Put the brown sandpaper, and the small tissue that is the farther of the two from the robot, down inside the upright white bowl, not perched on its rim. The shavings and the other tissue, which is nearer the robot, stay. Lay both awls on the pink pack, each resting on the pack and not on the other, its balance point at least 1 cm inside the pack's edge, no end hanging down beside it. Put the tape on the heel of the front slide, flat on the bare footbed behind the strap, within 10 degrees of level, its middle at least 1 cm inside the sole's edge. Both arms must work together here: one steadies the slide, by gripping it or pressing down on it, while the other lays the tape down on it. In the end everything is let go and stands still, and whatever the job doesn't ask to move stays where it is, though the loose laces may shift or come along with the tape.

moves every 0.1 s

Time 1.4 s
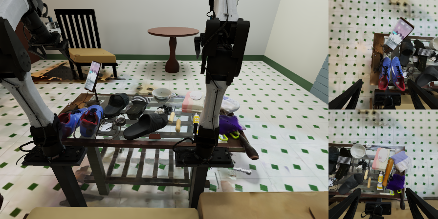C533 R547555438499587549600501500095 L386555440502589546600498500095

R493512495498501500494
R485525491496501500494
R486524490497502500500
R484522488498502500490
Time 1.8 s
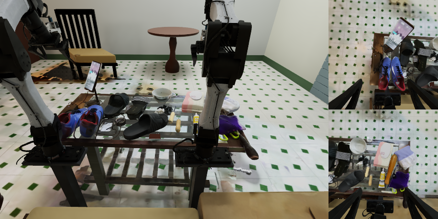C533 R543563436498590543600502501088 L386555440502589546600498500095

R485522489499504499490
R481529487498504500494
R486522490498504500500
R488522491499505500489
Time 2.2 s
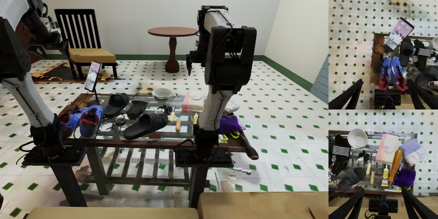C533 R537572431498592539600502500079 L386555440502589546600498500095

R486524491499505499490
R482532487497505499494
R487522490498505499500
R489522492499506500490
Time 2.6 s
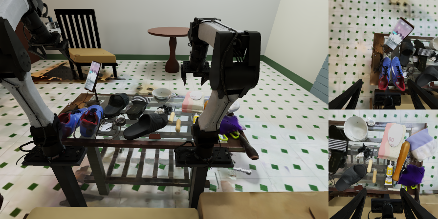C533 R531581427499594535600501499069 L386555440502589546600498500095

R487525491499506500490
R482532487497505500494
R487523490498504500500
R488523492499505499490
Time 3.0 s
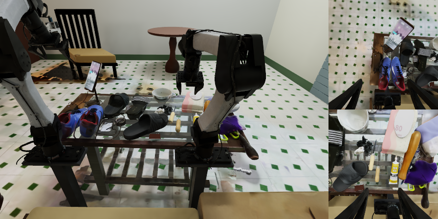C533 R526591424499595531600501497060 L386555440502589546600498500095

R487525491499506499490
R482532487497505499494
R488524491498505500500
R491525494498506500492
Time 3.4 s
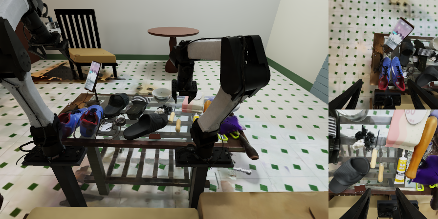C533 R520600420500596527600501496052 L386555440502589546600498500095

R492530495497506499492
R491537493496505499500
R492531494496505499500
R496525498498505499500
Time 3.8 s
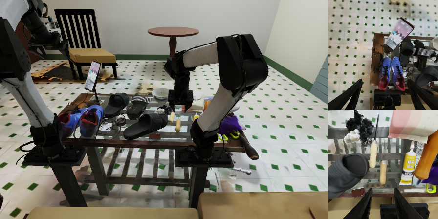C533 R517610417501598522600501492047 L386555440502589546600498500095

R498520501498504500500
R501520500498503499500
R502518499497502499500
R501515498497502499500
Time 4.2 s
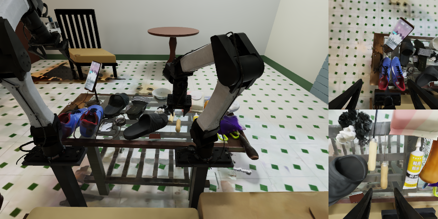C533 R516616418502598520600500490047 L386555440502589546600498500095

R501513498497502500500
R501512497497501500500
R501512496497501500500
R502512495497501500500
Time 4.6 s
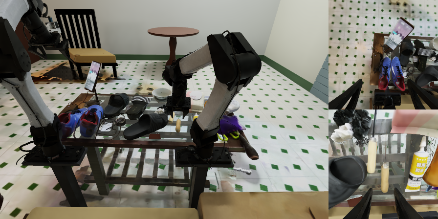C533 R516619418502598520599500490047 L386555440502589546600498500095

R502511495496501500500
R502508495497501500500
R502505495497501500500
R502504495
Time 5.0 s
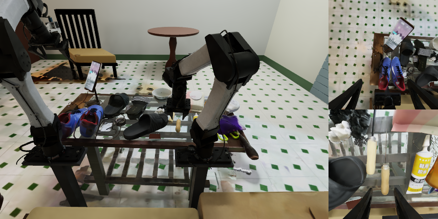C533 R516620418501598519599501490047 L386555440502589546600498500095

R502503494497501499500
R503503494497501499500
R503503494497501499500
R503503494
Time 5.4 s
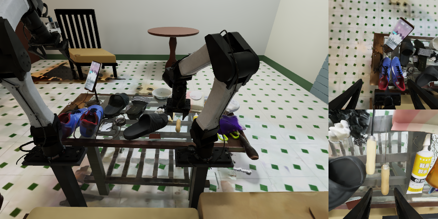C533 R516620418502598518599500489047 L386555440502589546600498500095

R502502495
R501501497
hold
hold
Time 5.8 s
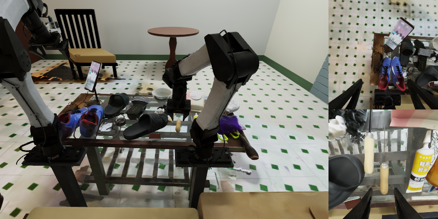C533 R516621417502599517599500488047 L386555440502589546600498500095

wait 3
R501507500
R503514500
R503520499
R501520503
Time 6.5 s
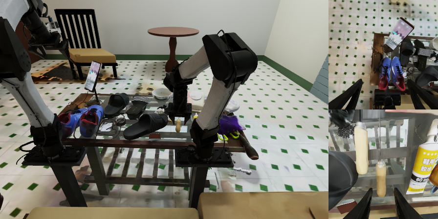C533 R518626415504599514599498487047 L386555440502589546600498500095

R498517506503499501500
R497514508504499502500
R497509508504499502500
R497505508504499501500
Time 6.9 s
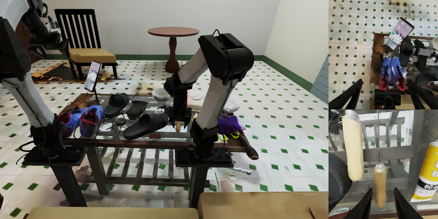C533 R518630415503599514599498487047 L386555440502589546600498500095

R497502507503499501500
R498501505
R499501504502499500495
R499501503502499500495
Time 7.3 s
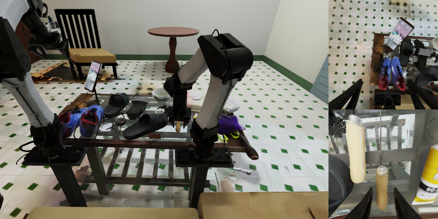C533 R517631416503599516599499487044 L386555440502589546600498500095

R499501502501499500492
R500501502501499500492
R500500502501499500492
R500500501501499500492
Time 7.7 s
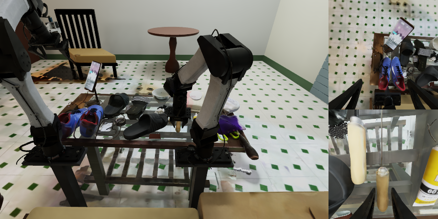C533 R517631417502599517599500488033 L386555440502589546600498500095

R500500500500499500492
R501500500500500500492
R500499500500500500492
R500499500500500500492
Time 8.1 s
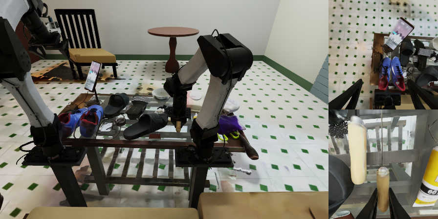C533 R517631417502599517599500488023 L386555440502589546600498500095

R500499500500500500492
R500499500500500500492
R500499500500500500495
R500499500500500500495
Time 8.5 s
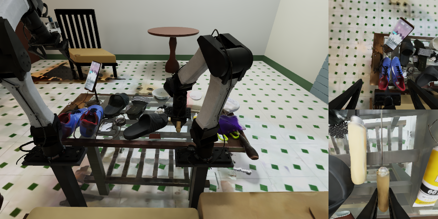C533 R517631417502599517599500488022 L386555440502589546600498500095

R500485500500500500506
R500470500
R500449502
R499434503
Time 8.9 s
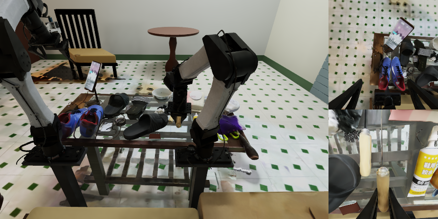C533 R517622418501598518599501488022 L386555440502589546600498500095

R509439511
R520450517497502498500
R527473523495502498500
R526489526494500498500
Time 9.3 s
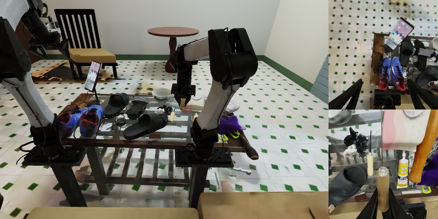C533 R523606426503598519599500483022 L386555440502589546600498500095

R523499529496498499500
R520499534498497500500
R519497539501497501500
R519495544502498502500
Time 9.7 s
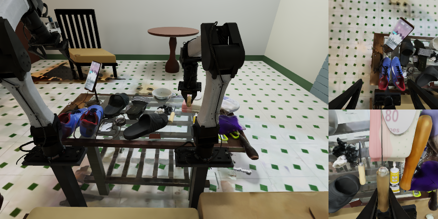C533 R531608435506599514598497482022 L386555440502589546600498500095

R519496545503498502500
R520496545503499502500
R519497544503499502500
R520497544503499502500
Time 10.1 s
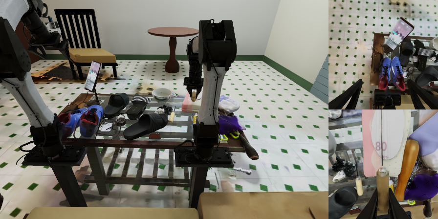C533 R538608448505599514598498480022 L386555440502589546600498500095

R519497543503499501500
R518497540503499501500
R512498531
R510498525
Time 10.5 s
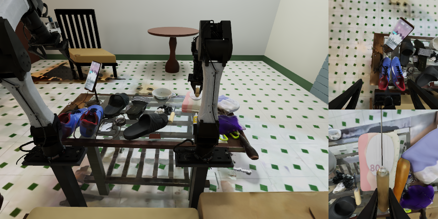C533 R544608459506599515598498480022 L386555440502589546600498500095

R508498521
R508498520501500502500
R506499517
R505500514
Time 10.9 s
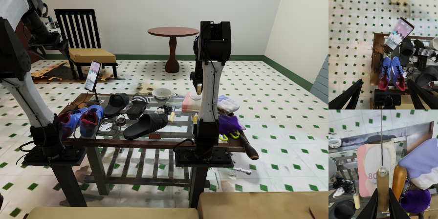C533 R547607464506599516598498479022 L386555440502589546600498500095

R503500512
R503500512
R503499512
R503499512
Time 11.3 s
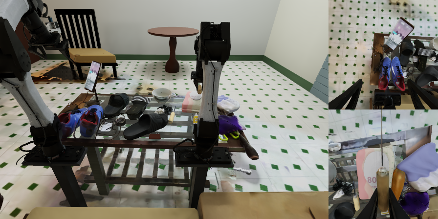C533 R549607467505599516598498480022 L386555440502589546600498500095

R502499510
R501500507
R500500505
R499500504
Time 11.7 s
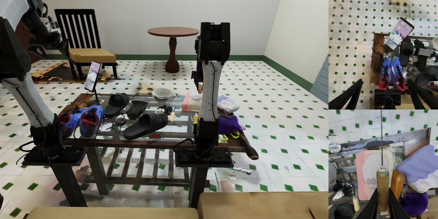C533 R549607468505599516598498480022 L386555440502589546600498500095

R499500505
R499500505
R499500504
R499500502
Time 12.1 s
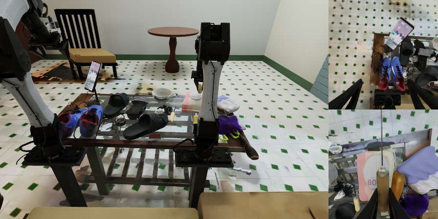C533 R549607469504599516598499480022 L386555440502589546600498500095

hold
hold
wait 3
R499507502499503500500
R498514504499505500500
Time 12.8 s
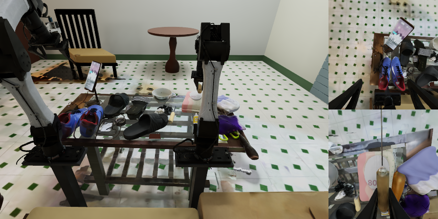C533 R549608469504599516598500479022 L386555440502589546600498500095

R499518504499505500500
R499519504501504499500
R500517502
R500517500
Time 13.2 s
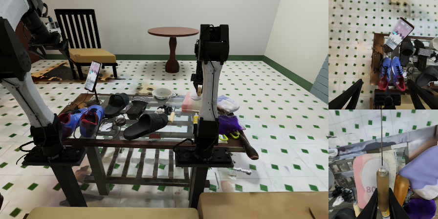C533 R549613470504599515597500476022 L386555440502589546600498500095

R500513500
R499511500
R499509499
R499509497
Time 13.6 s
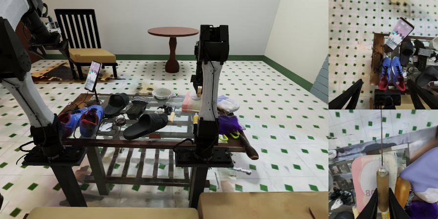C533 R549614471504598517597500476022 L386555440502589546600498500095

R499508497499501500514
R499507496498501500511
R499507496498501500507
R499507496
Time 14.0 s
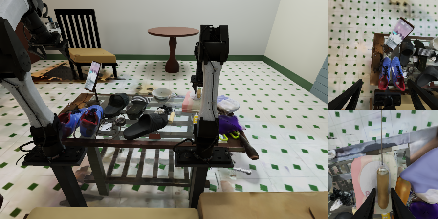C533 R549615471504599516597500476033 L386555440502589546600498500095

R499505496
R499504497
R499486499
R499469500
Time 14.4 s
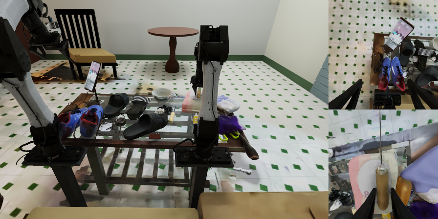C533 R549615470504599515597500475033 L386555440502589546600498500095

R489456491
R478449483499499500500
R468461471
R466470467498500500500
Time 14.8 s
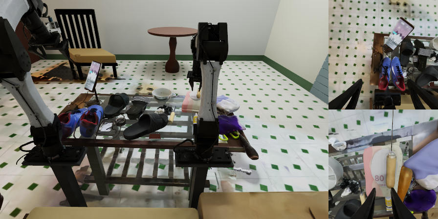C533 R542606466502599513597501477033 L386555440502589546600498500095

R467482465
R479490472
R480494473498502499500
R478493475499502499500
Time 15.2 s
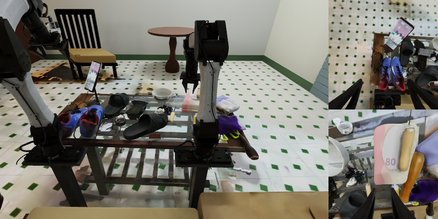C533 R533606456502600508597500477033 L386555440502589546600498500095

R473492470
R478490478501501500500
R479489479
R477491478501503500500
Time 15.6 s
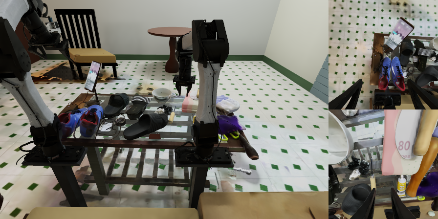C533 R524607449502600506597500477033 L386555440502589546600498500095

R472495471
R477492478501501500500
R480498479500502500500
R481504480500503501500
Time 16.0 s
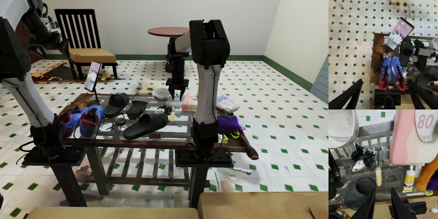C533 R516608441502600503598499478033 L386555440502589546600498500095

R480510477499503501500
R482505482
R488505493502502502500
R494506500503502503500
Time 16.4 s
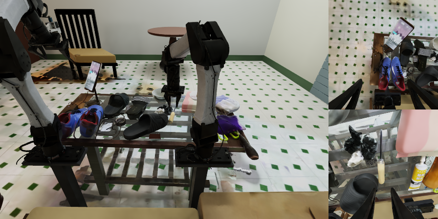C533 R511614435503600500597497477033 L386555440502589546600498500095

R497508501502501502500
R497509501
R497508501501500502500
R497508500
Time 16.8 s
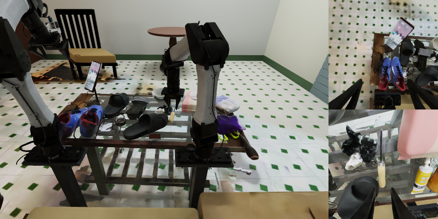C533 R511617435502600501597498476033 L386555440502589546600498500095

R498508499
R498508500499500501500
R498508500
R498506499
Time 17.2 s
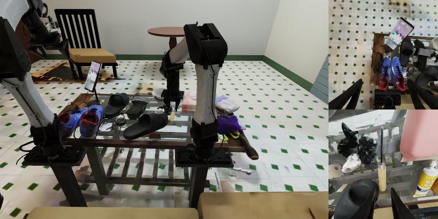C533 R511620435502600500597498476033 L386555440502589546600498500095

R499503499
hold
hold
R499499498
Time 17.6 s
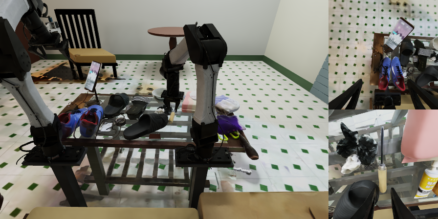C533 R511621435501600501597499476033 L386555440502589546600498500095

R499499498
R500499498
R500499498
R500499498
R500499498
R501499498
R501499498
hold
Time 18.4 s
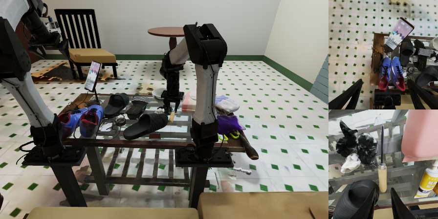C533 R511621435501600500597499476033 L386555440502589546600498500095

hold
hold
hold
hold
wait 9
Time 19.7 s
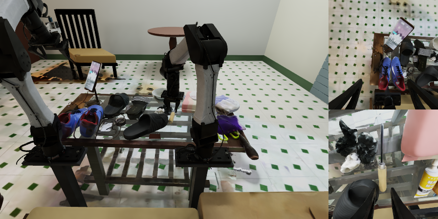C533 R511621435501600500597499476033 L386555440502589546600498500095

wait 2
R500505508500498500505
R501510515500496501505
R500517517500495501500
R499523518500496501500
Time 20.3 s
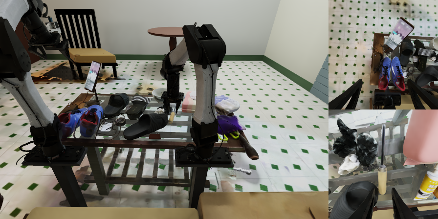C533 R511623436501600499598499479037 L386555440502589546600498500095

R498523516501497501500
R498521513
R499517509
R500515506
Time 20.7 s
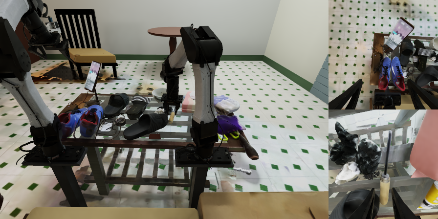C533 R510627438500600500598500481037 L386555440502589546600498500095

R501513504
R501511504
R501510502499500499495
R502509502499500499495
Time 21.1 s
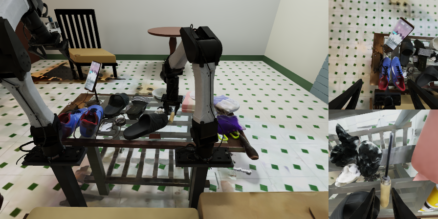C533 R510628439500600501598501481035 L386555440502589546600498500095

R502509501498500499492
R501509501498500499492
R501508501498500500492
R501504502500500500492
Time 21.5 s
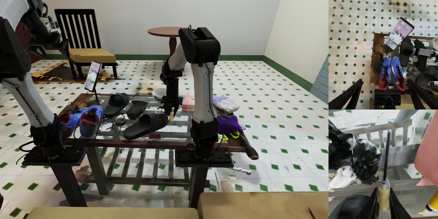C533 R510630439501600499598499481024 L386555440502589546600498500095

R500500502501500500492
R500499502501500500492
R500499501500500500492
R499499501500500500495
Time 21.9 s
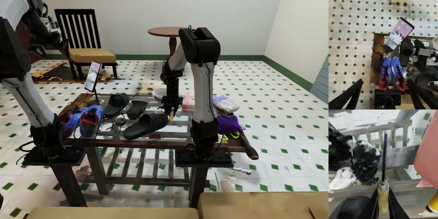C533 R510630439500600499598500481021 L386555440502589546600498500095

R499499501500500500495
R503491501500500500506
R505481500
R505462500
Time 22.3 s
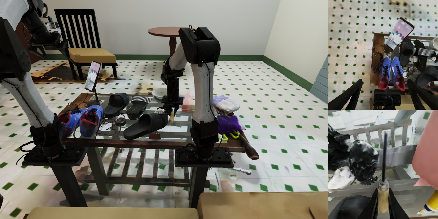C533 R511629439501600498598499481021 L386555440502589546600498500095

R503444501
R506431506
R511428508
R521450512
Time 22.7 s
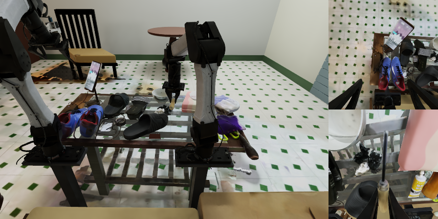C533 R512611445499600503598501480021 L386555440502589546600498500095

R528472515496501499500
R531489517495500499500
R530499522495500499500
R528501526496499499500
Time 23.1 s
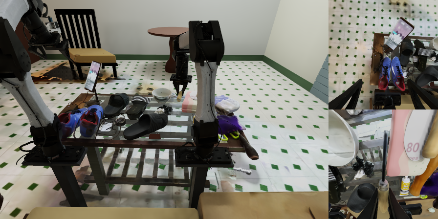C533 R522607453500600501597500477021 L386555440502589546600498500095

R527498529
R527497531
R527498530499499500500
R525499526
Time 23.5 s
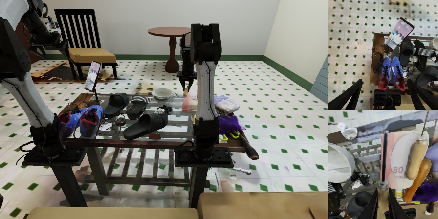C533 R531607465500600501597500476021 L386555440502589546600498500095

R518499517
R514498513
R511498510
R511498511
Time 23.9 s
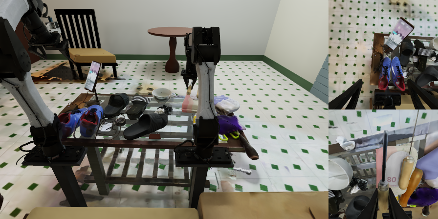C533 R536607472500600501597500477021 L386555440502589546600498500095

R511499508
R509499506
R507499504
R505498504
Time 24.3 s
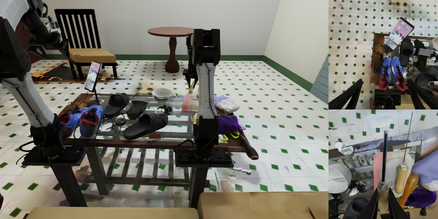C533 R539607475500600501597500477021 L386555440502589546600498500095

R505499504
R506499505498501500500
R505499503
R504499501
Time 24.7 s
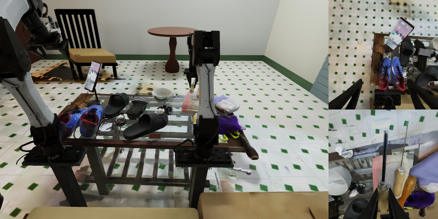C533 R540608477500600501597500477021 L386555440502589546600498500095

R502499498
R501499498
hold
hold
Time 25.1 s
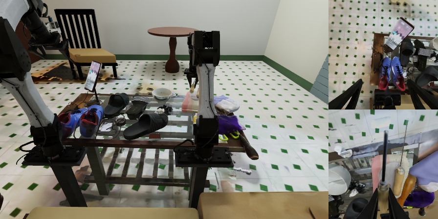C533 R540607476500600500597500476021 L386555440502589546600498500095

hold
hold
hold
hold
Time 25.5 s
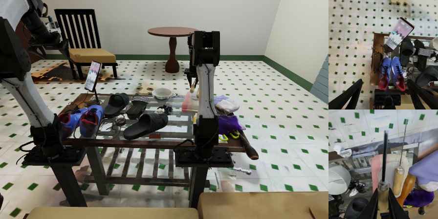C533 R541607476500600499597500476021 L386555440502589546600498500095

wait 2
R501506499
R503513498
R503518497
R502519498
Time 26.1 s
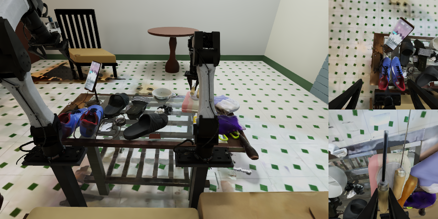C533 R541611475500600497597499476021 L386555440502589546600498500095

R501515501
R500512503
R500509502
R500506502
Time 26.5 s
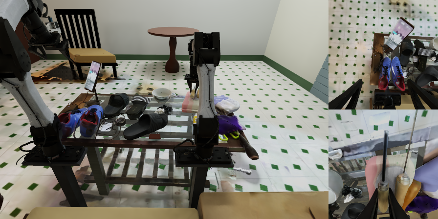C533 R542615475500600498597499476021 L386555440502589546600498500095

R500503501
R500502500
R500502499500500499514
R500502498500500499511
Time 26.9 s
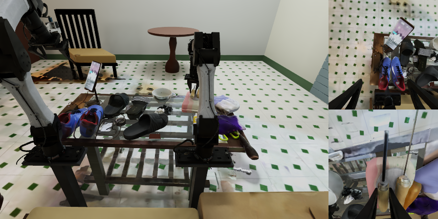C533 R542615476500600499597500476029 L386555440502589546600498500095

R499502498500500499507
R499502498
hold
R500498501
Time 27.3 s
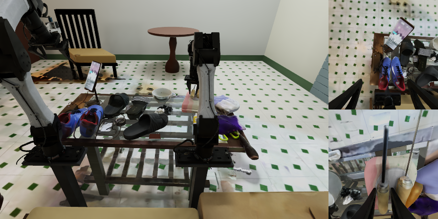C533 R542616475500600498597499476032 L386555440502589546600498500095

R500481501503500499500
R500465501505500499500
R496452494507496499500
R492441489510492499500
R486451478509484500500
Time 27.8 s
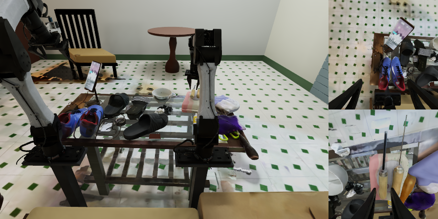C533 R541606474500600504598501479032 L386555440502589546600498500095

R479470468507478501500
R474491462503474502505
R473499466504472503505
R472498470506471504505
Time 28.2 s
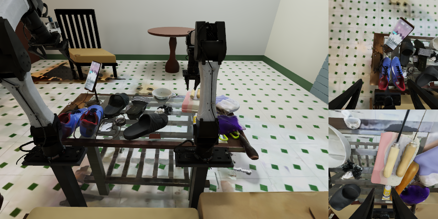C533 R535604459499600504600501502036 L386555440502589546600498500095

R471494473508470505500
R470492473509470505500
R470493472508470506500
R470495471507470506506
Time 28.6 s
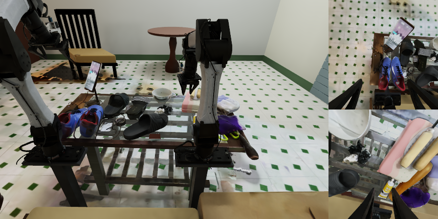C533 R528604447494600507595503530038 L386555440502589546600498500095

R470496470507470506506
R469497469506470506505
R469497468506470506500
R469497468506471506500
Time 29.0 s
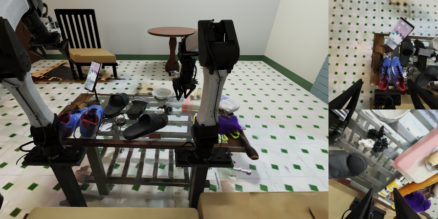C533 R521604436489599508583505556043 L386555440502589546600498500095

R469498467505471507500
R469497467505471507505
R469498466505471507505
R469498465504471507506
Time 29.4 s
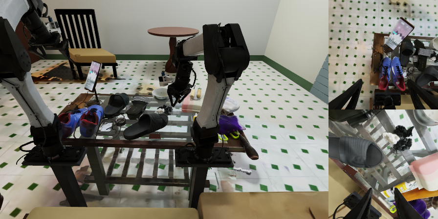C533 R513605424483598508563505577048 L386555440502589546600498500095

R469498464504471507500
R470498464503472507500
R470499462503472506500
R471500463503473506505
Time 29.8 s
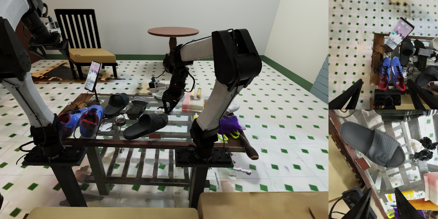C533 R505606412478598505538503593051 L386555440502589546600498500095

R471501463503473506505
R474508467502473507505
R477513472502475507500
R483512481501482506500
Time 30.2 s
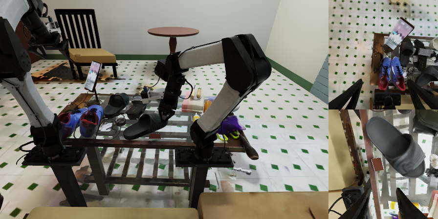C533 R500610401476597501512503599056 L386555440502589546600498500095

R486512490501486506500
R488512497502490506500
R490514498501491505500
R491513498501492505500
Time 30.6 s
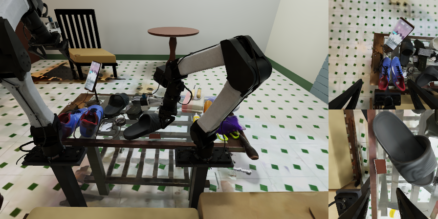C533 R499615400474597500503501600056 L386555440502589546600498500095

R490510498500493505500
R491508498500493505500
R491507498499494504500
R492507497499494504500
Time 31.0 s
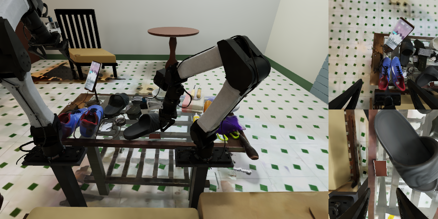C533 R498618400473596500499500600056 L386555440502589546600498500095

R492508497499495504500
R493507497499495504500
R493503497498496504500
R493500497498497503500
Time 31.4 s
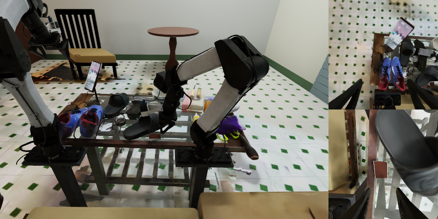C533 R498620400473596500496499600056 L386555440502589546600498500095

R493499497498498503500
R494499497498498503500
R494499497498498503500
R495499497498498503500
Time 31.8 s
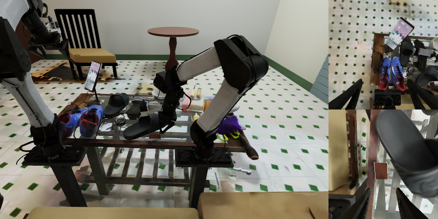C533 R497620399471596499495500600056 L386555440502589546600498500095

R496499497
R497499498
hold
hold
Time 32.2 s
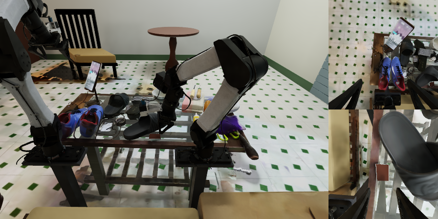C533 R496620399470595497494501600056 L386555440502589546600498500095

hold
hold
R494506499501498497495
R487513497502497495495
R489520498502498495495
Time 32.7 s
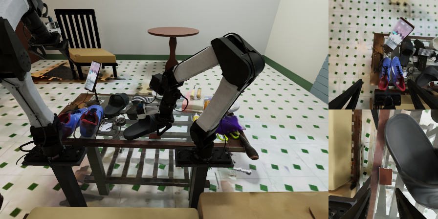C533 R493622396472596494488502599052 L386555440502589546600498500095

R494524504503502496500
R501523508503504498500
R502522508503504499500
R501515509504503499500
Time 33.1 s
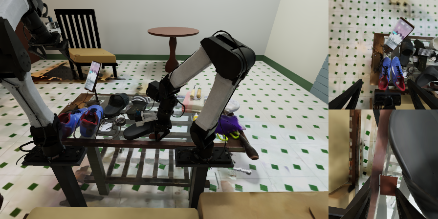C533 R492629396473596494487503599051 L386555440502589546600498500095

R501509508504503499500
R501505508503503499500
R503503506503503499500
R504504504502503498495
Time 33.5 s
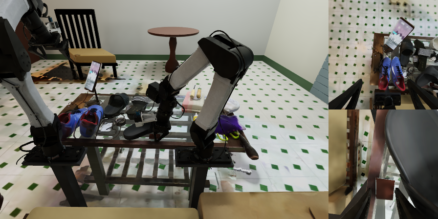C533 R491631397472596496488501599050 L386555440502589546600498500095

R505503503501503497495
R505503504501503497492
R505502503501502498492
R503502502501501498492
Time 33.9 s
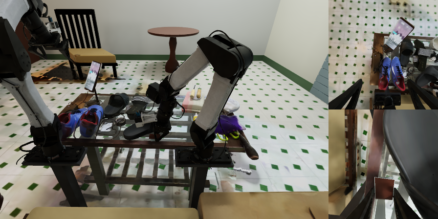C533 R492631397473596497489500599041 L386555440502589546600498500095

R502501501501501499492
R501500501500501500492
R501500500500500500492
R501500501500500500492
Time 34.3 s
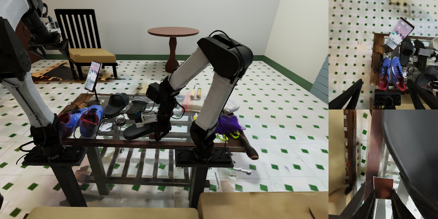C533 R492631397474596497490500599032 L386555440502589545600498500095

R501500501501500500492
R501500501501500500495
R500500500500500500495
R500485500500500500506
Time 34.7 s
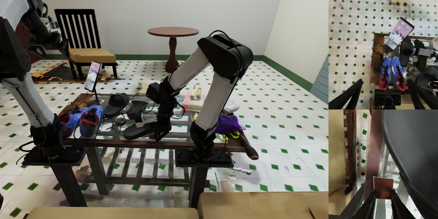C533 R493631397474597497490500599032 L386555440502589545600498500095

R500470500
R499448501
R497432501
R501433510
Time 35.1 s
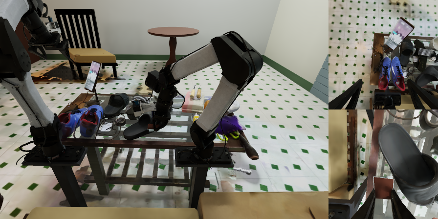C533 R491616400471596501491496599032 L386555440502589545600498500095

R507442516497500496500
R511467525495500494500
R510486528495499493500
R509499532495498494500
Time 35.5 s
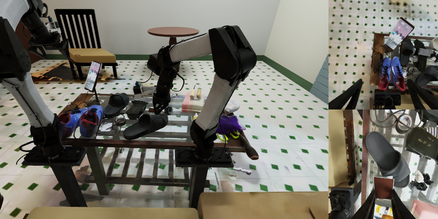C533 R493606411475597501495498600032 L386555440502589545600498500095

R504499521497496497500
R500495526499496499500
R499494531500496499500
R499494542500498499500
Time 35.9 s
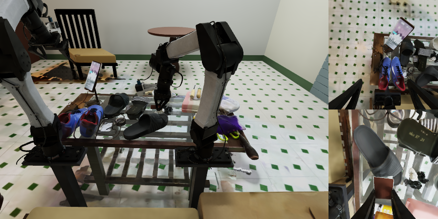C533 R494607421479598499495500600032 L386555440502589545600498500095

R500496530
R500496528500497499500
R500496531500497498500
R499496542
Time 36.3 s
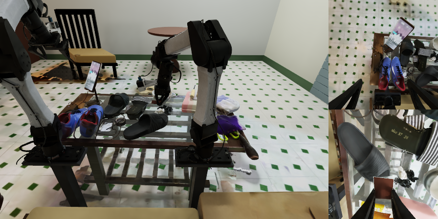C533 R494607432481598500496499600032 L386555440502589545600498500095

R500498530
R501498527499498498500
R501497529499498498500
R500497541499499498500
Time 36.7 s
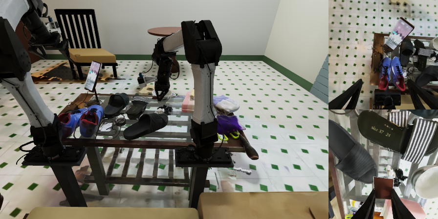C533 R494607444483598501496498600032 L386555440502589545600498500095

R501499529
R502500526498499498500
R502498527497498497500
R501498538498499497500
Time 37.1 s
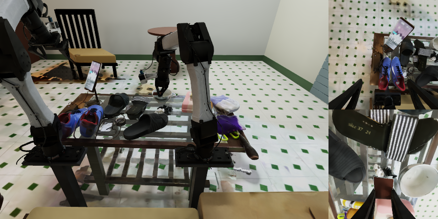C533 R495607456485599502498498600032 L386555440502589545600498500095

R502500527498499498500
R503502523497499498500
R503500523496498497500
R501499532497499498500
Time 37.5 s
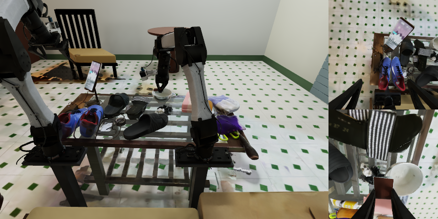C533 R495607468487599503499496600032 L386555440502589545600498500095

R503502525497499498500
R504503515495499497500
R502502510495499498500
R500501511496499498500
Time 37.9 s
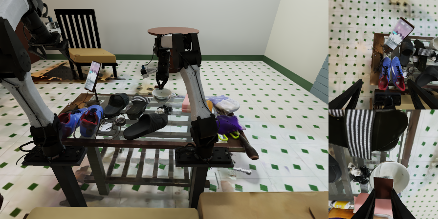C533 R496608476489599504499496600032 L386555440502589545600498500095

R501502507496499498500
R502502504495499498500
R501502502495498499500
R501503502496498499500
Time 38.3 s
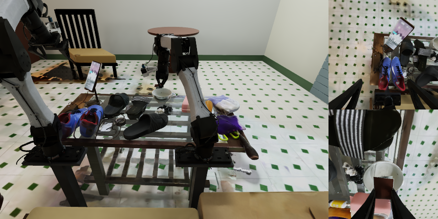C533 R496607480490599504500496600032 L386555440502589545600498500095

R501503502496499499500
R501503502496499499500
R500503501496499500500
R500504497496499500500
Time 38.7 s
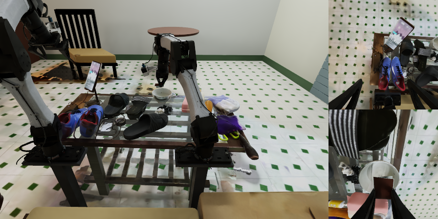C533 R496608483490599504500496600032 L386555440502589545600498500095

R500504494495499500500
R499503494496498500500
R498503495497498500500
R498504495497498500500
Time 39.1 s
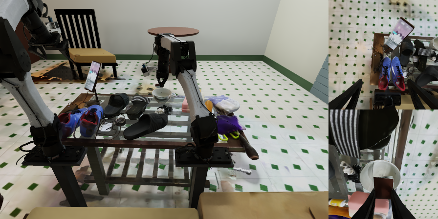C533 R497608482491600502499498600032 L386555440502589545600498500095

R498503496497499500500
R498503497
R498501498
R498499498
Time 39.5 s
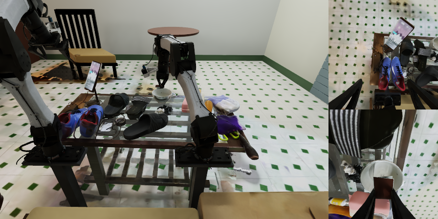C533 R497609482492600500499500600032 L386555440502589545600498500095

R498498499
R498498500
R498498501
R498498501
R499499501
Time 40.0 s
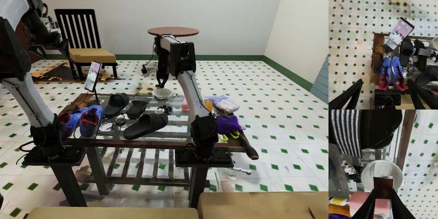C533 R497608482491600500499500600032 L386555440502589545600498500095

hold
hold
hold
R501512499
R503524498
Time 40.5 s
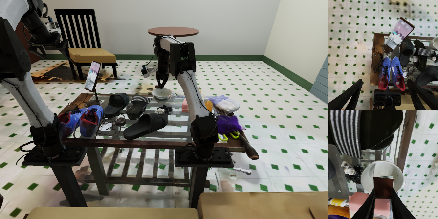C533 R497612480492600497499503600032 L386555440502589545600498500095

R503532498
R500524505505500501500
R498511513510500503500
R497505515511500503500
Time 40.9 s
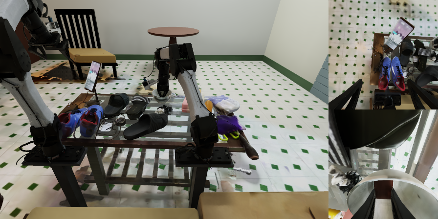C533 R498626478493599492499508600032 L386555440502589545600498500095

R498497513510500503500
R498496511508500502500
R498495508506499501500
R498494507505500501500
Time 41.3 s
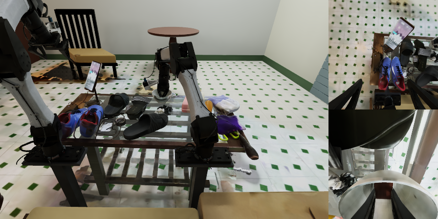C533 R498627479492600496499504600032 L386555440502589545600498500095

R499494506505500501514
R499494506504500501509
R500493505504500501505
R500492504503500501500
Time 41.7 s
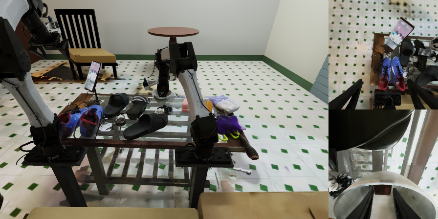C533 R497627480491600497499502600042 L386555440502589545600498500095

R500492502
R500492501
R500478500
R500465500
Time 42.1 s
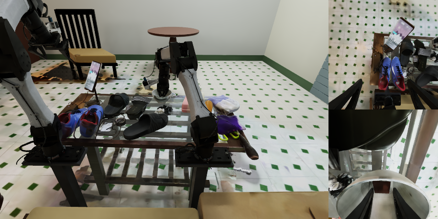C533 R497625481491600499499501600042 L386555440502589545600498500095

R504449503
R507438505501500501500
R520455509501500507508
R533486508498499511508
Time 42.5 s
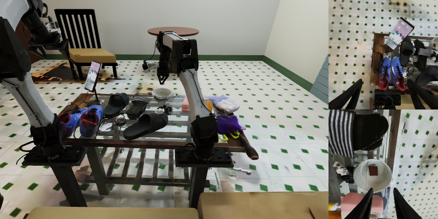C533 R498604487485598510499490599046 L386555440502589545600498500095

R535515503493499510505
R534519511496498512509
R525520515499496514509
R518522518500495515505
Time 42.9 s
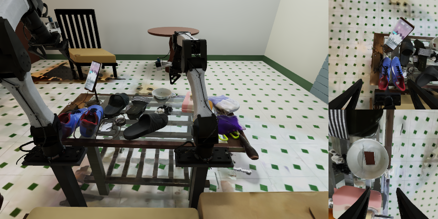C533 R512605491474596509501491600056 L386555440502589545600498500095

R510523516500496512500
R508524514500497510500
R507524511499497509500
R506524510498497508500
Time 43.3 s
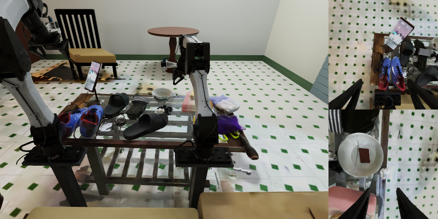C533 R516607495465593511499488599056 L386555440502589545600498500095

R506525509498498507500
R506525505496499506500
R505522503496499505500
R504522504496499505500
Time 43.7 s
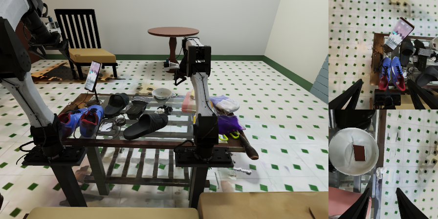C533 R518609498460591512499487599056 L386555440502589545600498500095

R504523502495499505500
R505524500495499505500
R504522498494500504500
R502520497494500503500
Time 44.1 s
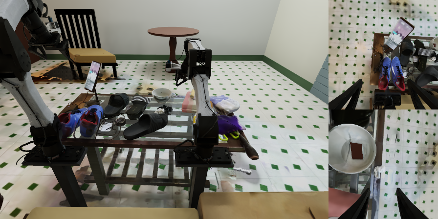C533 R520611499458590512498486599056 L386555440502589545600498500095

R500519497494500502500
R499519495494500502500
R499519494494500502500
R499519495494500502500
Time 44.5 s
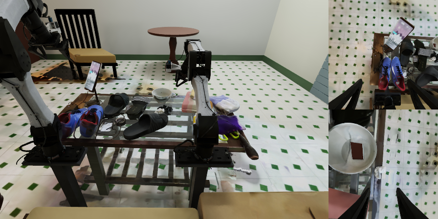C533 R520613499457590510498488599056 L386555440502589545600498500095

R500514498496500501500
R500510499
R500505498
hold
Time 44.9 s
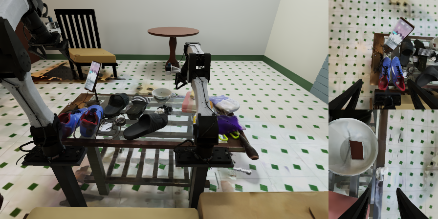C533 R519616498456590506498492600056 L386555440502589545600498500095

R501498500
R501496501
R500497501
R500496501
R500497501
R500497501
R500497501
R500497501
R500497501
R500497501
R500497501
R500497501
R500497501
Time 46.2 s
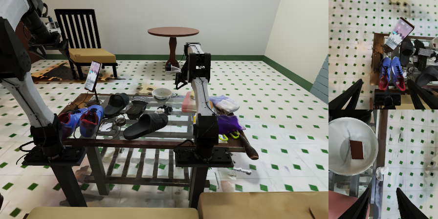C533 R520616498456590507498492600056 L386555440502589545600498500095

R500498500
hold
hold
hold
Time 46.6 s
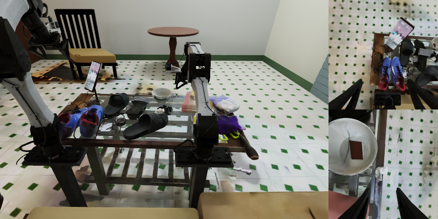C533 R520616499456590507498491600056 L386555440502589545600498500095

R492507499499497501500
R484512500499495501500
R479519500499493501500
R476530499497492502500
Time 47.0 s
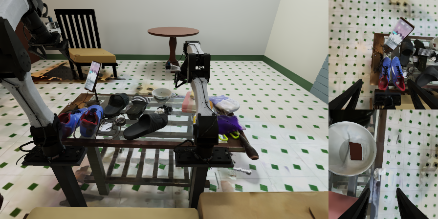C533 R518615499456589509495488599056 L386555440502589545600498500095

R480542496494494502500
R487546496495496501500
R494541498496498501500
R497534501
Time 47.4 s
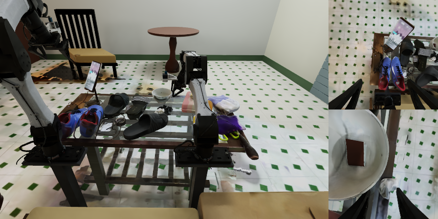C533 R514628496455589498491498600056 L386555440502589545600498500095

R498511511506499500500
R498507509505500500500
R498501507504500500500
R498502506503500500500
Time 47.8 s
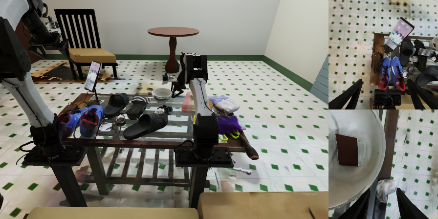C533 R514630497454589500491495599056 L386555440502589545600498500095

R498502505503500500495
R499502504502500499495
R499502503502500499492
R499502504502500499492
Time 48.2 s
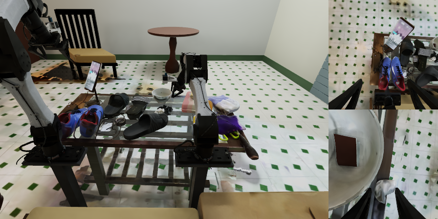C533 R514630498454589502491494599049 L386555440502589545600498500095

R499502503501500499492
R499502502501500499492
R499502500500500499492
R500502499499500499492
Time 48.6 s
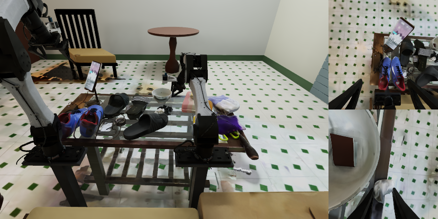C533 R513630499454589503491492599038 L386555440502589545600498500095

R500502498499500499492
R500502498499500499492
R500502498499500499492
R501502498499500499492
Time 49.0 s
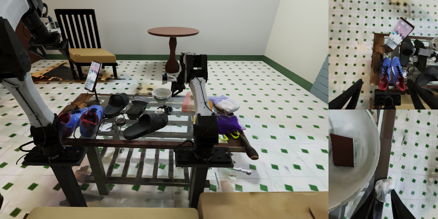C533 R513630499454589503491492599032 L386555440502589545600498500095

R501502498499500499492
R501502498499500499495
R501502498499500499495
R501486499499502499506
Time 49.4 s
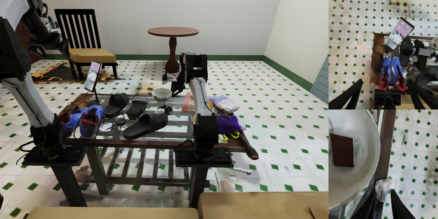C533 R513630499454589503491492599032 L386555440502589545600498500095

R502470499500503498500
R502447499501506498500
R502429500503507498500
R494436491500511496500
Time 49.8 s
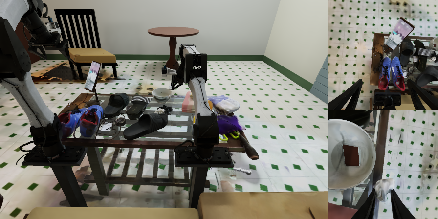C533 R514616501458590510495487599031 L386555440502589545600498500095

R487452481496515493500
R478485467488518489506
R474494468489520487500
R482489491500516490506
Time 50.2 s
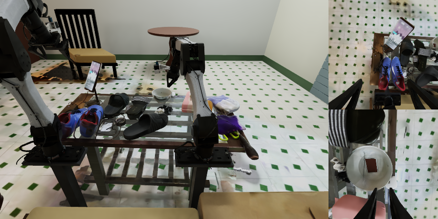C533 R505610488471596502506500600026 L386555440502589545600498500095

R487491498502516491500
R492495497501516492506
R500500500500500500500
R500500500500500500506
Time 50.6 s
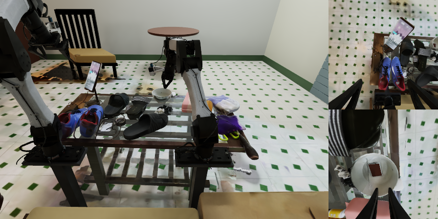C533 R502611485479598502515501599023 L386555440502589545600498500095

R500497503
R498498502501500502506
R500498503
R500499503501500502506
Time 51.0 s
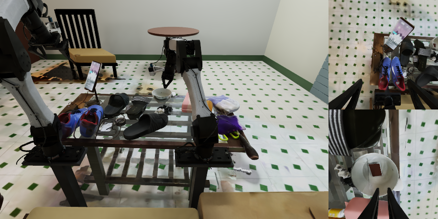C533 R502611485479598502514501599019 L386555440502589545600498500095

R500498503
R500498503501500502506
R500498503
R500497502501500502506
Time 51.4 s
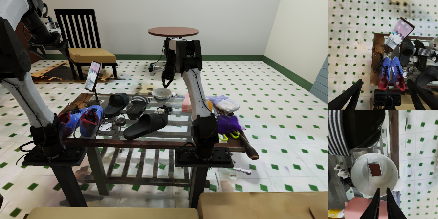C533 R502611485479598502514501599015 L386555440502589545600498500095

R499497502
R498497502501500502506
R498498501
R499498501500500501506
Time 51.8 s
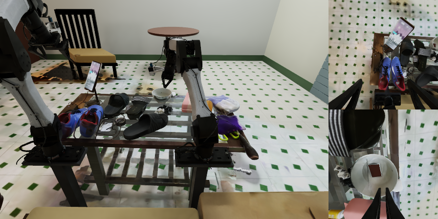C533 R502611486478597503514501599011 L386555440502589545600498500095

R499498501
R500498501500500500506
hold
R501502498499500500506
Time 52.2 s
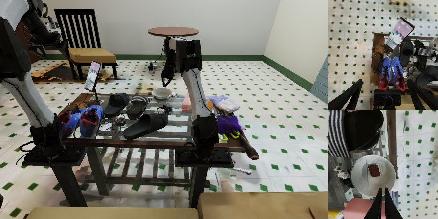C533 R501610486477597504514499599008 L386555440502589545600498500095

R501503498
R501503498499500500506
R501503498
R501503498499500499506
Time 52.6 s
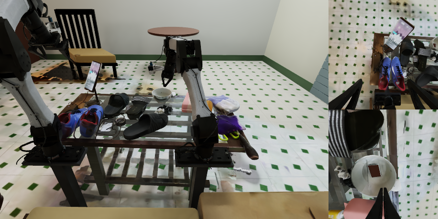C533 R501610486477597503514500599004 L386555440502589545600498500095

R501502499
R501502499499500500506
R501502499
R501502500499500500506
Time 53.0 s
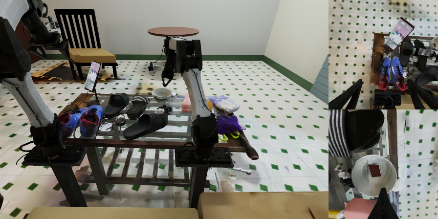C533 R502610486477597503514500599000 L386555440502589545600498500095

hold
hold
hold
hold
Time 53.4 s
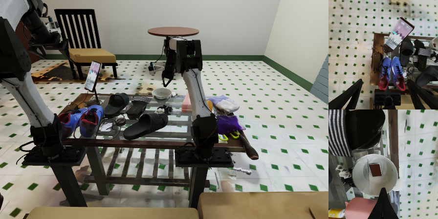C533 R502610486477597502514501599000 L386555440502589545600498500095

R499501501
R499501501
R499502501
R499502501
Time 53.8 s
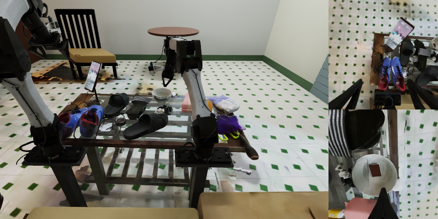C533 R502610486477597502514501599000 L386555440502589545600498500095

hold
hold
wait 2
R506498505503497502515
R513497510505494505515
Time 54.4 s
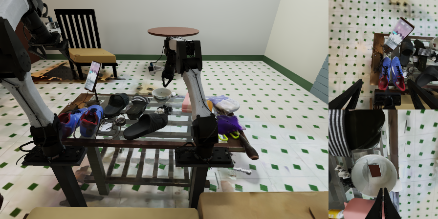C533 R502611486476597502513501599010 L386555440502589545600498500095

R522497517507490508533
R528497521509487511524
R520498517508489509512
R515502511506489508517
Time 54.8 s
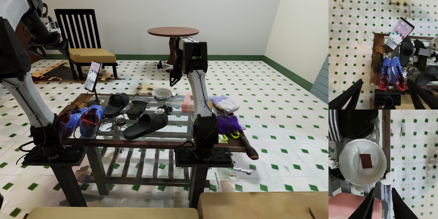C533 R512610492468594507506495600041 L386555440502589545600498500095

R510504509505489508517
R507504511505488508510
R505504507503491507500
R507504503502493506513
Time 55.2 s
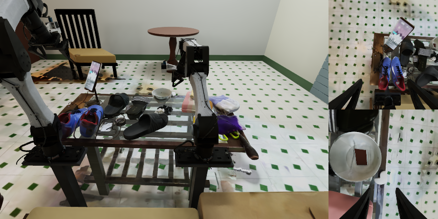C533 R515612496461591508497490599056 L386555440502589545600498500095

R507504499501494505513
R505503501501495505508
R505504502501495504500
R505505501500496504500
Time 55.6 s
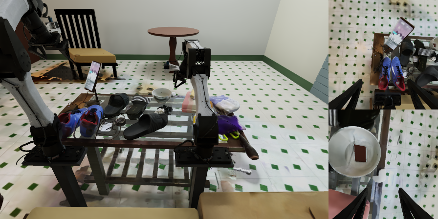C533 R517612497457590509493487599066 L386555440502589545600498500095

R505505499500496504500
R505505499500496504500
R503503499500497503500
R501502499
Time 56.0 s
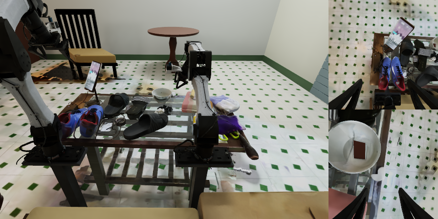C533 R519614498454588508491486599066 L386555440502589545600498500095

R499501497
R499500497
R499500498
R499501498
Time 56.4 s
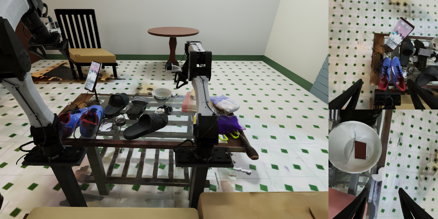C533 R519614498453588508490486599066 L386555440502589545600498500095

hold
R500501498
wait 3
R494509497497500499500
R488516495495499499500
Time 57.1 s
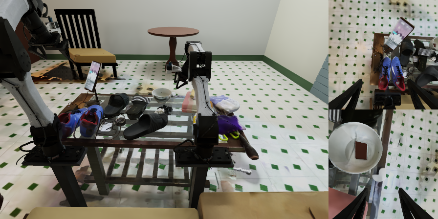C533 R519614497453588507490487599066 L386555440502589545600498500095

R483524493493498498500
R481531492492498498500
R484533493494499498500
R490532495497500498500
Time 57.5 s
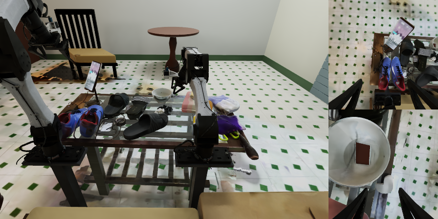C533 R514625493453588496487497599066 L386555440502589545600498500095

R497525501
R500509510506501498500
R501498514508501497500
R501499513507500497500
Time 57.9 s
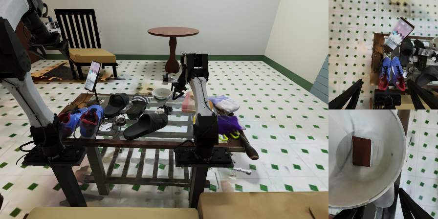C533 R514631492452587494488500599066 L386555440502589545600498500095

R501499511507500497500
R501499511507500497500
R501499511506500497495
R501499511506500496495
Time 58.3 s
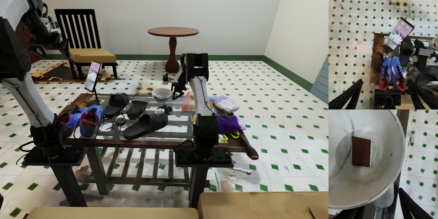C533 R514631492452587495488500599064 L386555440502589545600498500095

R501500510506500496492
R502500510506500496492
R502500509505500496492
R502500509505500496492
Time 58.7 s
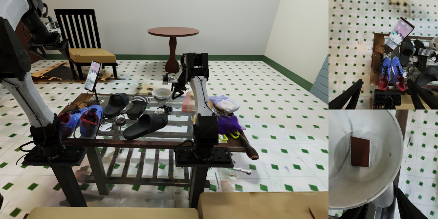C533 R514631492452587495489499599054 L386555440502589545600498500095

R502500509505499496492
R501500508505499497492
R501500506504499497492
R501500504503499498492
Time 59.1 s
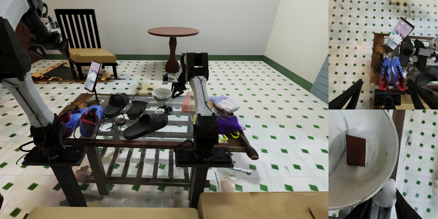C533 R514630494453588498489496599043 L386555440502589545600498500095

R501500502502499498492
R501501501501499498492
R501501500501499498495
R501501500500499498495
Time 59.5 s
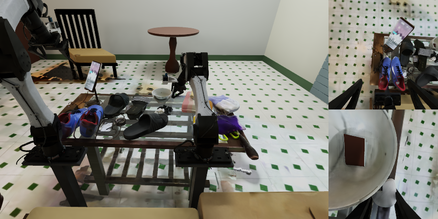C533 R514630494453589499488495599042 L386555440502589545600498500095

R503492497500501498506
R505483494500503498500
R506475491500504498500
R507466490500505498500
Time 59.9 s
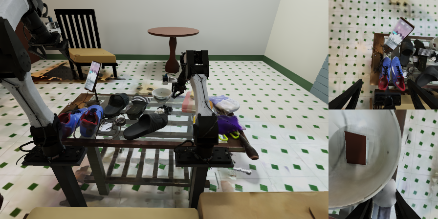C533 R515630493457590500489494599042 L386555440502589545600498500095

R505452491500508498500
R502442492501510497500
R497439489500513496500
R492442484498514495500
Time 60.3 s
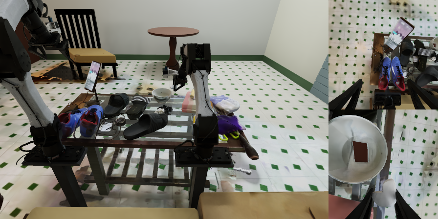C533 R516616494462592509496489599042 L386555440502589545600498500095

R481460478493516492500
R473476474490519490500
R470490471487520489500
R473495473488519489500
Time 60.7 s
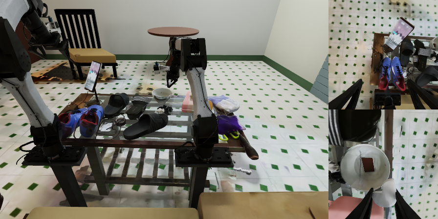C533 R506611489474596509507493599042 L386555440502589545600498500095

R481493478490518490500
R492491483492516493500
R496490485493514494500
R496489487495512496500
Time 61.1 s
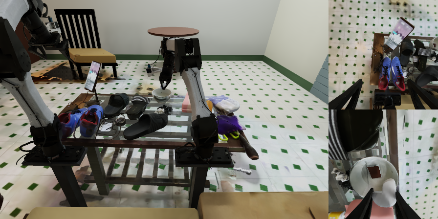C533 R501612485483598506518497598042 L386555440502589545600498500095

R495490488495510496500
R493491488495509497500
R491491487495507497500
R492493488495507498500
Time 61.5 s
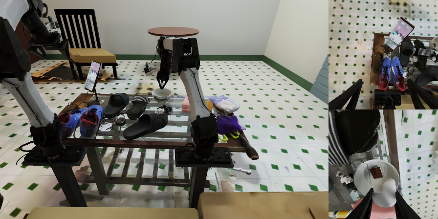C533 R498610484488599507524496597042 L386555440502589545600498500095

R494496488494507498500
R496498489494507498500
R498499491494505499500
R500502491494504500500
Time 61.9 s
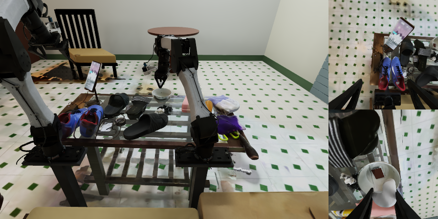C533 R496609484490599507528496596042 L386555440502589545600498500095

R501503491494503500500
R501503491494503500500
R501503491494502500500
R500502492495502501500
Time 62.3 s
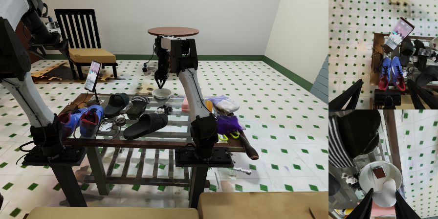C533 R497609482491600504529498596042 L386555440502589545600498500095

R500501494497501501500
R499499497
R499499498
hold
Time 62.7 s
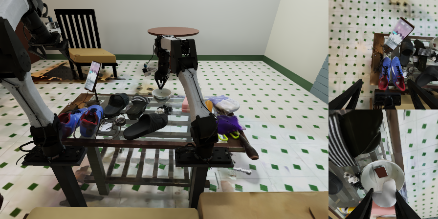C533 R497610481492600502530500595042 L386555440502589545600498500095

hold
hold
hold
hold
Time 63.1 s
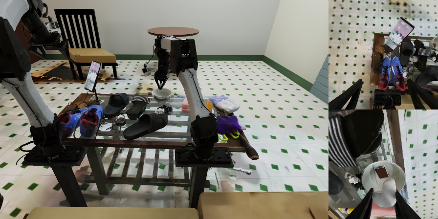C533 R497610481491600502530501595042 L386555440502589545600498500095

hold
R500497502
R499497502
R500497502
R499507501
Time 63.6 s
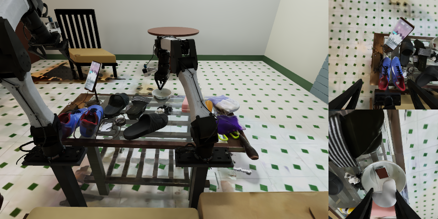C533 R497611481491600502530501595042 L386555440502589545600498500095

R499516500
R499525499
R498523504
R497516508505500501500
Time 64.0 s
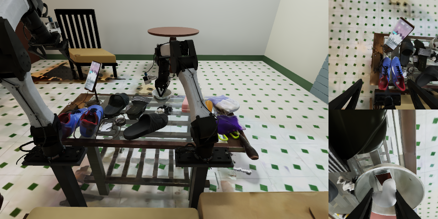C533 R497622479492600497530505595042 L386555440502589545600498500095

R497511510506500502500
R497505508505500501500
R498501506504500501500
R498496505504500501500
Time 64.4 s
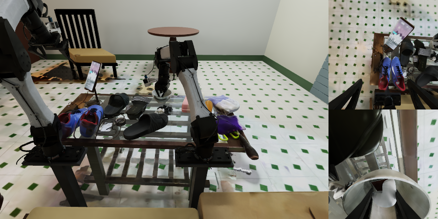C533 R497625480491600500530503595042 L386555440502589545600498500095

R499495504503500501500
R499495503502500501514
R499495503502500500509
R499495502502500500505
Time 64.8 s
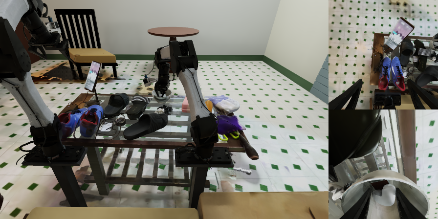C533 R497625480491600501530502595052 L386555440502589545600498500095

R499495502
R500495501
R500495500
R500481500
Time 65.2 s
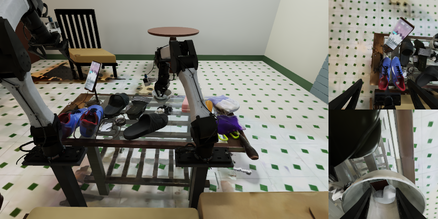C533 R497624481490600502530501595052 L386555440502589545600498500095

R500468500
R500456497 L509507497499498500493
R500451494 L519513494498497500493
R501455487 L524518491497496500500
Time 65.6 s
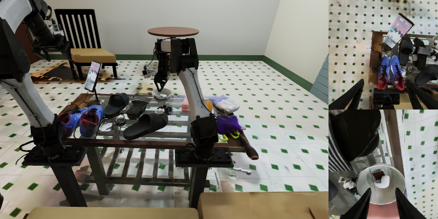C533 R496612482489599506530498595052 L390559439503590543600497499088

R500469477494505500495 L527518489498493500489
R499483470492509501495 L526519490498490500489
R498492465490512502493 L529522490498489500494
R497498472492511502495 L519516494499489500500
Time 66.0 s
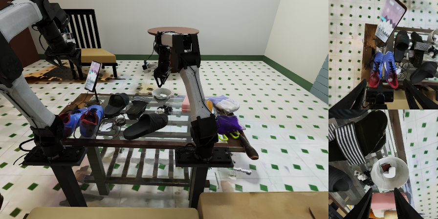C533 R496604475489599502537502593046 L402566435503593538600497501077

R495501473493511503492 L519517494499488500489
R493503471493512504492 L521517493499487501489
R492503468493514504494 L528522490498488501495
R491501478496512504500 L520517493499489501500
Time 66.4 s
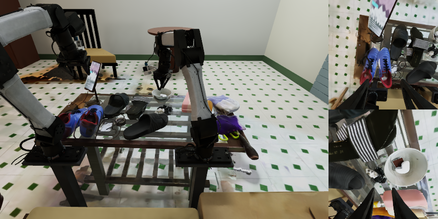C533 R496604465487599496547510588038 L412572432500594534600497507067

R491500479497512504492 L518518494499488500489
R491502477496513505495 L521519493499487501489
R492503471494514505495 L528524491498488501494
R492502478495512504500 L521521493498489501500
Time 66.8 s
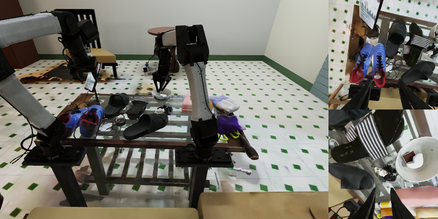C533 R495604456483598493557515581031 L421578428499595531599497513057

R491501479496512504495 L519522495498488501489
R491503477495513504492 L521522494498488501489
R491504470494514505493 L528526491497489502495
R492502478495512504500 L521522493497490502500
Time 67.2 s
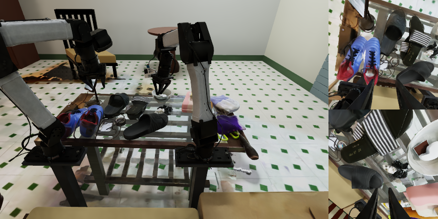C533 R494604447480597491566520573023 L430585426497596527598497519046

R491501478496512504492 L519524494497489502489
R491502477495513504495 L519527493497489502489
R492504469493514504494 L524532491497489502494
R492503477495512504500 L517527493497491502500
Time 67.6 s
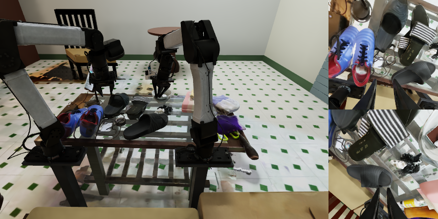C533 R493603439475596490573525563016 L438593423495597523597499526036

R492502478495513504495 L509531496498490501500
R491503477495513505494 L503536498498490501500
R492504473494514504495 L502542497496491502500
R492503478494512504500 L503537497496493502500
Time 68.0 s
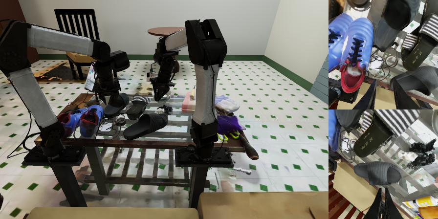C533 R491603430471595489579530553009 L440603423492598519594500534036

R492502483495510504495 L504531498497495500500
R493503487495509503495 L502525498498496499500
R494504487496508502500 L500523497498496500500
R494504488496506502500 L499521497497497501500
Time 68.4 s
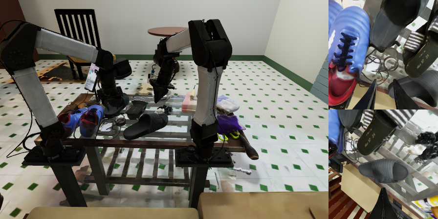C533 R490603426468594489583534545000 L441610423494598518593499538036

R495503490497505502500 L498519497497497502500
R496504492497505502500 L497516497497497502500
R496504493497504501500 L496515496497497502500
R496504494497503501500 L495515496497497502500
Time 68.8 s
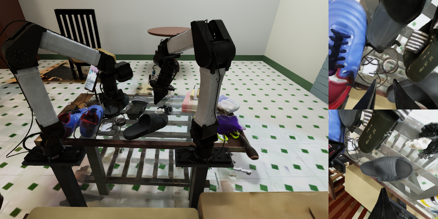C533 R490603423466593489584536541000 L442614423495598518592498539036

R496504494497503501500 L494515495497498502500
R497504494497503501500 L494514495497498503500
R498504496 L494511495497498503500
R497503498 L494508496497498503500
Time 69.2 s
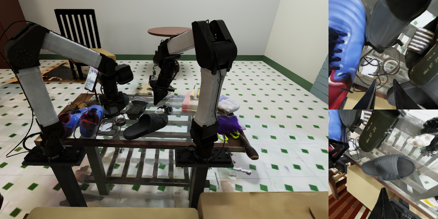C533 R490603421465593488585537538000 L442616423495598517592498540036

R497504499 L493507495497498503500
R498504499 L492506495497499503500
R498504499 L492506495497499503500
R498504499 L492506494497499503500
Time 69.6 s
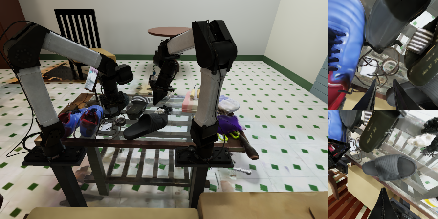C533 R489603421465593488585537537000 L442617423495598517592498540036

R499504499 L493506495497499503500
R499504499 L494504496498499503500
R500504500 L496502497
R500503500 L497500497
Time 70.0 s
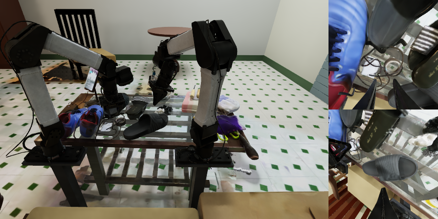C533 R489603421464593488585538537000 L441618422493599515591500541036

R500503500 L497500498
hold
hold
hold
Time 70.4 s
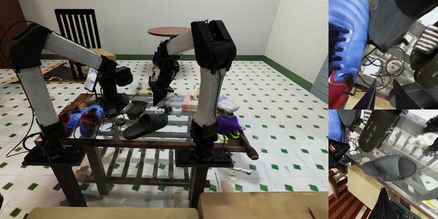C533 R489604421465593487585537537000 L441618422492599514591501541036

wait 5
R501512503501499499500 L502508506
R502524505 L504517511
R502528505 L504526511
R501524507 L504531509
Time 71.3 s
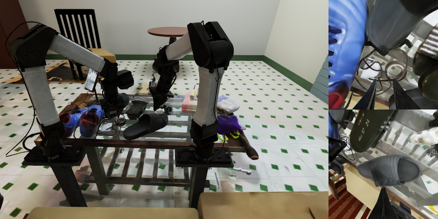C533 R489611420466593485585537536000 L440623423491599512591503542036

R500516509504498500500 L504528507502502498500
R500513509504498501500 L506523508503502497500
R501514507504499500500 L507516509503502497500
R502515505503499500500 L507510509503501497500
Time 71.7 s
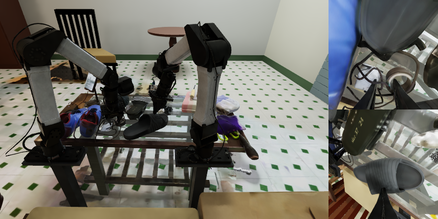C533 R489615421465593486585537537000 L440630423491599513591503542036

R501510505 L506506508503501498500
R501505506 L504504506
R502505505 L503503505501501499495
R502505505 L502503504501501500495
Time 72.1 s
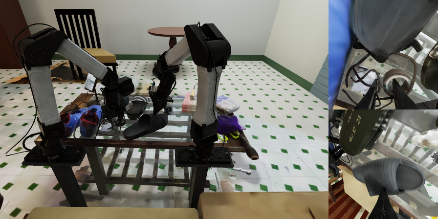C533 R489616421465593486585537538000 L441631424492599514591501542032

R502505505 L502503503501501500492
R501505504 L502502503501501500492
R501505504 L502502503501501500492
R501505504 L501501502500501500492
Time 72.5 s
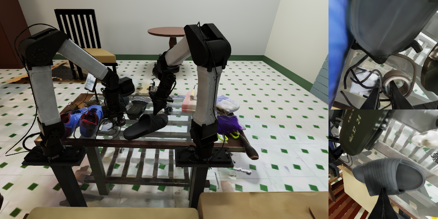C533 R489616421465593486585537538000 L441631424492599515591501541021

R502505504 L501500502500501500492
R502505504 L501500501500501500492
R501505504 L501500501500500500493
R501505504 L501500501500500500494
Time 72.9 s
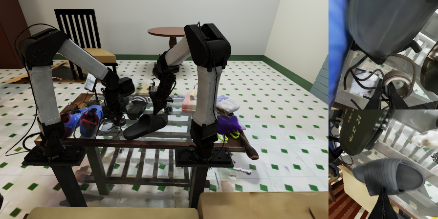C533 R489616421465593486585538538000 L441631424492599515591501541014

R501505504 L500500501500500500494
R502505505 L500500500500500500495
R502505505 L500500500500500500495
R502505504 L495492497500500500506
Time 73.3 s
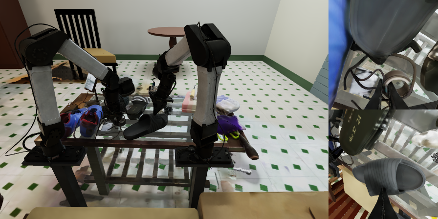C533 R489616421465593486585538538000 L441631424492599515591501541014

R501505504 L489483494
R501505504 L488469493
R501505504 L489457493
R502505504 L499453489
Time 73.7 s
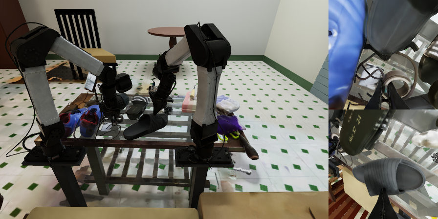C533 R489616421465593486585538538000 L439625424492599515591501541014

R502505505 L509454485
R502505505 L518469475
R501505504 L524483466
R501505504 L518491471
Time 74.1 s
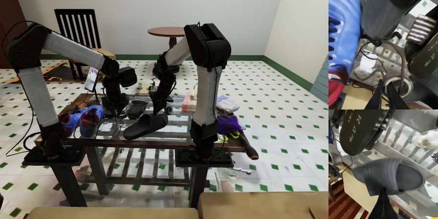C533 R489616421465593486585538538000 L447617418493599515593501537014

R501505504 L518495474500496500500
R502505505 L518496478500495500500
R502505505 L520496478500496500500
R502505504 L515495484500496499500
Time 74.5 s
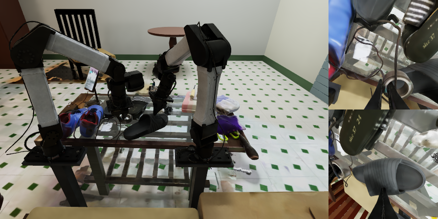C533 R489616421465593486585538538000 L453617411492599515593501538014

R501505504 L511495487500496499500
R501505504 L509495487500496500500
R501505504 L511495486
R502505504 L510495487
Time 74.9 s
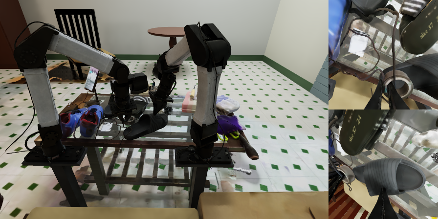C533 R489616421465593486585538538000 L457618408492599515592501539014

R502505505 L507495490
R502505505 L505495491
R501505504 L505495491
R501505504 L506495490
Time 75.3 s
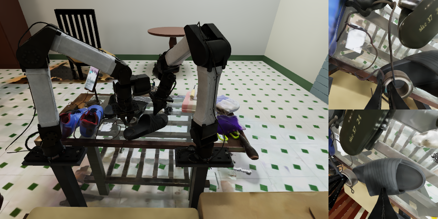C533 R489616421465593486585538538000 L459618406492599515592501540014

R502505504 L505495491
R502505505 L503494493
R502505505 L500494495
R501505504 L499494496
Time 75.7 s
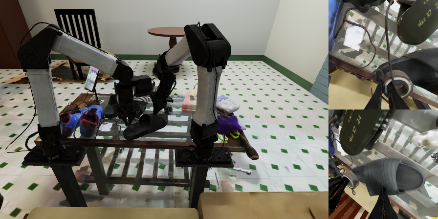C533 R489616421465593486585538538000 L460618405492599515591501541014

R501505504 L499494496
R501505504 L499494496
R502505505 L499495497
R502505505 L499496498
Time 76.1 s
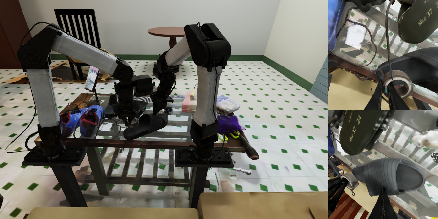C533 R489616421465593486585538538000 L460617405491599515591502541014

R502505504 L499497499
R501505504 L500497500
R501505504 L501497500
R502505504 L501497500
R502505505 L501497500
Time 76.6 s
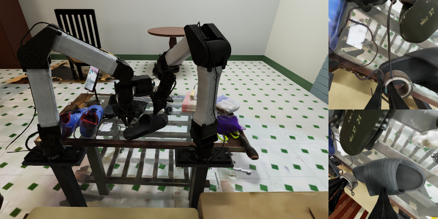C533 R489616421465593486585538538000 L460617404491599514591502541014

R502505505 L501498501
R501505504 L501499501
R501505504
R501505504
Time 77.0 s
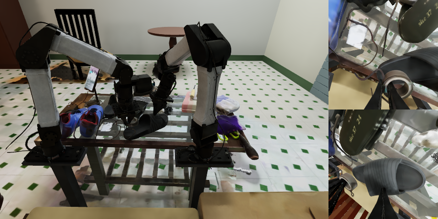C533 R489616421465593486585538538000 L460617404492599515591502541014

R502505505
R502505505
R502505505
R501505504
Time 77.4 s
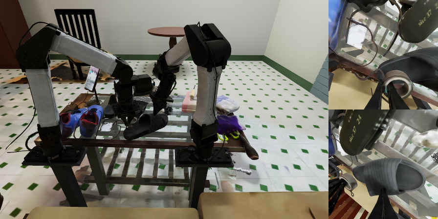C533 R489616421465593486585538538000 L460617404492599515591502541014

R501505504
R501505504
R502505505
R502505505 L501500501500505499500
R502505505 L501500502500511500500
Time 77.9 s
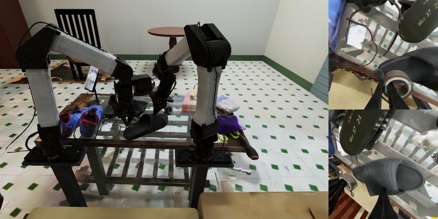C533 R489616421465593486585538538000 L460617404492599515592502540014

R502505504 L501501503500518499500
R502505504 L500502504500523500500
R501505504 L499503504500526500500
R501505504 L496505504500527501500
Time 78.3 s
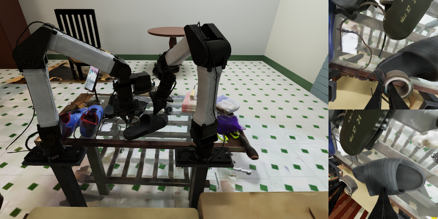C533 R489616421465593486585538538000 L461616405497599517598500520014

R502505504 L496506504500528501500
R502505505 L497506504500528501500
R502505505 L498506503499528501500
R501505504 L499506502499529500500
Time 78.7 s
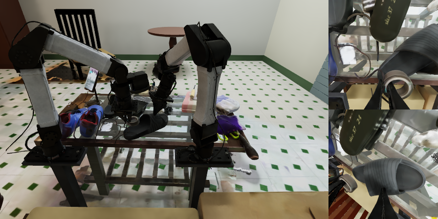C533 R489616421465593486585538538000 L461616407500598518600501494014

R501505504 L499510501498524500500
R502505504 L500513499498520500500
R502505505 L501520498498513499500
R502505505 L501525497497508499500
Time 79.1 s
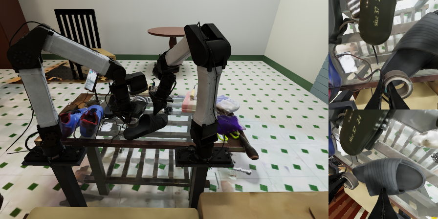C533 R489616421465593486585538538000 L460618408502598518597503477014

R502505504 L501527497497504499500
R502505504 L501526498497502499500
R501505504 L501523498497501499500
R501505504 L500519497497501500500
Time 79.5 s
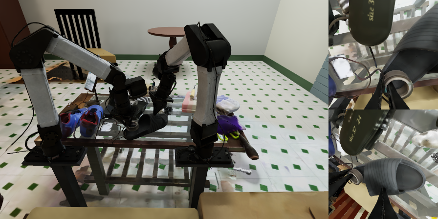C533 R489616421465593486585538538000 L460623408503598518597502475014

R502505504 L500515497497501500500
R502505505 L499513496497501500500
R502505505 L498513496496501501516
R502505504 L497513495496501501516
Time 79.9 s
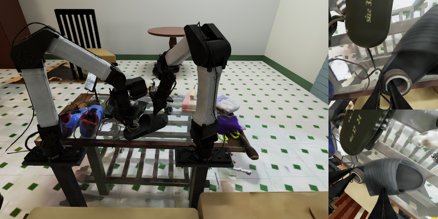C533 R489616421465593486585538538000 L461623408504598519597501475024

R502505504 L497513495496501501510
R502505504 L497511496497500501500
R502505504 L498506497
R502505504 L500502499
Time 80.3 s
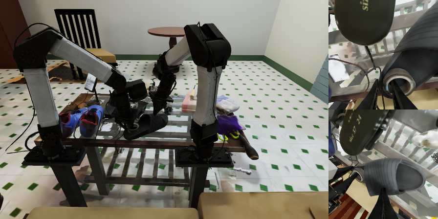C533 R489616421465593486585538538000 L460626407503599516597501474029

R501505504 L500490499
R501505504 L500477499
R502505504 L500464499
R502505505 L501452500
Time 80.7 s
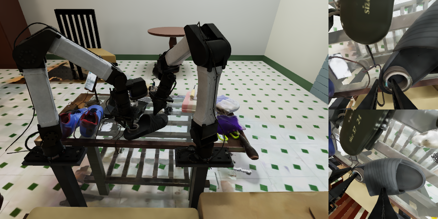C533 R489616421465593486585538538000 L461622407503599515597501474029

R504492506 L494446497501500498513
R506479508 L485446494501500500513
R512464511502499499532 L469448487500500501535
R516451514502500499532 L459448483500500502529
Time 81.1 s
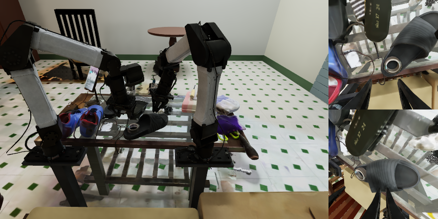C533 R489611424465593487584538538022 L458608406505599516597499474062

R524444514502500499540 L454449481500500502539
R529442511500499498540 L454451481500500502525
R524457503499498498540 L467466487500500503513
R516473495499497498534 L479480492
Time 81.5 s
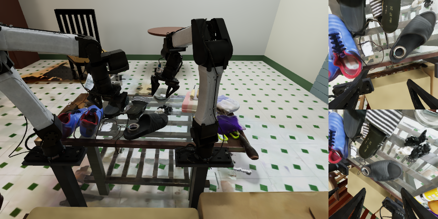C533 R495597431463593491585537537081 L447596400505599516597499474094

R509490488497497498520 L489490497
R506493490498498498508 L494493499
R505493494 L497492500
R504493496 L499493501
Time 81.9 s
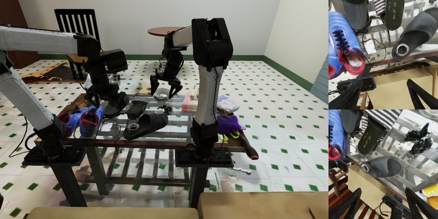C533 R497597429465593487585538538093 L445595400503599515597501474094

R503493498 L500494501
R502493500 L500496501
R501493502 L499498501
R501494502 L499499502
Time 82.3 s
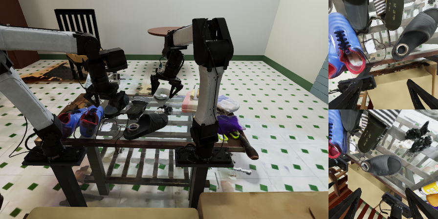C533 R497595428466593487585537538093 L445594400503599515597501474094

R500497502 L500499502
hold
hold
hold
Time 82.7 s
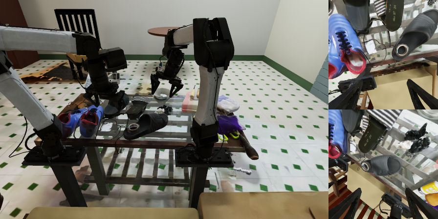C533 R497595428466593488585536539093 L445594400503599516597501474094

hold
hold
hold
hold
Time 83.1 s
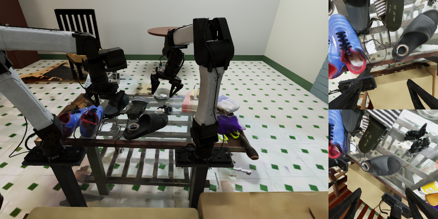C533 R497595428466593488585536539093 L445594400503599516597501474094

hold
hold
hold
hold
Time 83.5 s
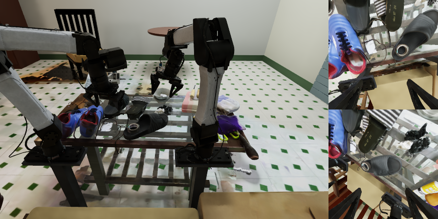C533 R497595428466593488585536539093 L445594400503599516597501474094

hold
hold
hold
hold
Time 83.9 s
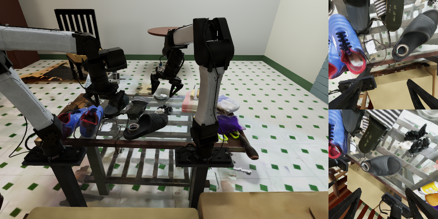C533 R497595428465593488585536539093 L445594400503599516597501474094

done
